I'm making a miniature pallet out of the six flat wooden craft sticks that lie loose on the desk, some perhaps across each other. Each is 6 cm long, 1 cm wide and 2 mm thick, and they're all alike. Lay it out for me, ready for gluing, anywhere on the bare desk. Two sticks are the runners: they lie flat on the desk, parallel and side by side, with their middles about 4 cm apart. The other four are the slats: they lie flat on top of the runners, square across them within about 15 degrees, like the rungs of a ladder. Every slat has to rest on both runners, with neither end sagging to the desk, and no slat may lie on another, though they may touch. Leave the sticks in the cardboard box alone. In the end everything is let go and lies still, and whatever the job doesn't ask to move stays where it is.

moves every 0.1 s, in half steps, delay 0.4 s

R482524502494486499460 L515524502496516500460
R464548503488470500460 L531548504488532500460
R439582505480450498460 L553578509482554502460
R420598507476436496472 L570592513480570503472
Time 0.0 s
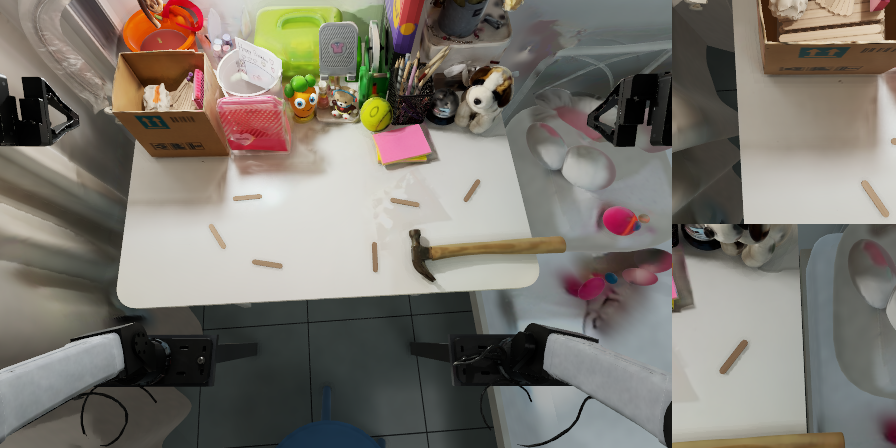C572 R585591309498587549600501502094 L410593310500588547600500499095

R405614510474422493481 L583610519478586507482
R400622513475416490494 L586618522478594509500
R395630513475410487500 L590624524480600513500
R395632513478408483500 L589628522482604516500
R398632514481406481500 L588628521484604519500
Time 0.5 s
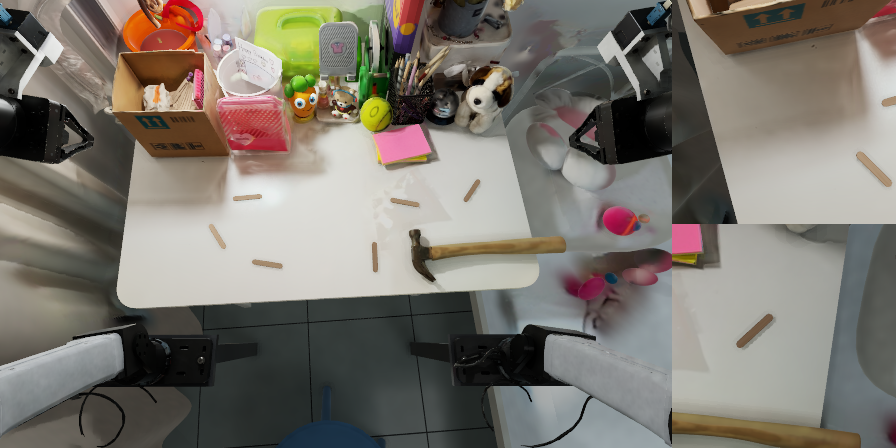C572 R575607309489593534596501530028 L418608310510594532596499471028

R402630514484408477500 L584628521486602523500
R414622513487414475500 L574620520491596524500
R420616512489420474500 L565614518494590525500
R436598507492430476500 L553596517498578523500
R448584504495440477500 L543582516499568522500
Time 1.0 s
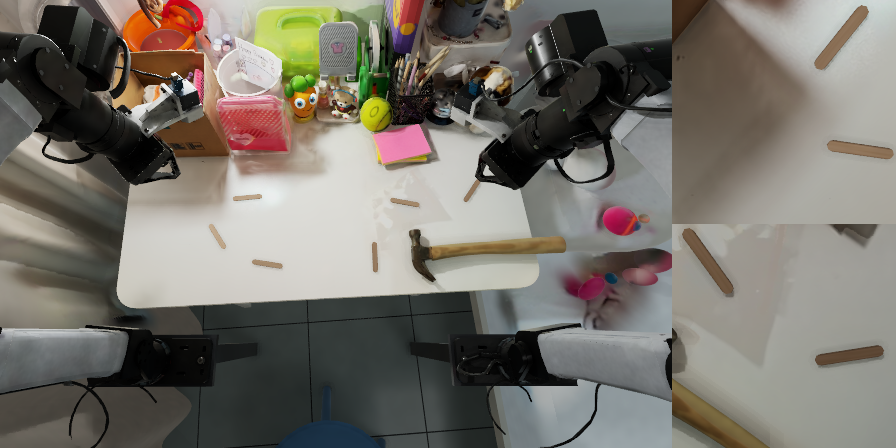C572 R554634311487599507563503578028 L437635313513599506559497419028

R472550501498460485500 L522552510500544514500
R490524499499476491500 L507528503499526510500
R502508496497488495500 L495510496499512506500
R506504491495494496500 L495506492496508505500
R507504489495496496500 L493506488495504503500
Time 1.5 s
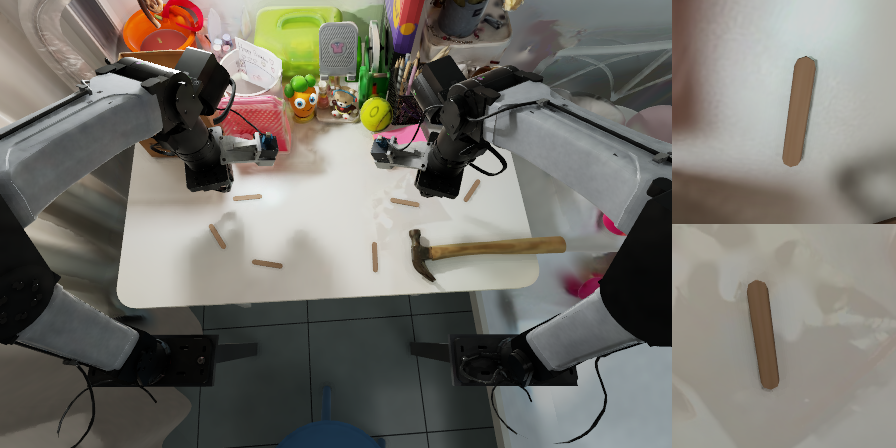C572 R539654313499600499525501597028 L450654317502600500515500401028

R506504487493496497500 L494506487495504503500
R506504487493498497500 L494506487494502501500
R506504487493498497500 L496504490
R504504488493500497500 L497502492
R504504491 L499502491
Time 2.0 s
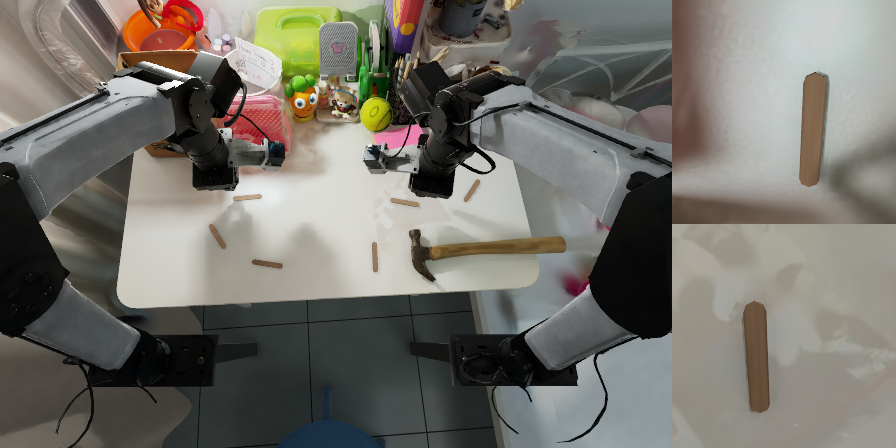C572 R539654314500600501521499598028 L450654318500600502510502401028

R501502494 L500502493
L500502496
hold
hold
R498498504
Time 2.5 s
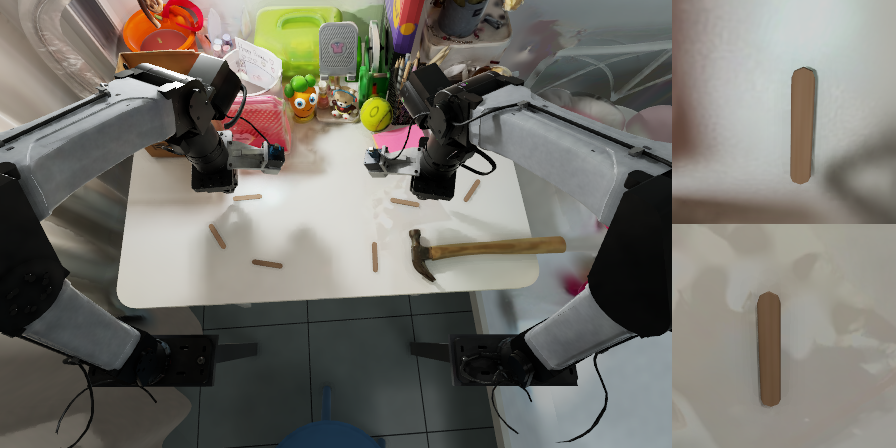C572 R540655313501600498520502598028 L449655317499600500509500400028

R498498504
R498498504
R498498504
R498498504
R498498504
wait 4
R487520498
R475540497
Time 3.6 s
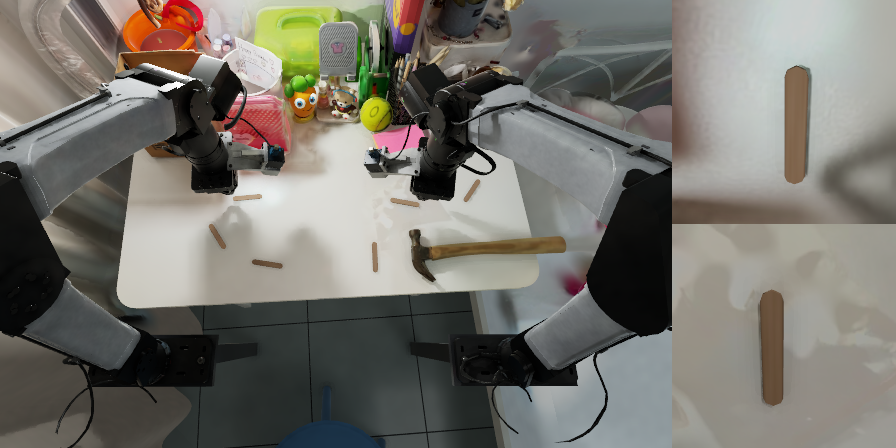C572 R540655313501600498520502598028 L449655316500600499509500400028

R467560497
R470574493
R482556494
R492532498
R495510503504504502500
R497506499
R500506496
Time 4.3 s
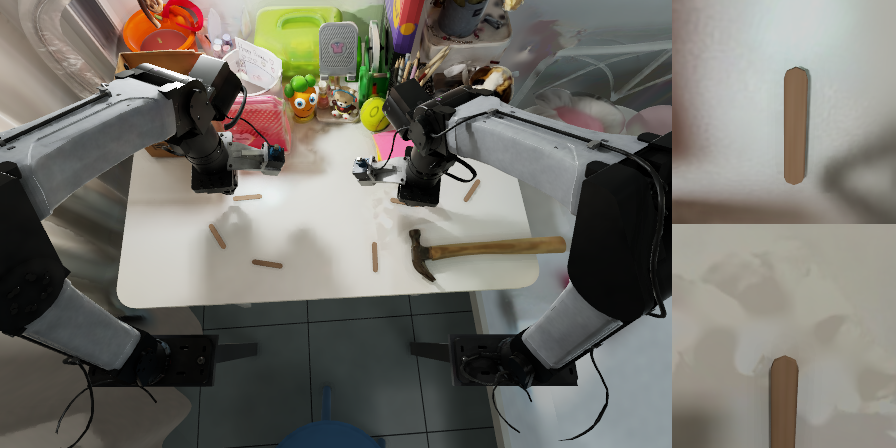C572 R535664312502600496519503598028 L449655316500600499509499400028

R501506494
R503510493
R501514494
R499516498
R498518501
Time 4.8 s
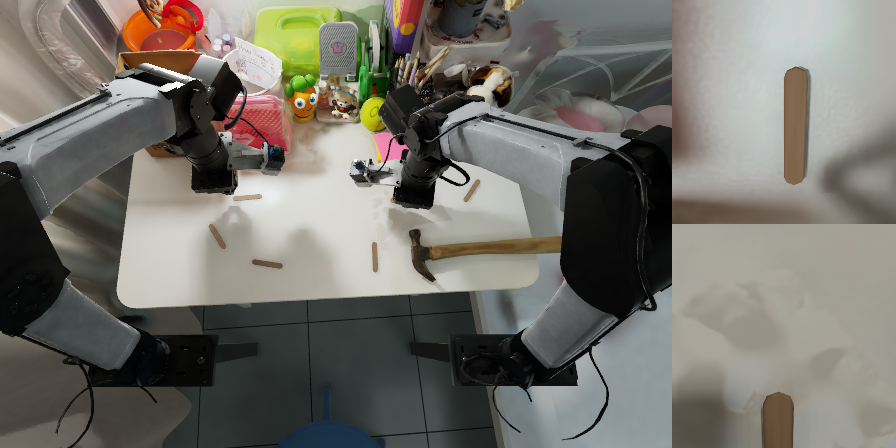C572 R534665313501600498520502598028 L449655316500600499509499400028

R497514499
R499512498
R501508497
R501508497
R501508497
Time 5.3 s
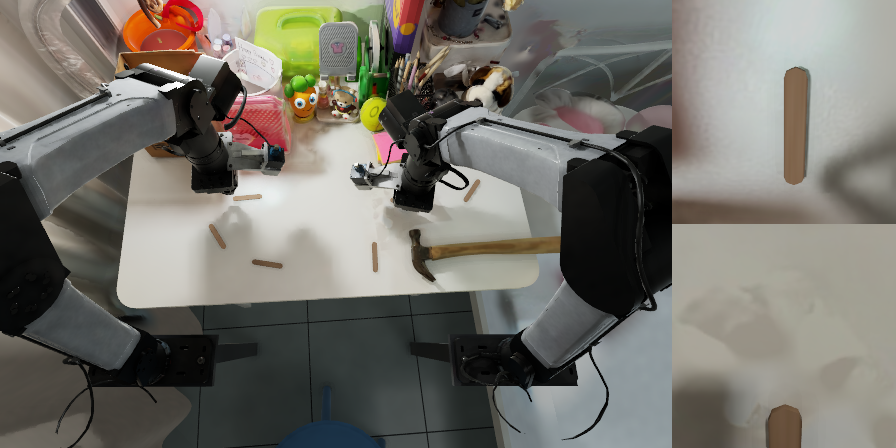C572 R535667312501600498521501598028 L449655316500600499509499400028

R501508497
R501508497
R501508497
R501508497500500500479
R501508497500500500479
R502508499500500500490
R502506499
R502508499
R502508499
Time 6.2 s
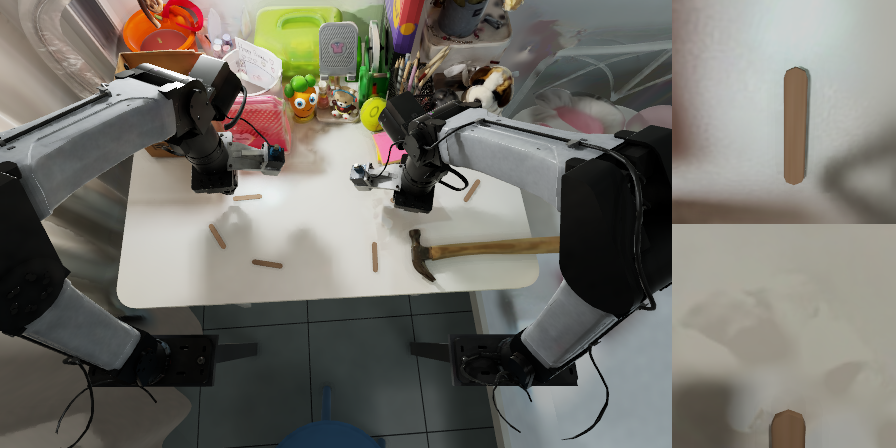C572 R534667312501600498520502598009 L449655316500600499509499400028

R502486499
R502466499
R486438481500522500500
R470412462500546500500
R446406439503576501500
R435412422506600501500
R430440407503622501500
R431462401500636500500
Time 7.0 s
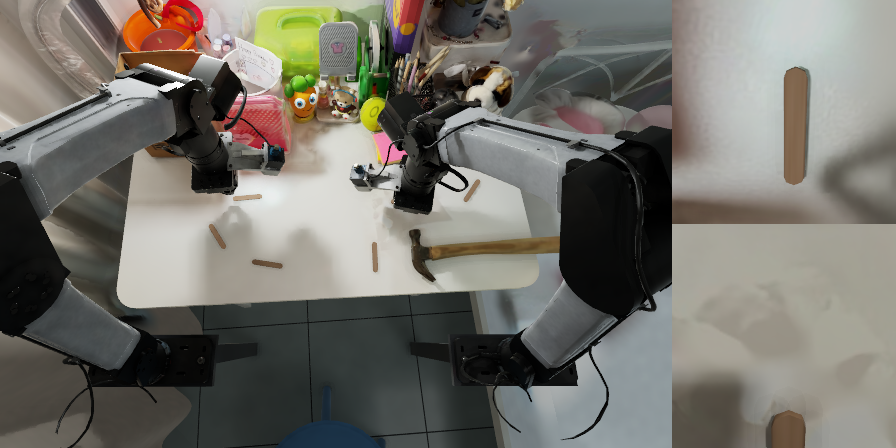C572 R533665309502600496527503596009 L449655316500600499509499400028

R436482401500642500500
R441494405500644500500
R448498420503630501500
R451498436504618502500
R468494468505584504500
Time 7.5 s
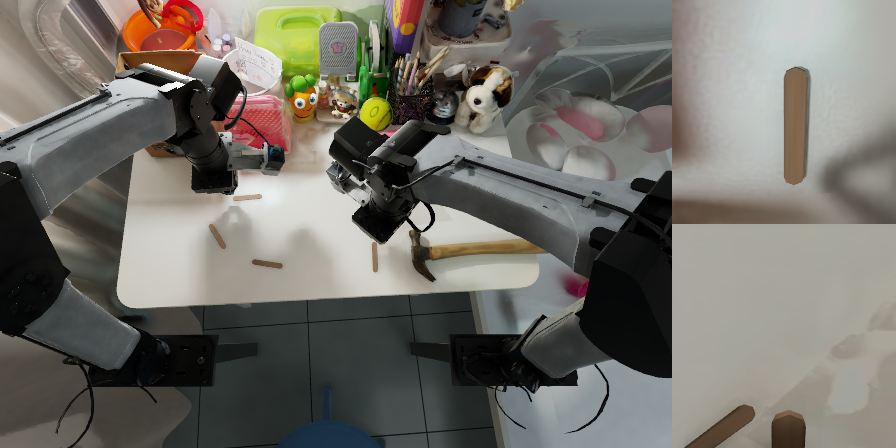C572 R516656291501600498578500563009 L449655316500600499509499400028

R486494490504554502500
R498492504502530503500
R501492506503516501500
R503492508503510501500
R504492507503506501500
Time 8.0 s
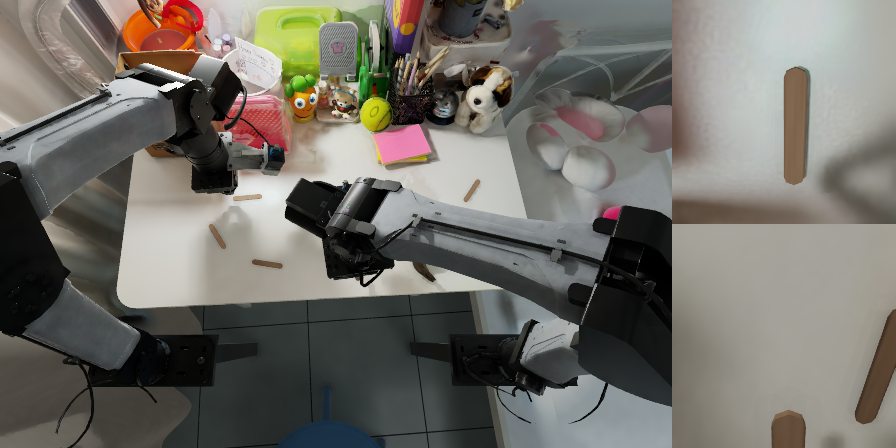C572 R507657278501600498600499509009 L449655316500600499509499400028

R503492508
R503494505
R503494505
R502494503
R502494503
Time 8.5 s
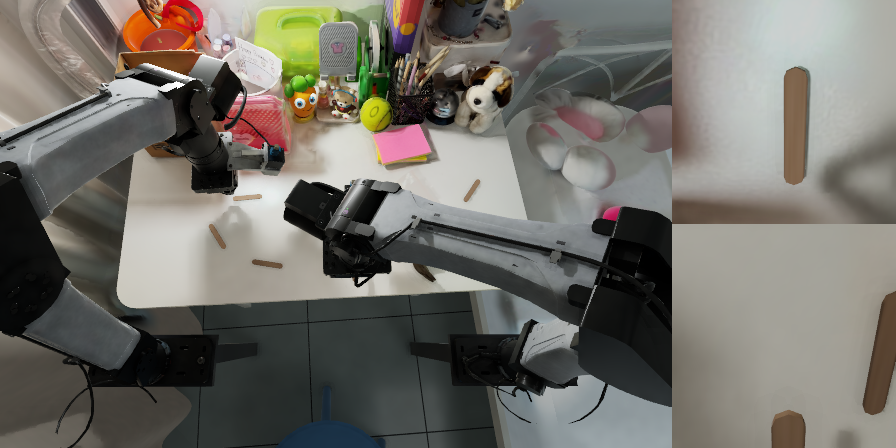C572 R507657278501600498600499501009 L449655316500600499509499400028

R501494502
R501494502
hold
hold
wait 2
R501516513 L512518497
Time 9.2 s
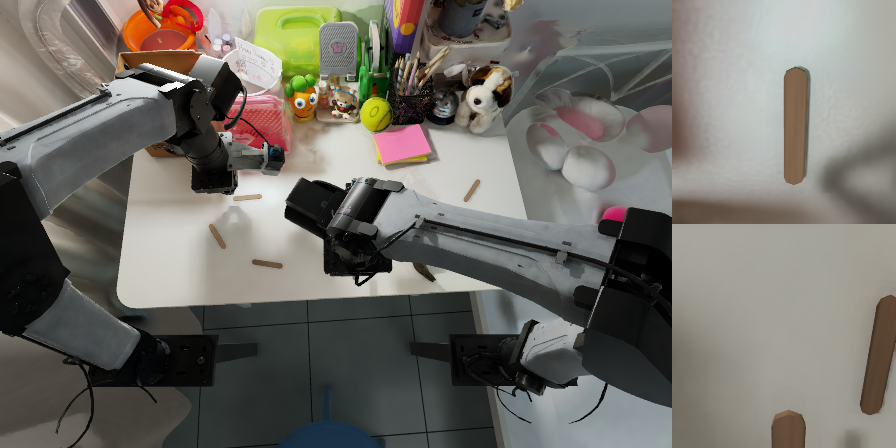C572 R507657278500600500600500501009 L449655316500600499509499400028

R502532527500502500500 L526538496
R501550535500504500500 L532556494
R501568535 L536564497
R497568521 L526542505
R493556511 L516518511506496499500
R490536506 L511500514506496499500
R492524505 L506496510
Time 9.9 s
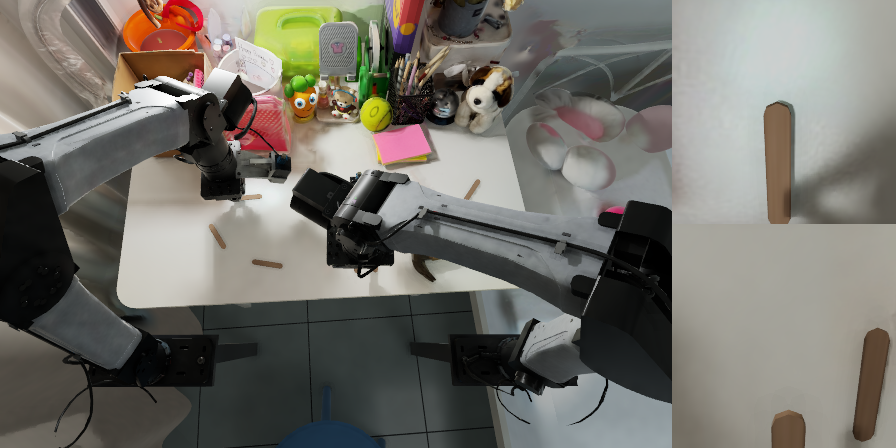C572 R508660283500600500600500498009 L453663314499600497508497400028

R495522503 L506496506
R497522499 L506496506
R499522498 L506502506
R499522498 L503508505
R501518497 L501514506
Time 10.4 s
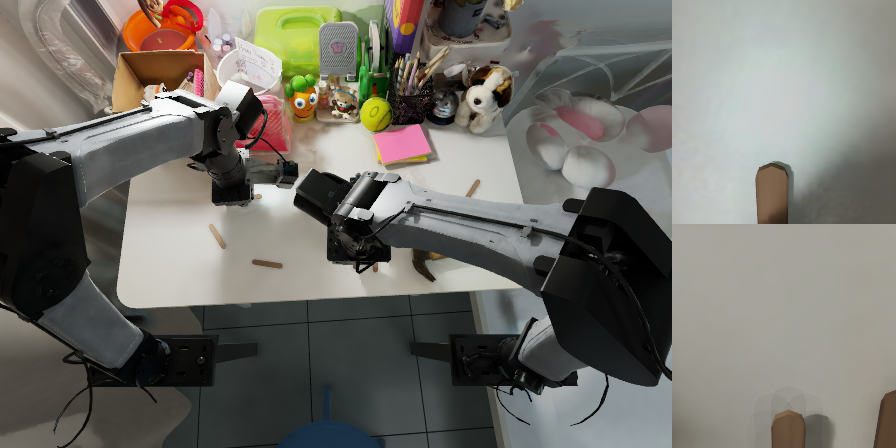C572 R508664285499600501600501498009 L454665314499600498510498400028

R501510497 L499518503
R500504500 L497516499
L496512498
L498508497
L498506497
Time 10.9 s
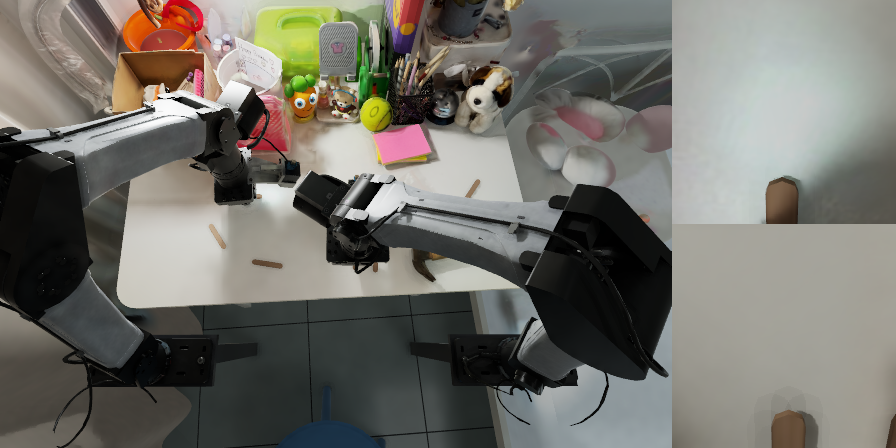C572 R508667284501600500600499499009 L455667316500600499510499400028

L496506498
L496506498
L496506498
L498506497
R499498498498500501511 L498506497500502500479
R499496498498500501511 L498508497500502500479
R499496498498500501508 L495506492497502502490
R499496498 L495506492
R499494498 L495506492
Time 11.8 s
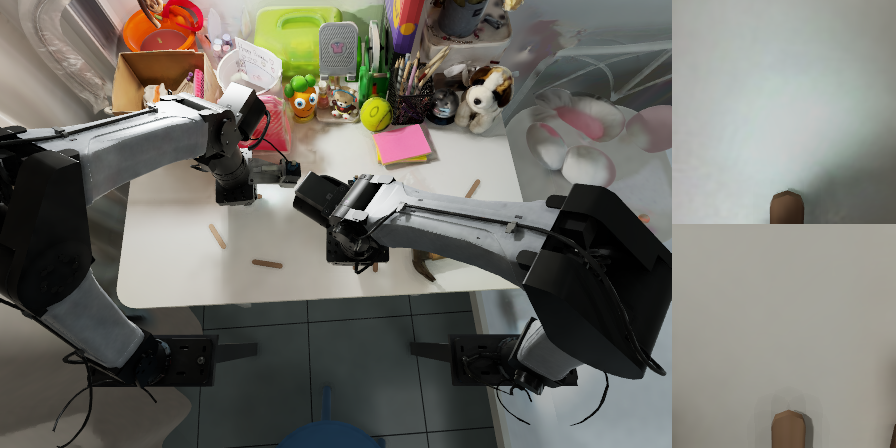C572 R508667285500600500600500499012 L455667316500600501510501401017

R499494498 L495506492
R499478498 L495484492
R499462498 L495462492
R521438515500510500500 L518436477
R546420533502518503500 L544412465498504501500
R582418553502528503500 L579408453503506498500
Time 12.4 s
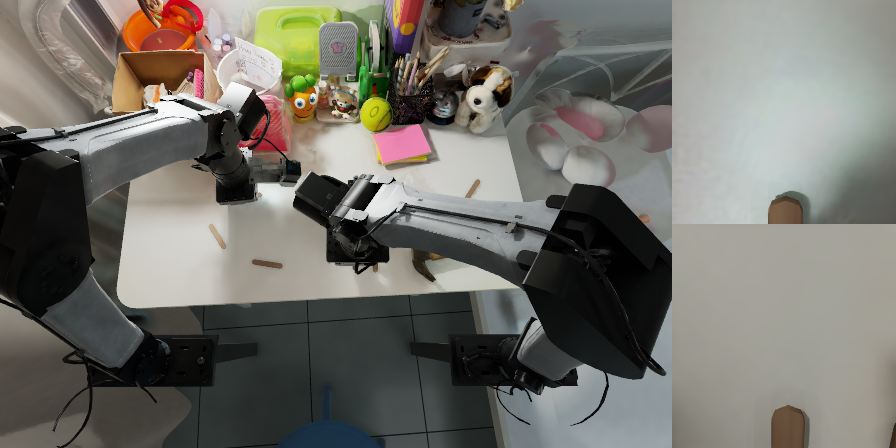C572 R508667284501600499600499499019 L455667316500600501510501401009

R606426561503534505500 L597414440505504497500
R625450564501538502500 L607434429503502498500
R635470562500538500500 L612450423
R641488560499538498500 L616464425502496499500
R641494563500538500500 L619476426502496499500
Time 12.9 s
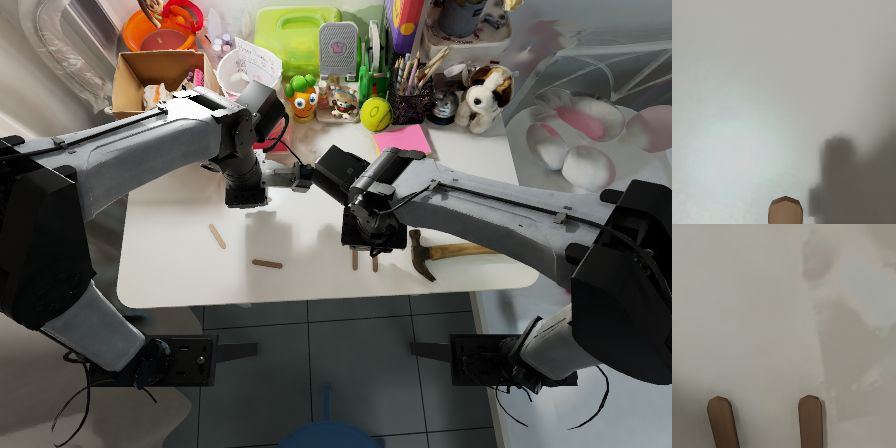C572 R519657292500600499599500485019 L466659309499600499504499400009

R631500562503534501500 L613492432
R621504561503532501500 L605504434498494501500
R598508555503526501500 L588504445500494500500
R580512554503522501500 L576500455502494499500
R544506544506510501500 L546492476502492499500
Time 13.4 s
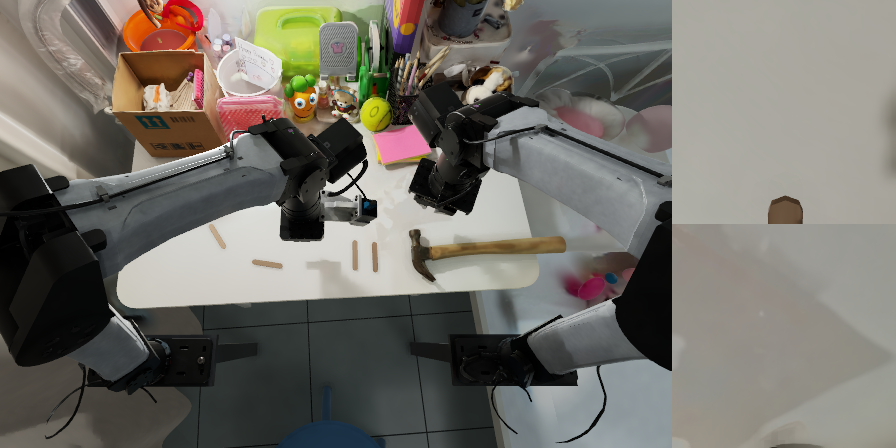C572 R548655307500600498588499453019 L491655292499600500497500400009

R517498532508502502500 L525486494502492499500
R498492520508498502500 L506484506502492499500
R493492516507498500500 L501484509
R495492515507498500500 L501484509
R495492515507498500500 L501484509
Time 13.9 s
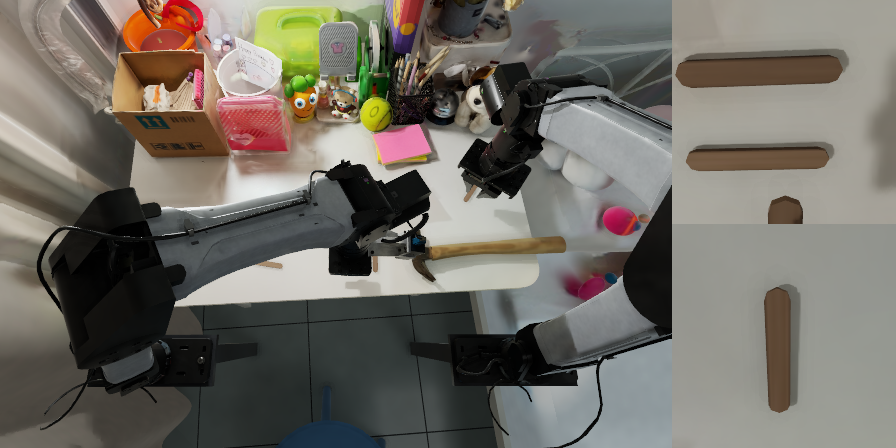C572 R565658314500600496580498440019 L505658282498600500496500400009

R495492515506498501500 L500486507
R495492510 L499492506
R497494507 L498494504
L499494503
L501494502
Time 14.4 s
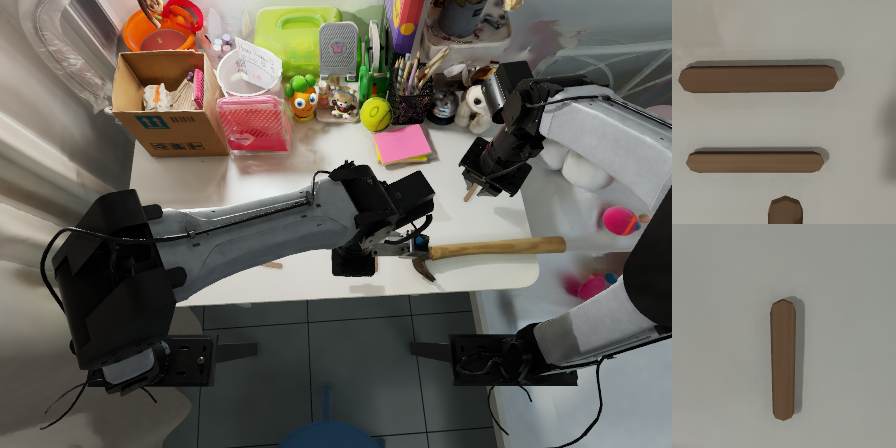C572 R565657315500600498580499440019 L506657283499600500499500400009

L504496502
L503496501
L503496501
hold
hold
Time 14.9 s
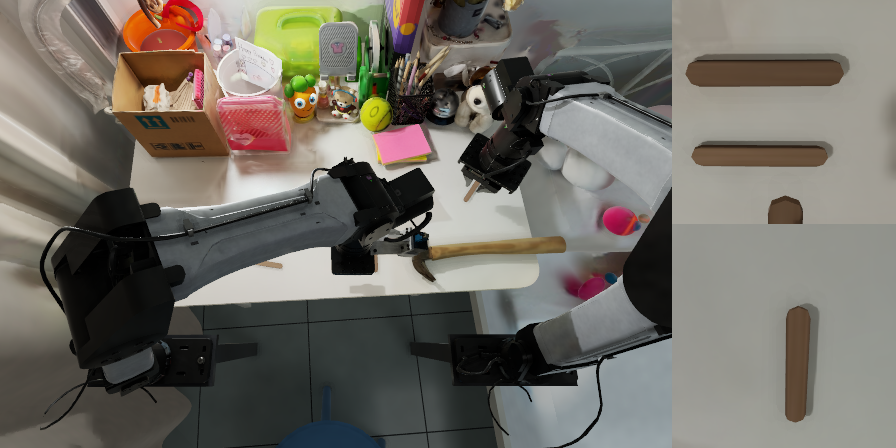C572 R564657316500600499581500441019 L505657283498600500499500400009

R508518505500500500505 L522512501
R515536509500502500505 L543528501
R520558513 L555546501
R525576510 L553568498
R520564502 L532564492
R513540499 L520550495
R506520499 L512528497
R506514494 L510520496
R505514490 L504520495
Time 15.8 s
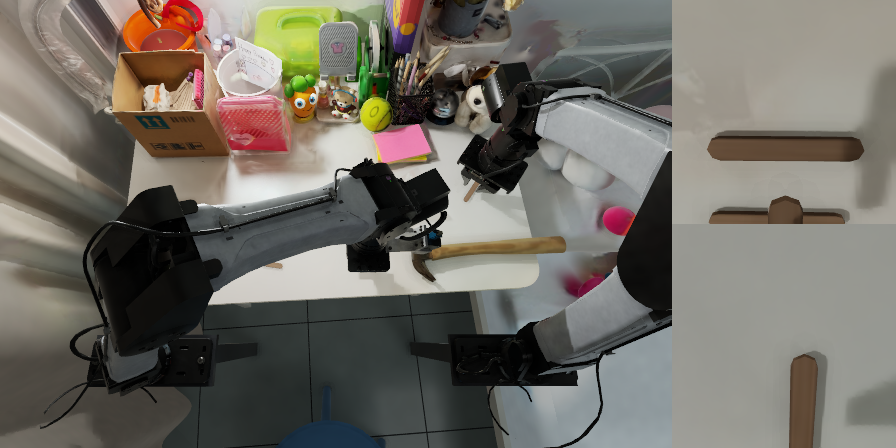C572 R567664319499600499580500441023 L513663284498600500500500400009

R505514490 L503520493
R504520488 L503520493
R503524493 L501520494
R504520495 L500520493
R503514498 L499518494
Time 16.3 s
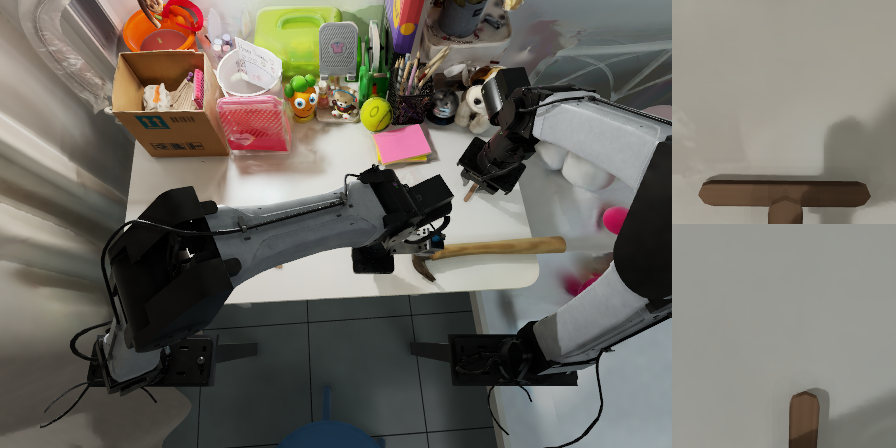C572 R567665319499600500581501441023 L514664285500600500500500400009

R502506499 L497512495
R502506499 L495506496
R502506499 L496502498
R502506499
R502506499
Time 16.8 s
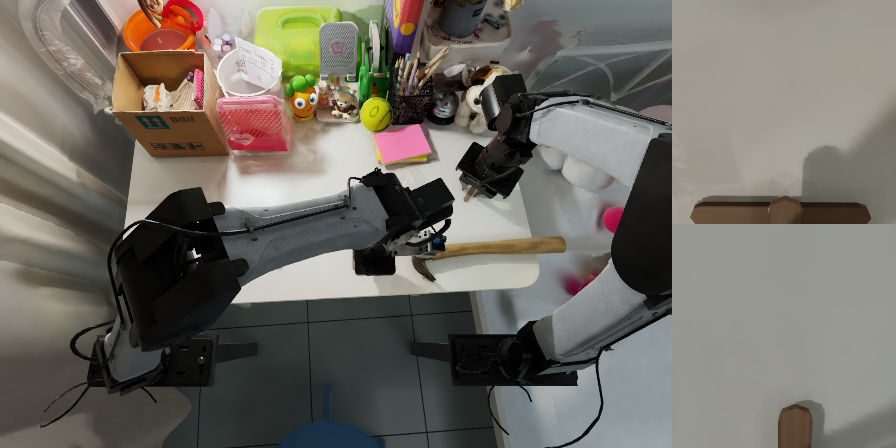C572 R567667319499600499581500441023 L515666284499600500500500400009

R502506499
R502506499
R501504497
R502504496
R502506496499500498483 L498498501500500500511
R502506496499500498483 L500498500498500501511
R504506495498500497491 L500496500498500501508
R505504492 L498496501
R505484492 L498482501
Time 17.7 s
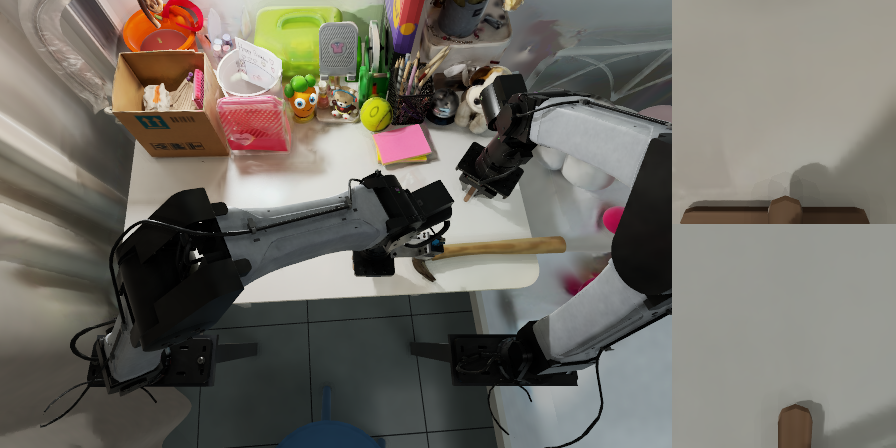C572 R567667319498600500581502441016 L514666284499600500500500400012

R505462492 L501468502
R487438480496476498500 L477448505502476499500
R469416470498452497500 L452434511502454496500
R445410464503420498500 L414432513502422496500
R424412458507398500500 L391428518504400495500
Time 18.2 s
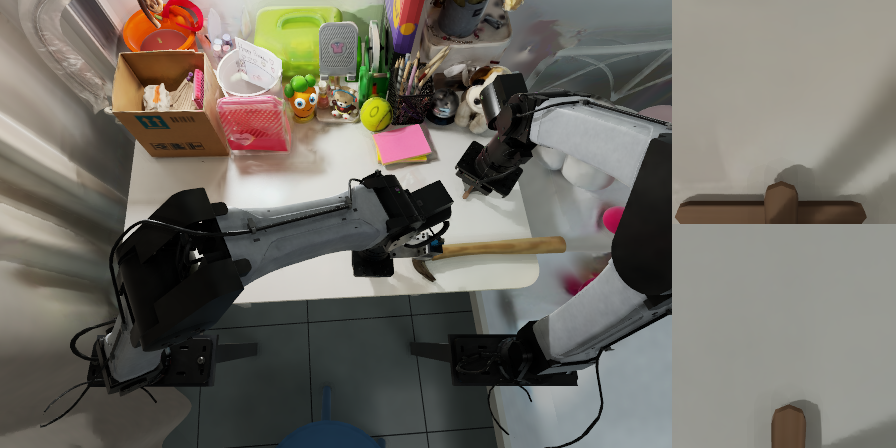C572 R567667319498600500581501441009 L513666283497600499500499400019

R412430446506376501500 L374440524504376495500
R410448436503366501500 L367456524504364495500
R409464425502354499500 L360472521504354495500
R406472422502348499500 L362480525506348494500
R406478424503348501500 L368486526509348492500
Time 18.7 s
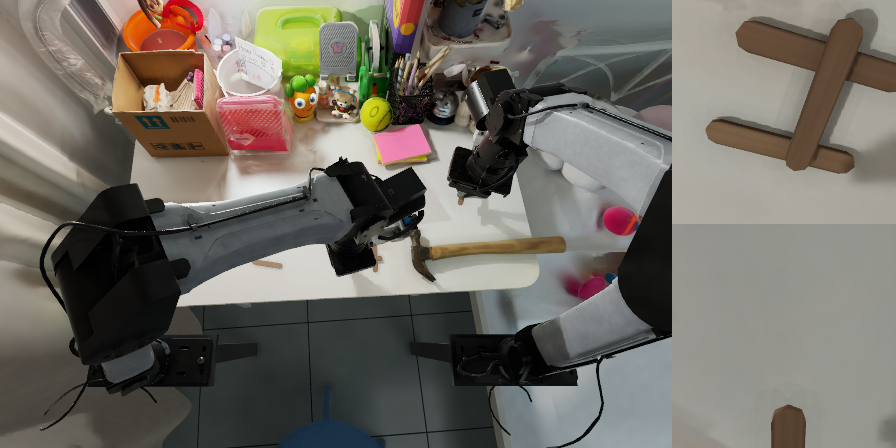C572 R556658312499600498598501482009 L497657285496600498542500409019

R407482431503350501500 L371492528510350494500
R413486436504358502500 L381498525510358494500
R419490442505366504500 L387502523508368495500
R430494452505384504500 L407504520508386495500
R440496460504398502500 L420502519508402495500
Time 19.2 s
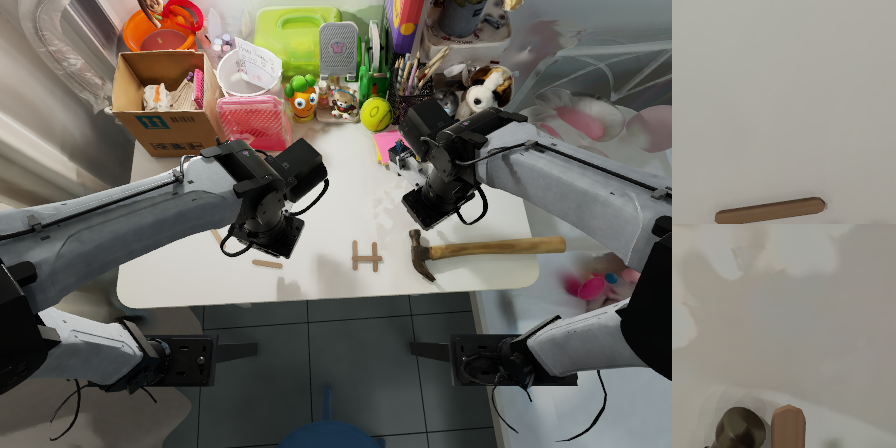C572 R536657297501600496572502569009 L466656288496600496598503480019

R462494477504432502500 L455498514508438495500
R480492491501462502500 L482494509508466495500
R490488499501482502500 L500492507507484496500
R496486500501490502500 L503492505507492496500
R494486501501494502500 L502492503505496497500
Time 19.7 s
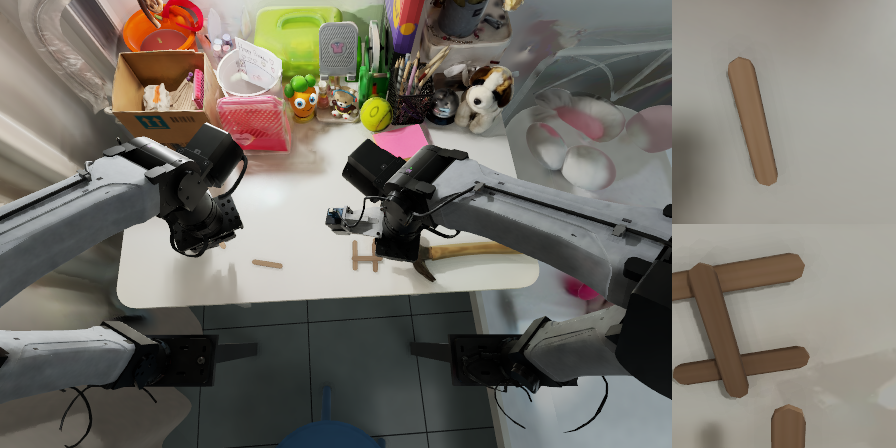C572 R523658287502600498509502600009 L445658291498600496587504550019

R494484501 L502492503505498497500
R494484501 L502494503
R496486500 L501496502
R497488499
R498492497
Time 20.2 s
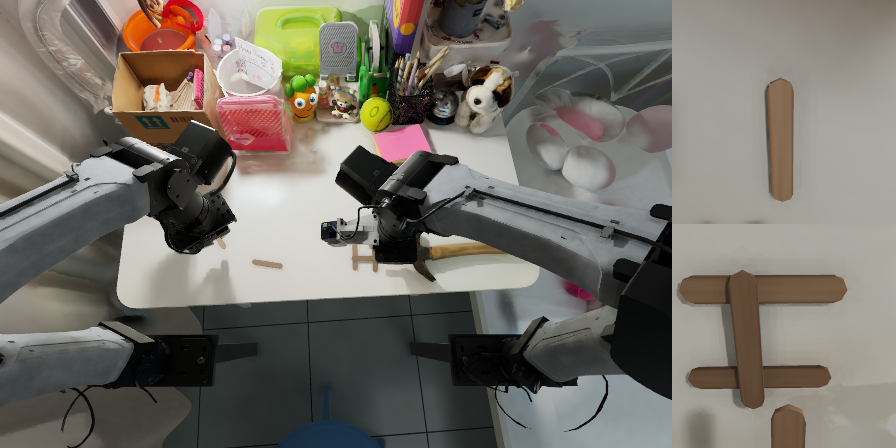C572 R523658287502600498502502600009 L444657291499600498583502555019

R498492497
R497494499
R498494501
R498494501
R498496501
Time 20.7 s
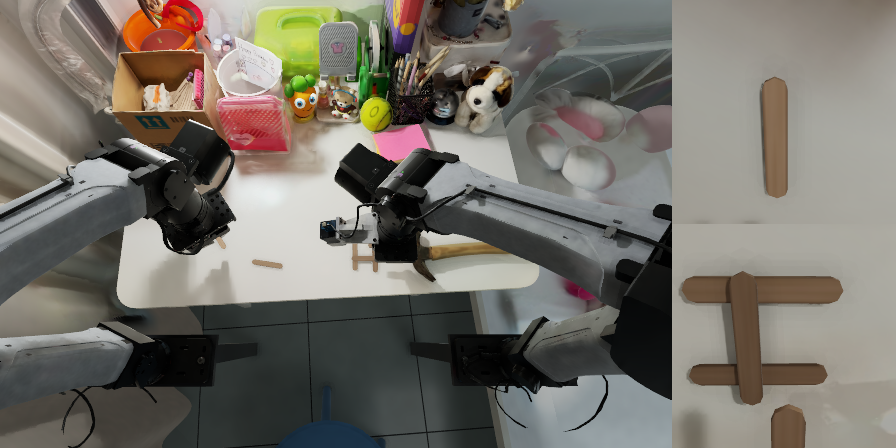C572 R522657287503600498502502600009 L445657292500600499583501556019

hold
hold
hold
hold
R481516500 L491518508
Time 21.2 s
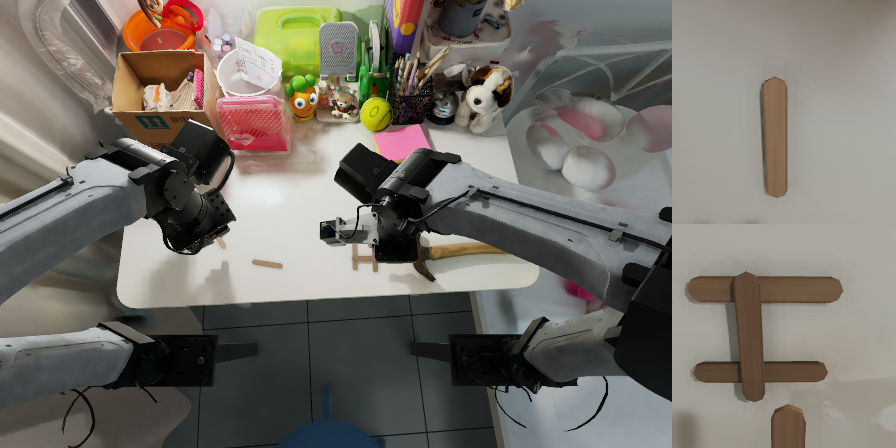C572 R522657287502600498501502600009 L445657292500600499583501556019

R461530498 L483536515
R450546498 L478554518
R449562501 L479566520498500501500
R469558503 L489550516
R480546505 L498528515
R490530506 L501510513
R495524503 L501508509
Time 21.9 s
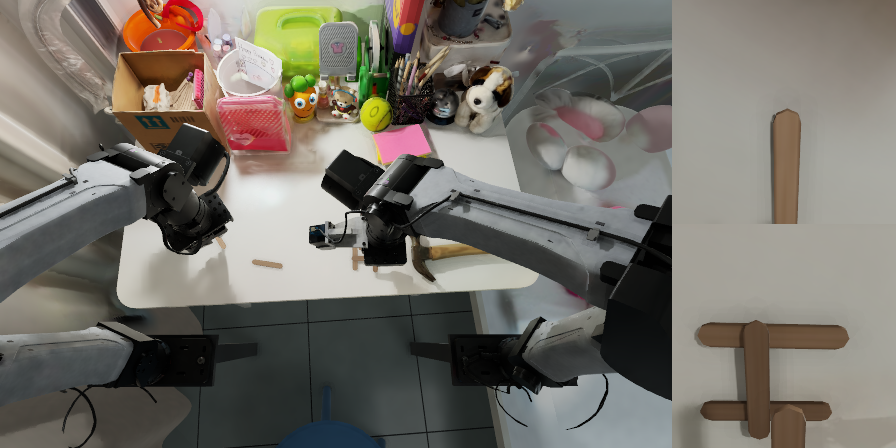C572 R516660286502600499499501600009 L442663293500600498582501557019

R501524497 L499508503
R504524495 L498506501
R504524495 L498514501
R506524494 L497518499
R506520494 L498516501
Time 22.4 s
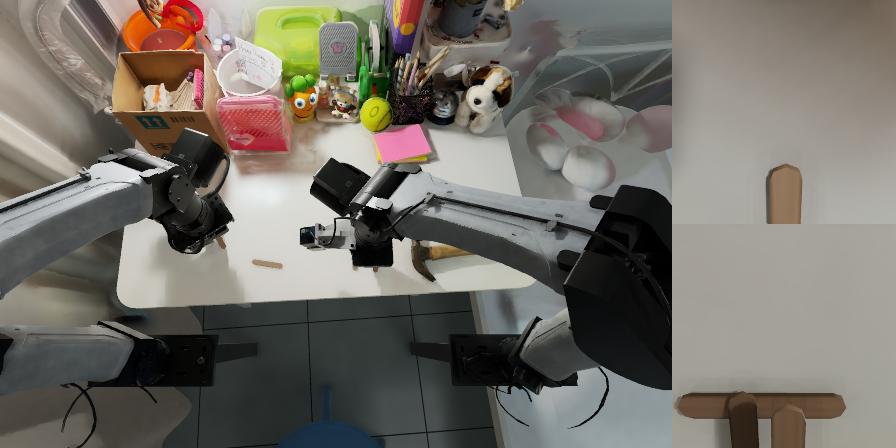C572 R513663287500600500500500600009 L442665295500600500582500557019

R506514494 L497510499
R504508495 L500506500
R503504498 L499506498
L499506498
L499506498
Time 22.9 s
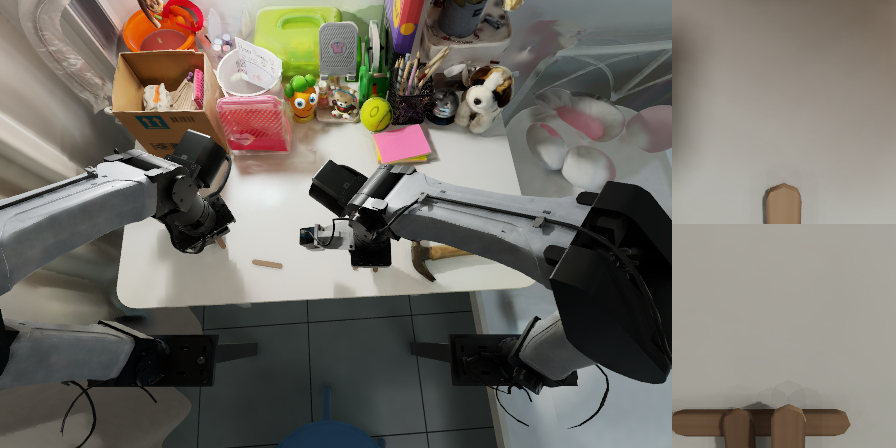C572 R513666287501600499501501600009 L441667295500600499583501556019

L499506498
L500506500
R502500499500500500506 L500506500500500500487
R502498499500500500506 L499508498500500500487
R500496500500500500505 L500506500500500500494
R498494501 L499506498
R498476501 L499484498
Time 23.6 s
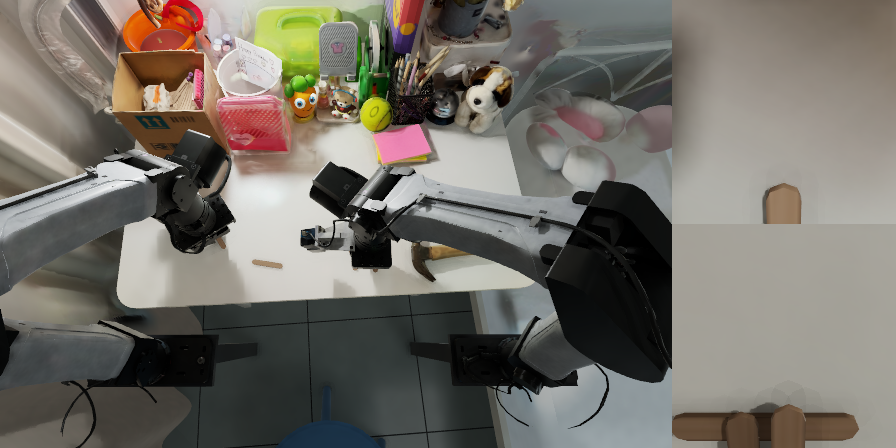C572 R514666287502600499501501600010 L441667294499600498583501556013

R498456501 L499462498
R521426508 L525438499502524499500
R539400518 L548414498502548499500
R570396525503500505540 L581416497502578499500
R593404532503498505540 L597430489500600500500
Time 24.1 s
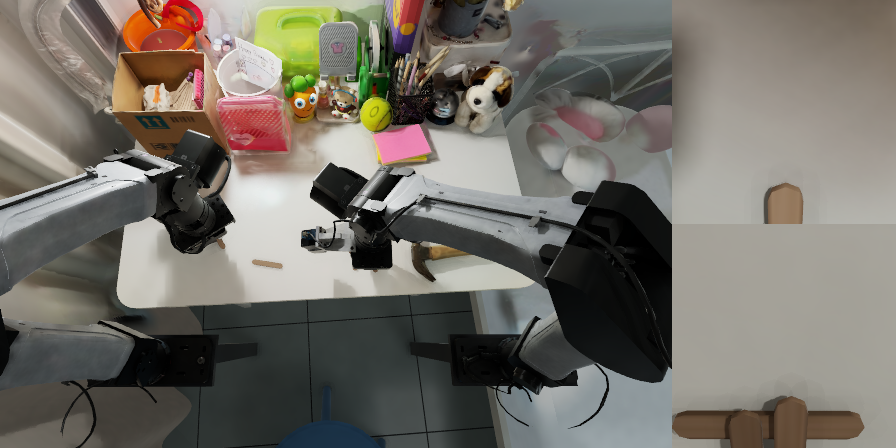C572 R515666286503600498501502600014 L441667294499600498583502556009

R612426529501494502527 L608454480497618502500
R624444524499492498506 L613472477494630506500
R633458521498488497500 L621484479494640506500
R635464520498488497500 L628486482498646504500
R631468522499486498500 L628490486499648503500
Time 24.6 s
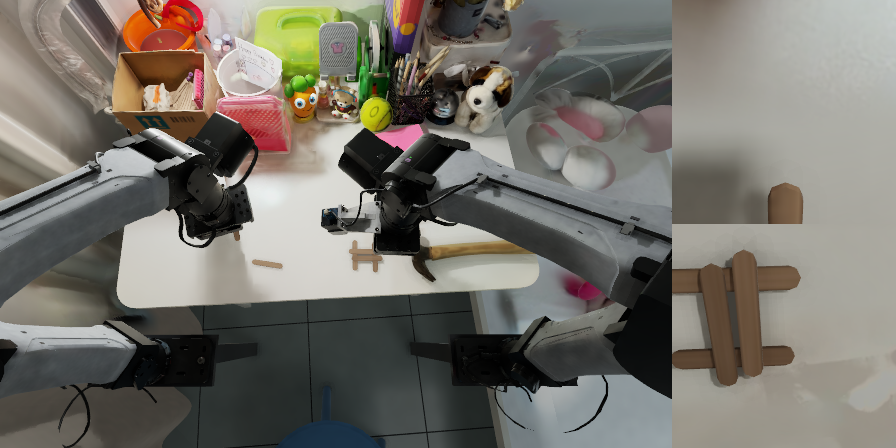C572 R527651293500600500506500600056 L457655296501600502599498512009

R630472523500484500500 L626494487498648501500
R619480520500482500500 L617500488499640503500
R609484517500482500500 L609502489499634503500
R590486512500482500500 L591502488499618503500
R576486512500482500500 L578500489499604503500
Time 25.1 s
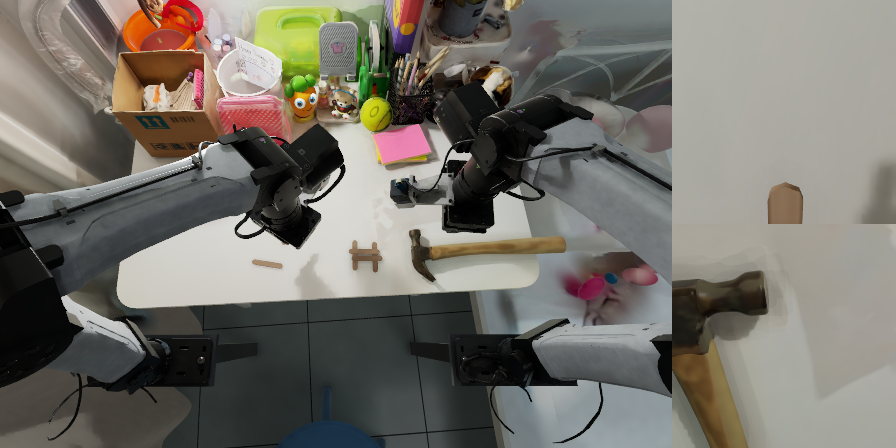C572 R554646300501600498509502600058 L485655293500600500571500429009

R545486508500484500500 L546496490499570503500
R522486505502486499500 L519492493499540503500
R505486504502488499500 L501490494498520504500
R502486503502492499500 L501488497499510503500
R502486503502494499500 L503488498
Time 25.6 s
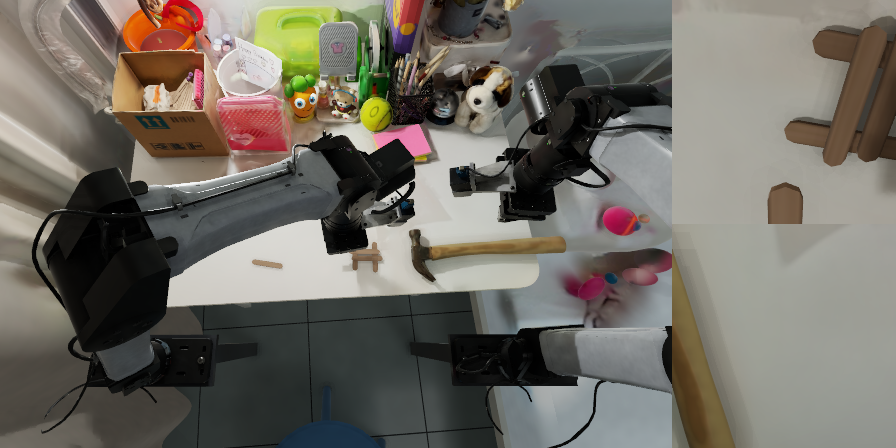C572 R573645303501600497507503600058 L504658292500600500508500400009

R502486503 L503490498
R504488502 L503492498
R503492501 L502496496
R503496498
R502496499
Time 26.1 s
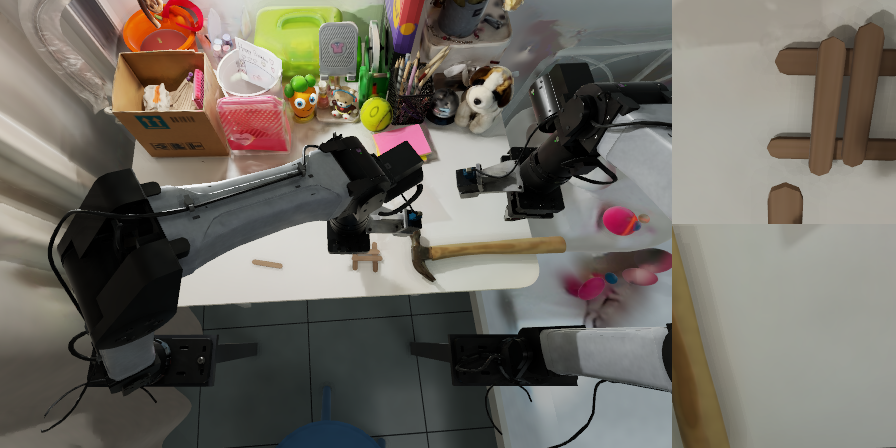C572 R573645304501600498502502600058 L504657291499600500500500400009

hold
hold
hold
hold
L522514501
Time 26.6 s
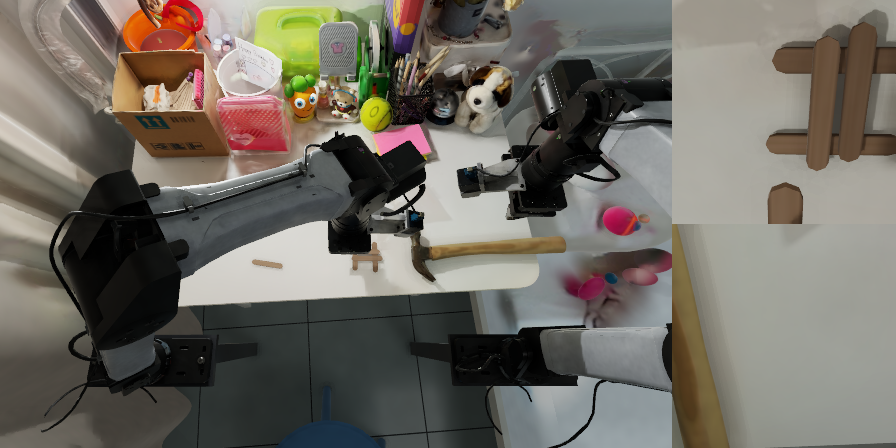C572 R573644303501600497501503600058 L504656291498600500499500400009

L542528500
L554544499499502498500
L552550496
L535540499
L524526504
L515512505501496494500
L510504505501496494500
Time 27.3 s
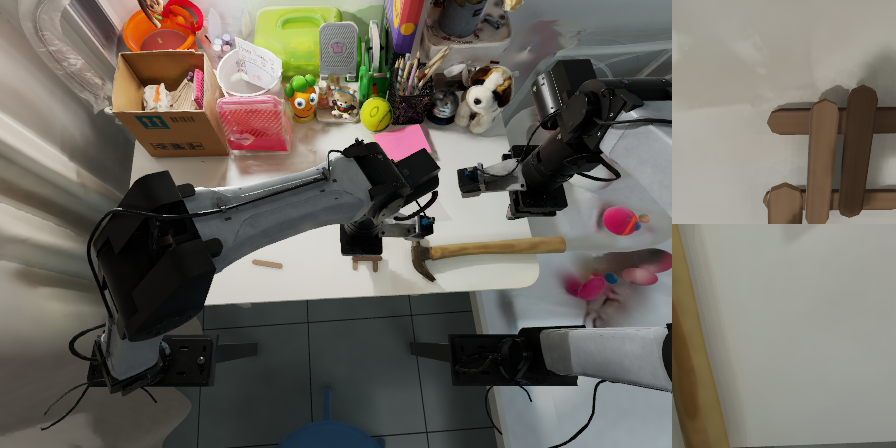C572 R573644303501600497501503600058 L510663290497600499497499400009

L508504505
L507504503
L507504503
L506504501
L504502502
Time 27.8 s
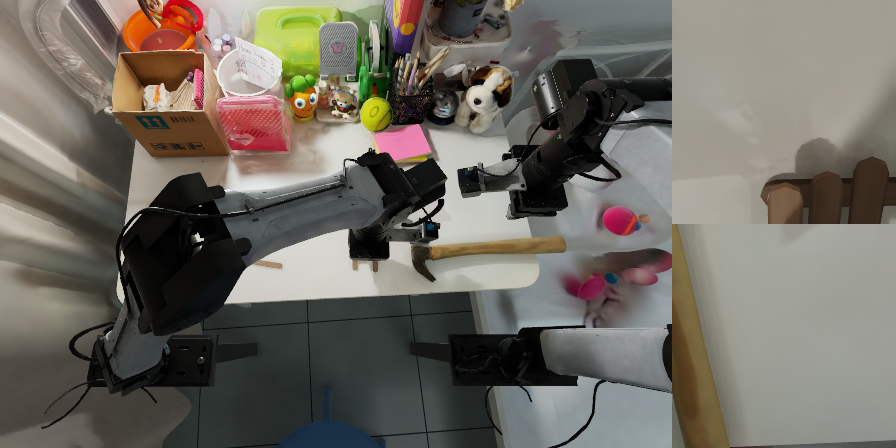C572 R573644303501600498501502600058 L512665290497600499497499400009

hold
hold
hold
hold
hold
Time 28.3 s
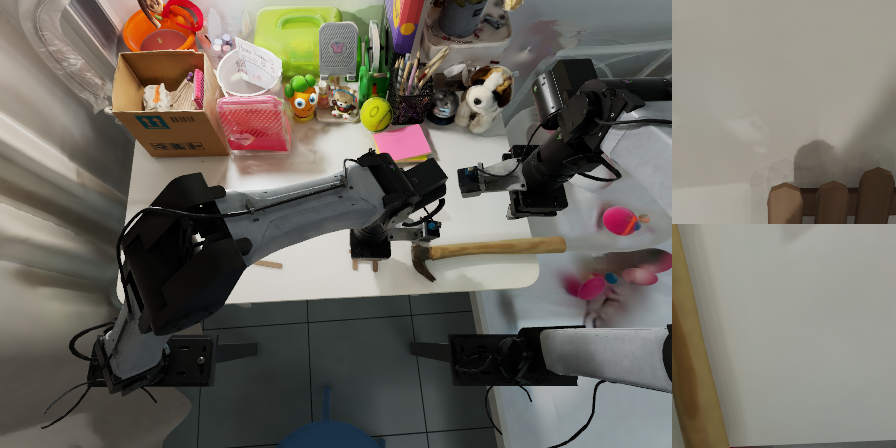C572 R573644303501600498501502600058 L513666291498600500498500400009

L498500497500500500506
L498500497500500500506
L497498499500500500505
L497498499
L497484499
L498470497
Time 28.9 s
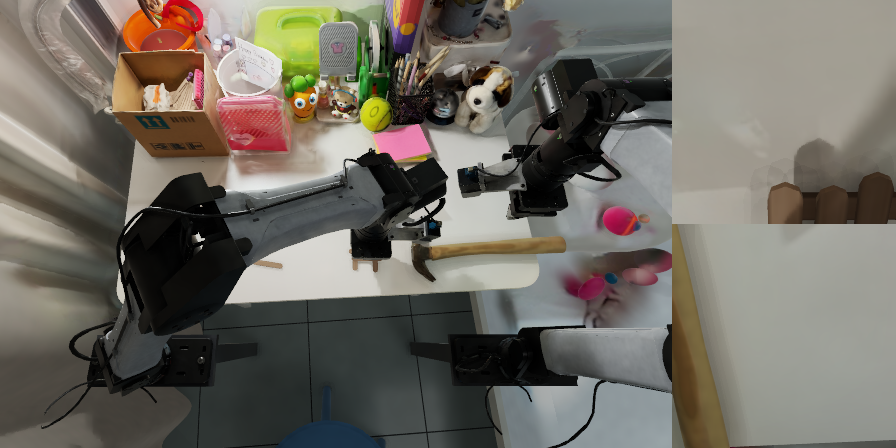C572 R573644303501600498501502600058 L514666291499600500498500400014

L466448495500504500500
L438426491500506500500
L398420488502510499505
L373418489502514496505
L354442489502516496500
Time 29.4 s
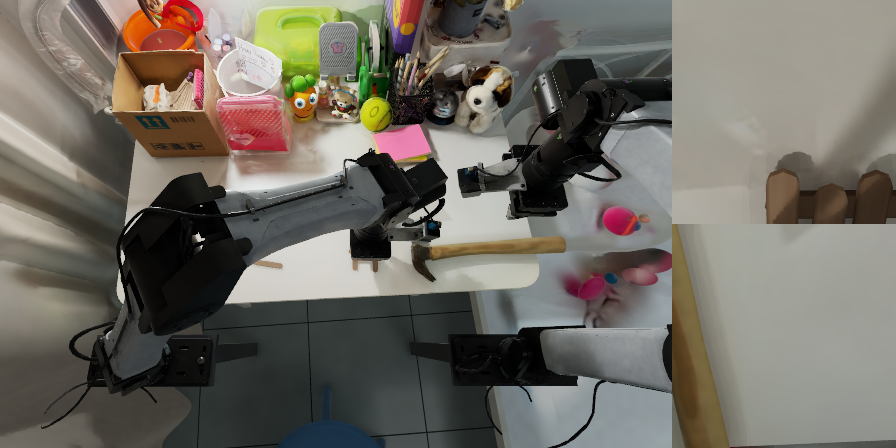C572 R573644303501600498501502600059 L513666290498600499498499400014

L352464489504520495500
L358486487504522495500
L369496490505524492500
L392500497506522491500
L410504499506522491500
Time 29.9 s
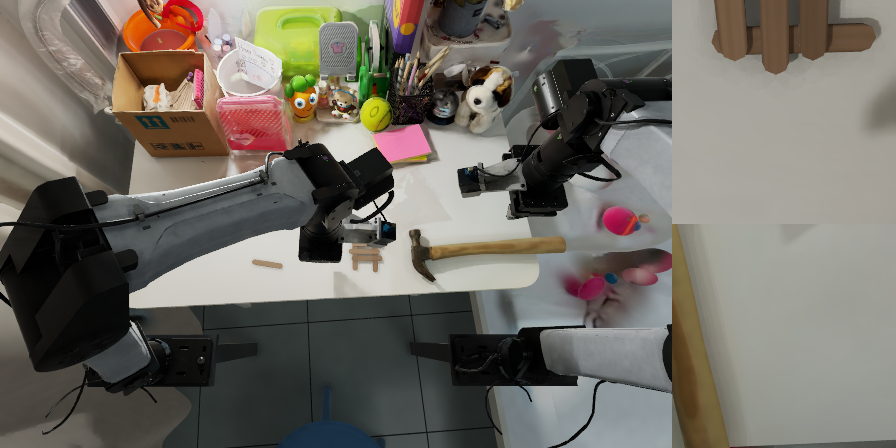C572 R573644303501600498501502600059 L486656286496600497495497400019

L453498504507520493500
L483494506507516493500
L504490510507512493500
L505490508507508496500
L503488505505506497500
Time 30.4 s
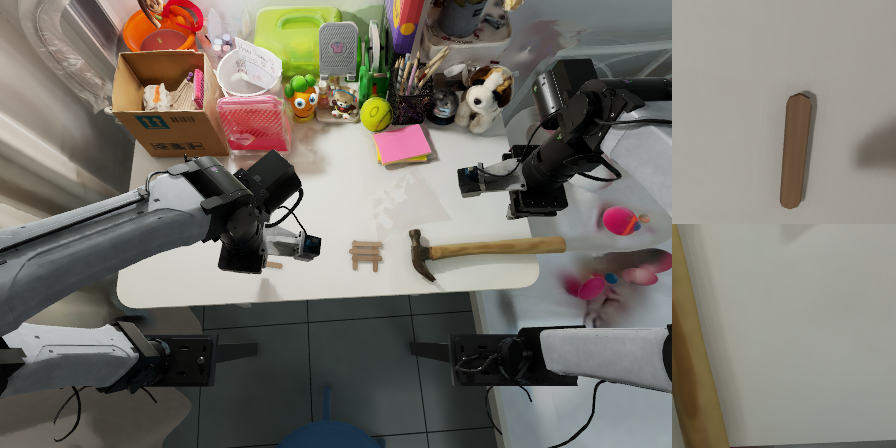C572 R573644303501600498501502600059 L461658283496600496488496401019

L502488503505506497500
L502490503505504497500
L499492503
hold
hold
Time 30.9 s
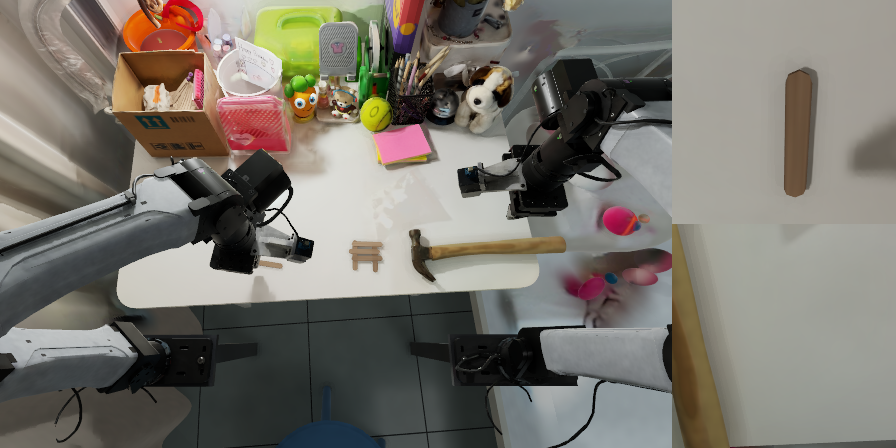C572 R573644303501600498501502600059 L461657284498600498484498401019

hold
hold
L509520492498498501505
L524538485498498501505
L532556480
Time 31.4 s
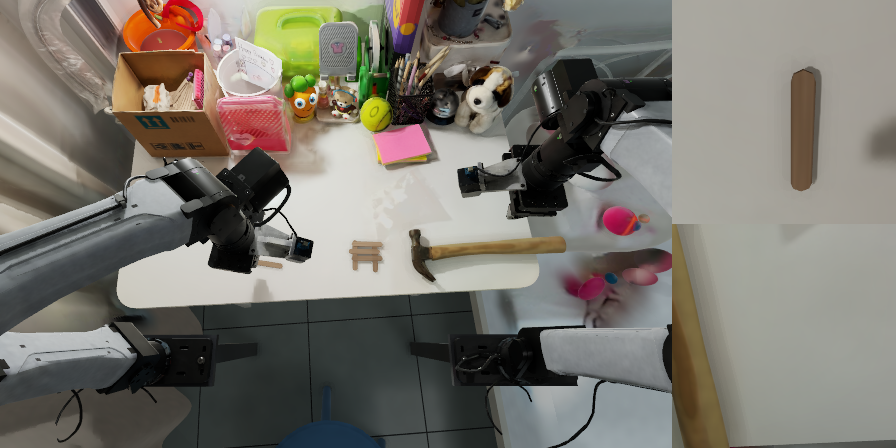C572 R573644304501600498501502600059 L462656284500600500483500402019

L536568482
L525550491
L518528503502494499500
L514510508503494498500
L509508504
L506508501
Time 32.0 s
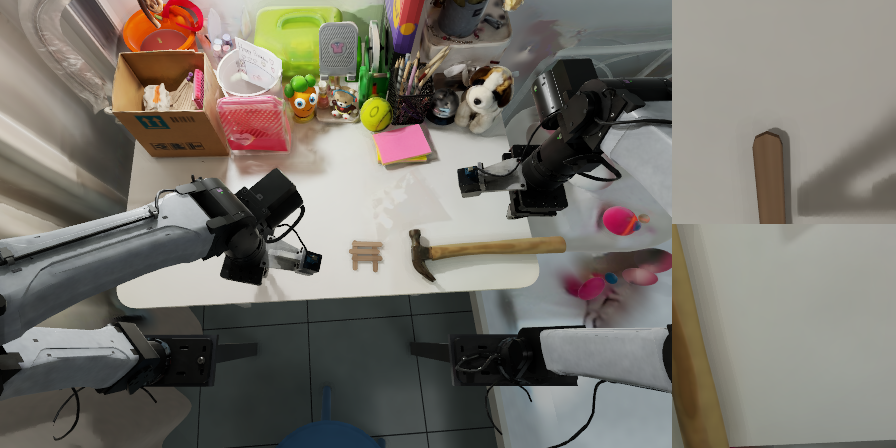C572 R573644304501600498501502600059 L465665280498600498481498402024

L504508500
L502514499
L502518499
L500514500
L499508498
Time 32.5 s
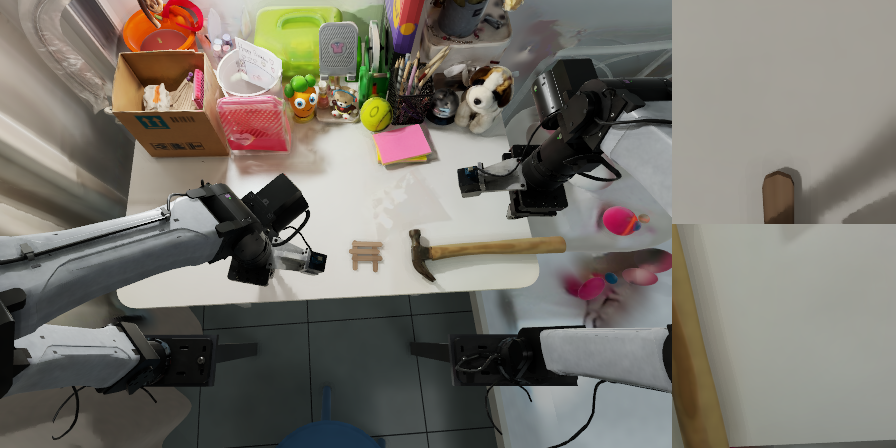C572 R573644304501600498501502600059 L467666281499600500482500402024

L499504498
L499504498
L499504498
L499504498
L499504498
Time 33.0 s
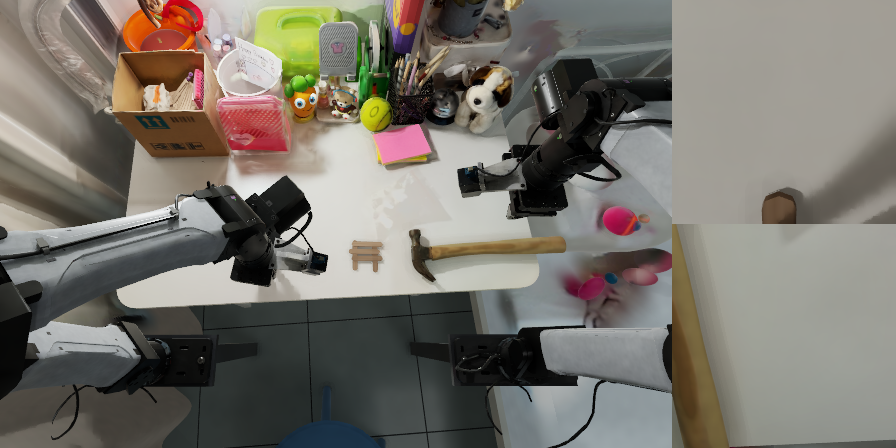C572 R573644304501600498501502600059 L467667281499600500483500401024

L499504498
L499506498500500500483
L499506498500500500483
L498506497498500501492
L497504495
L497482495
L497462495
L526432493498496501500
L563406496499494498500
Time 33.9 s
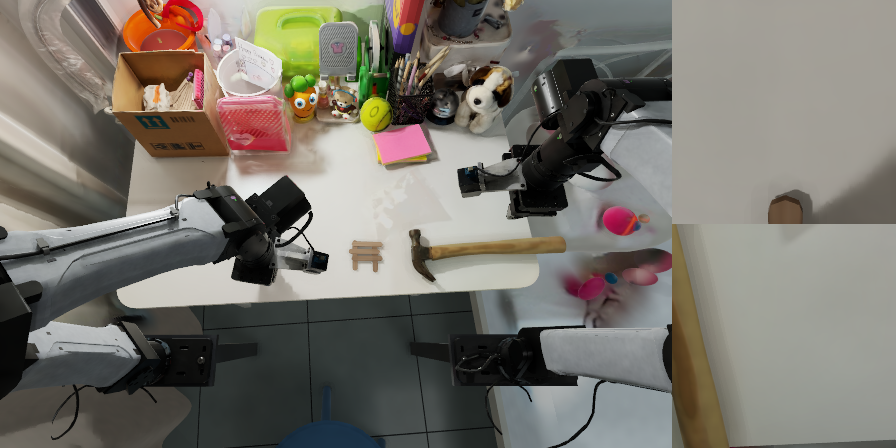C572 R573644304501600498501502600059 L467667282499600501483501401009

L608410496502488496500
L624434491497482499500
L624478484493478507500
L622504483491474508500
L608512487494474506500
L597512489495476503500
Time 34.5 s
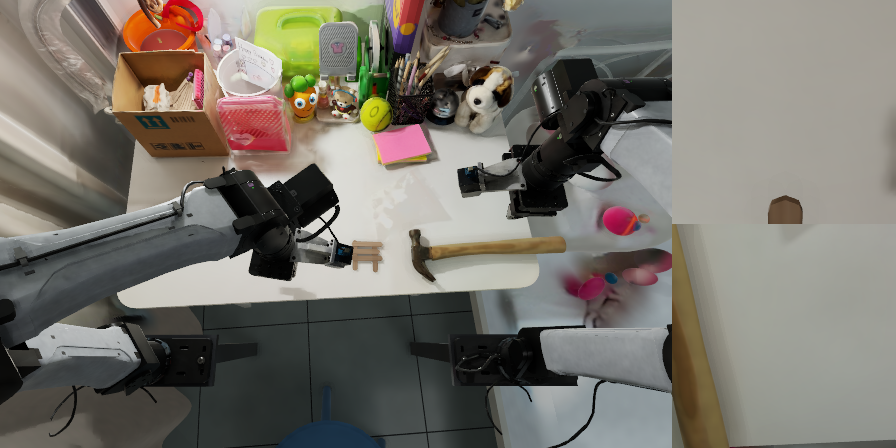C572 R573644304501600498501502600059 L484654282503600503484504401009

L555504494497482502500
L524498497497488502500
L498492497497492502500
L499490498
L500490500
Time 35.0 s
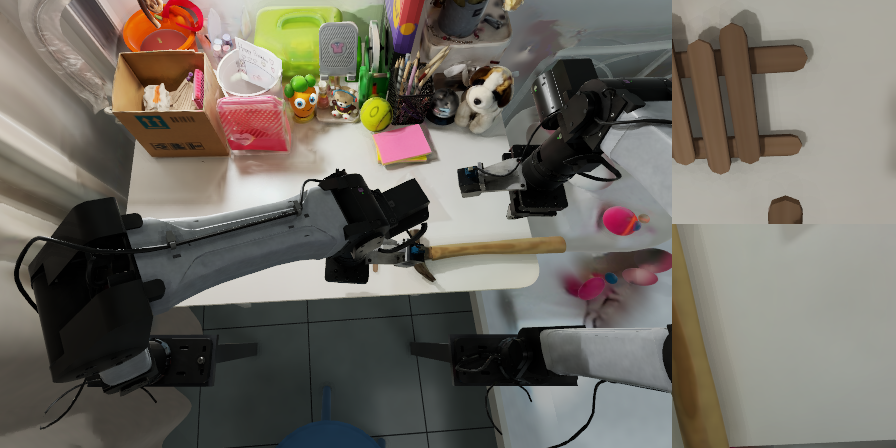C572 R573644304501600498501502600059 L507657280500600501495501400009

L503490501
L503492501
L503494501
hold
hold
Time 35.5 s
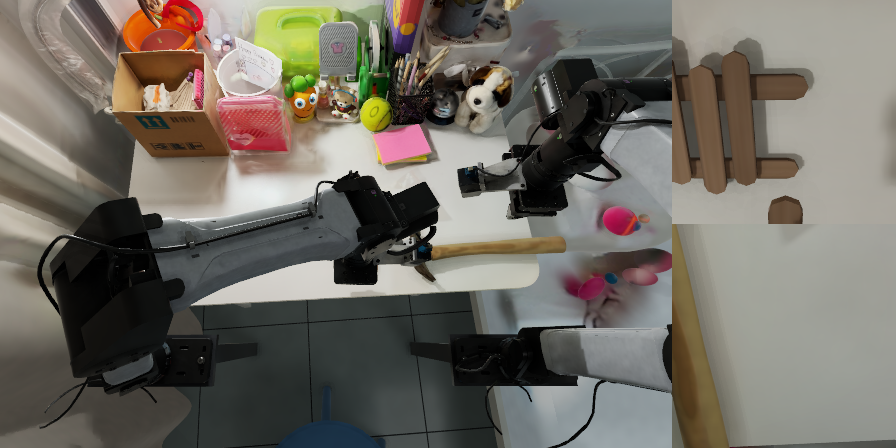C572 R573644304501600498501502600059 L506657280498600500498500400009

hold
hold
hold
L517516501
L534530502
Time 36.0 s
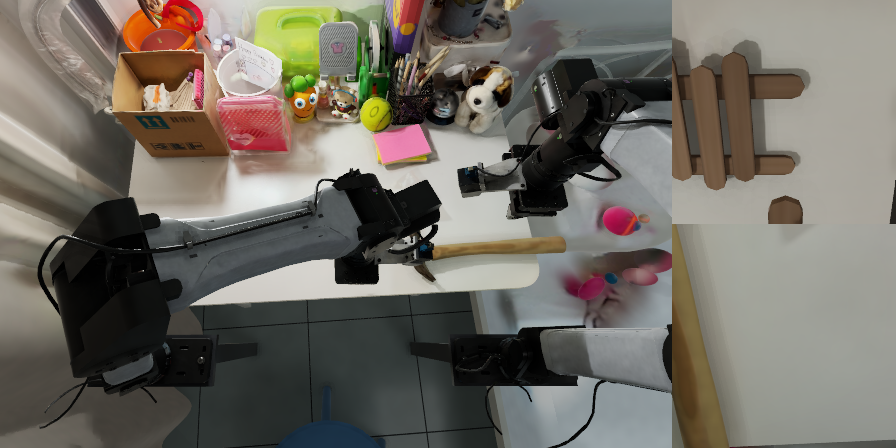C572 R573644304501600498501502600059 L507656279499600500498500400009

L544546503
L546554502
L532544499
L523532500
L515516502
L510510501
L506510499
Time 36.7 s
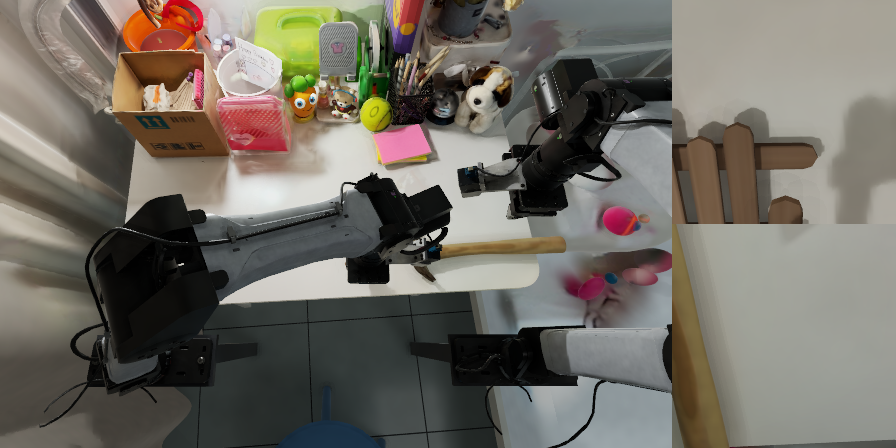C572 R573644304501600498501502600059 L512664280496600499498499400009

L503510498
L503510498
L502510496
L501510497
L498508497
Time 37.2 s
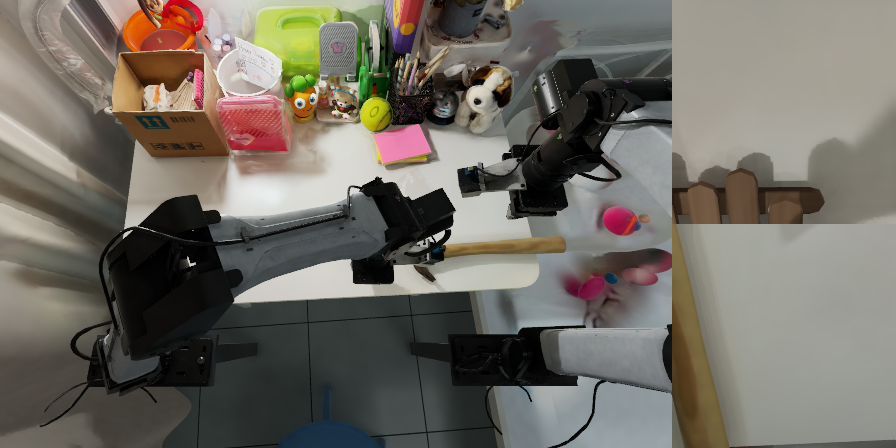C572 R573644304501600498501502600059 L514665281499600500499500400009

L495508496
L494506499
L497502499
hold
hold
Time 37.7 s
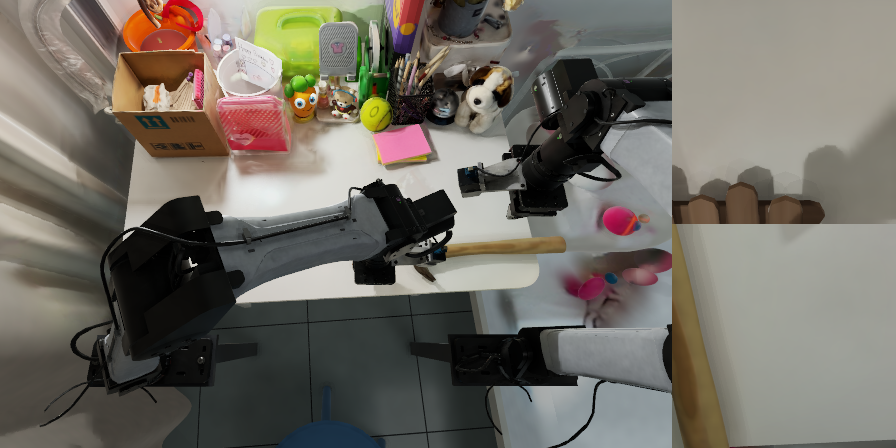C572 R573644304501600498501502600059 L514666280499600500498500400009

hold
L500498500500498500506
L500496500500498500506
L500496500
L500494500
L500476500
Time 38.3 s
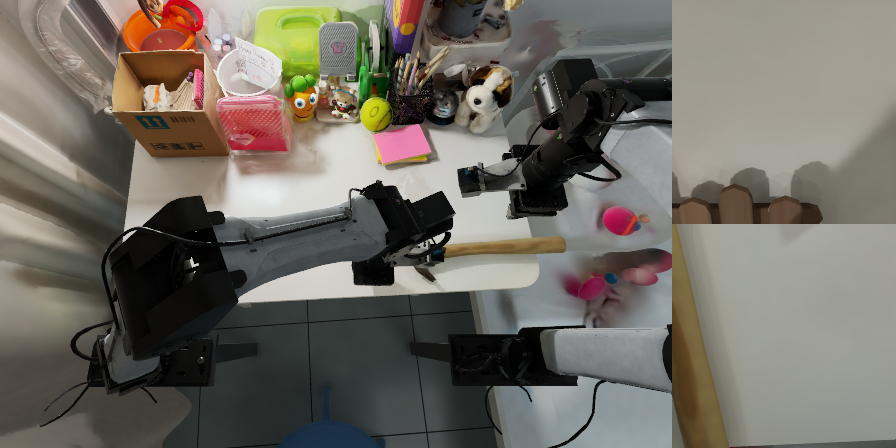C572 R573644304501600498501502600059 L514666280499600500499500400010

L500456500
L487420510
L477388524
L463386532501500497540
L455390537502500496540
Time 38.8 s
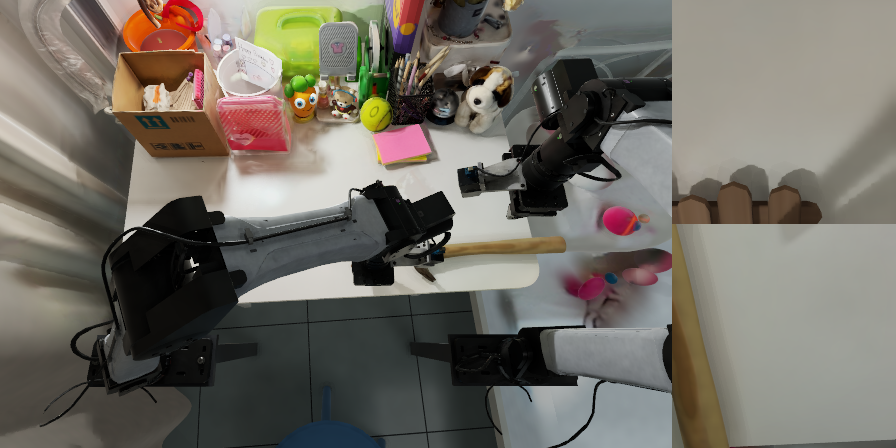C572 R573644304501600498501502600059 L513666280498600499499499400014

L463420528502502496526
L475448513502504499506
L489464505
L498468504504504495500
L501468506503504493500
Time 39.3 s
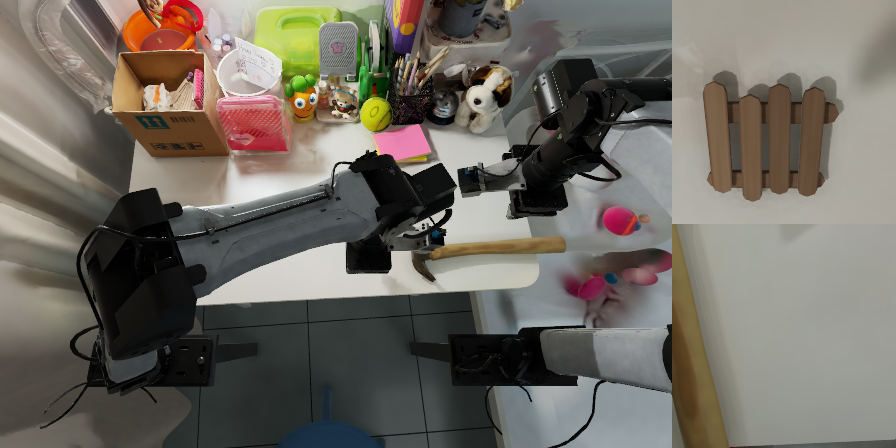C572 R573644304501600498501502600059 L509652285497600499501499400056

L501468506505504492500
L501470506505502492500
L503474505504502495500
L502486503
hold
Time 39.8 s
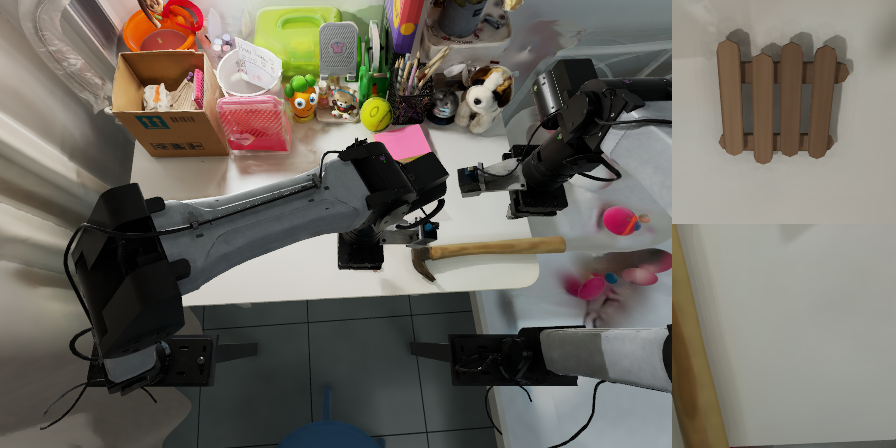C572 R573644304501600498501502600059 L507651285496600498500498400059

L496506500
L496506500
L497506499
L497506499
L497506499
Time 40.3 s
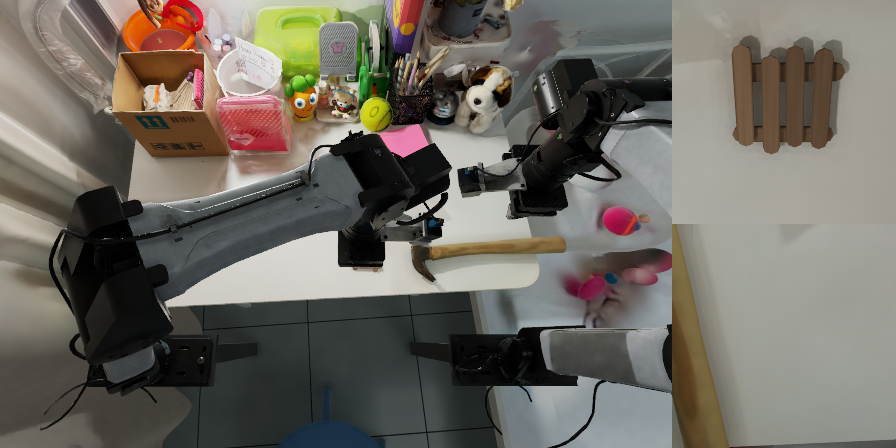C572 R573644304501600498501502600059 L508647285499600500499500400059

L497506499
L497506499
L499506498
L499506498
L497506499
L498506501
L498506501
L500504500
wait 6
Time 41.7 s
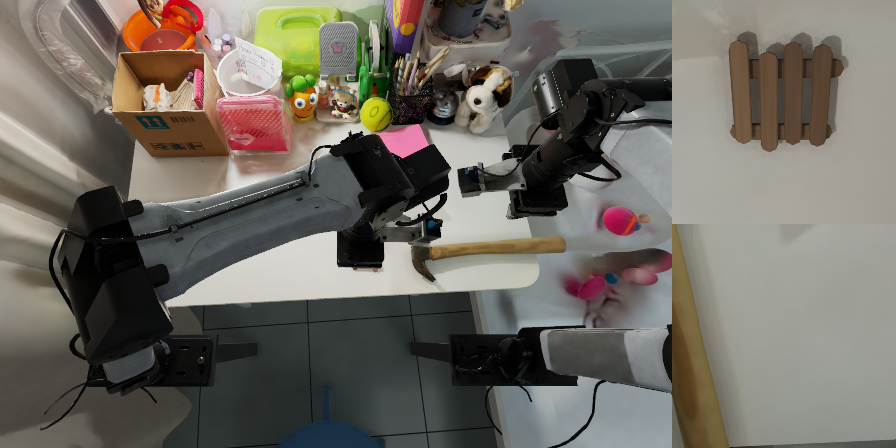C572 R573644304501600498501502600059 L508647285499600500499500400059

hold
hold
hold
hold
hold
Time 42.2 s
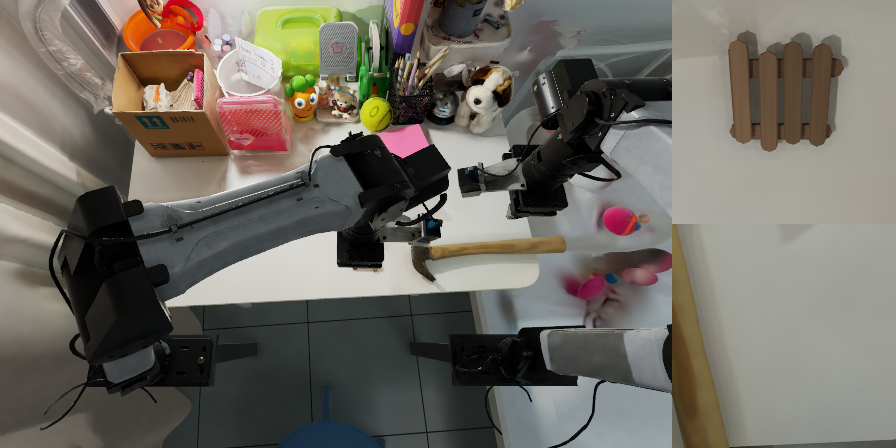C572 R573644304501600498501502600059 L508647285499600500499500400059

hold
hold
hold
hold
hold
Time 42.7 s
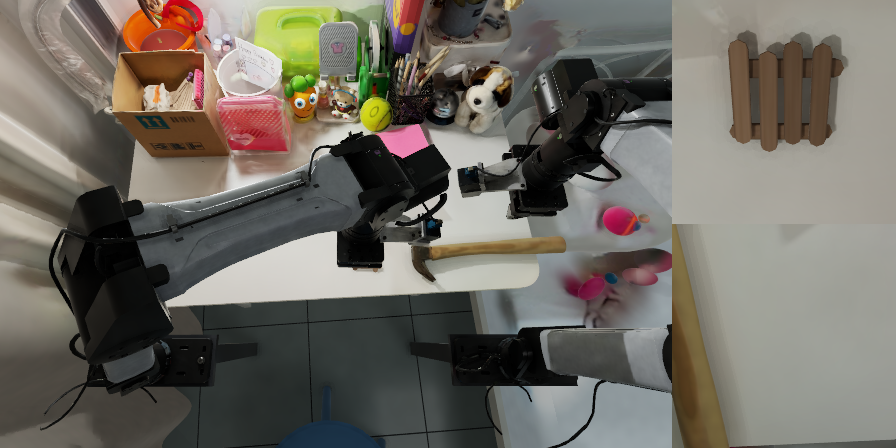C572 R573644304501600498501502600059 L508647285499600500499500400059

done
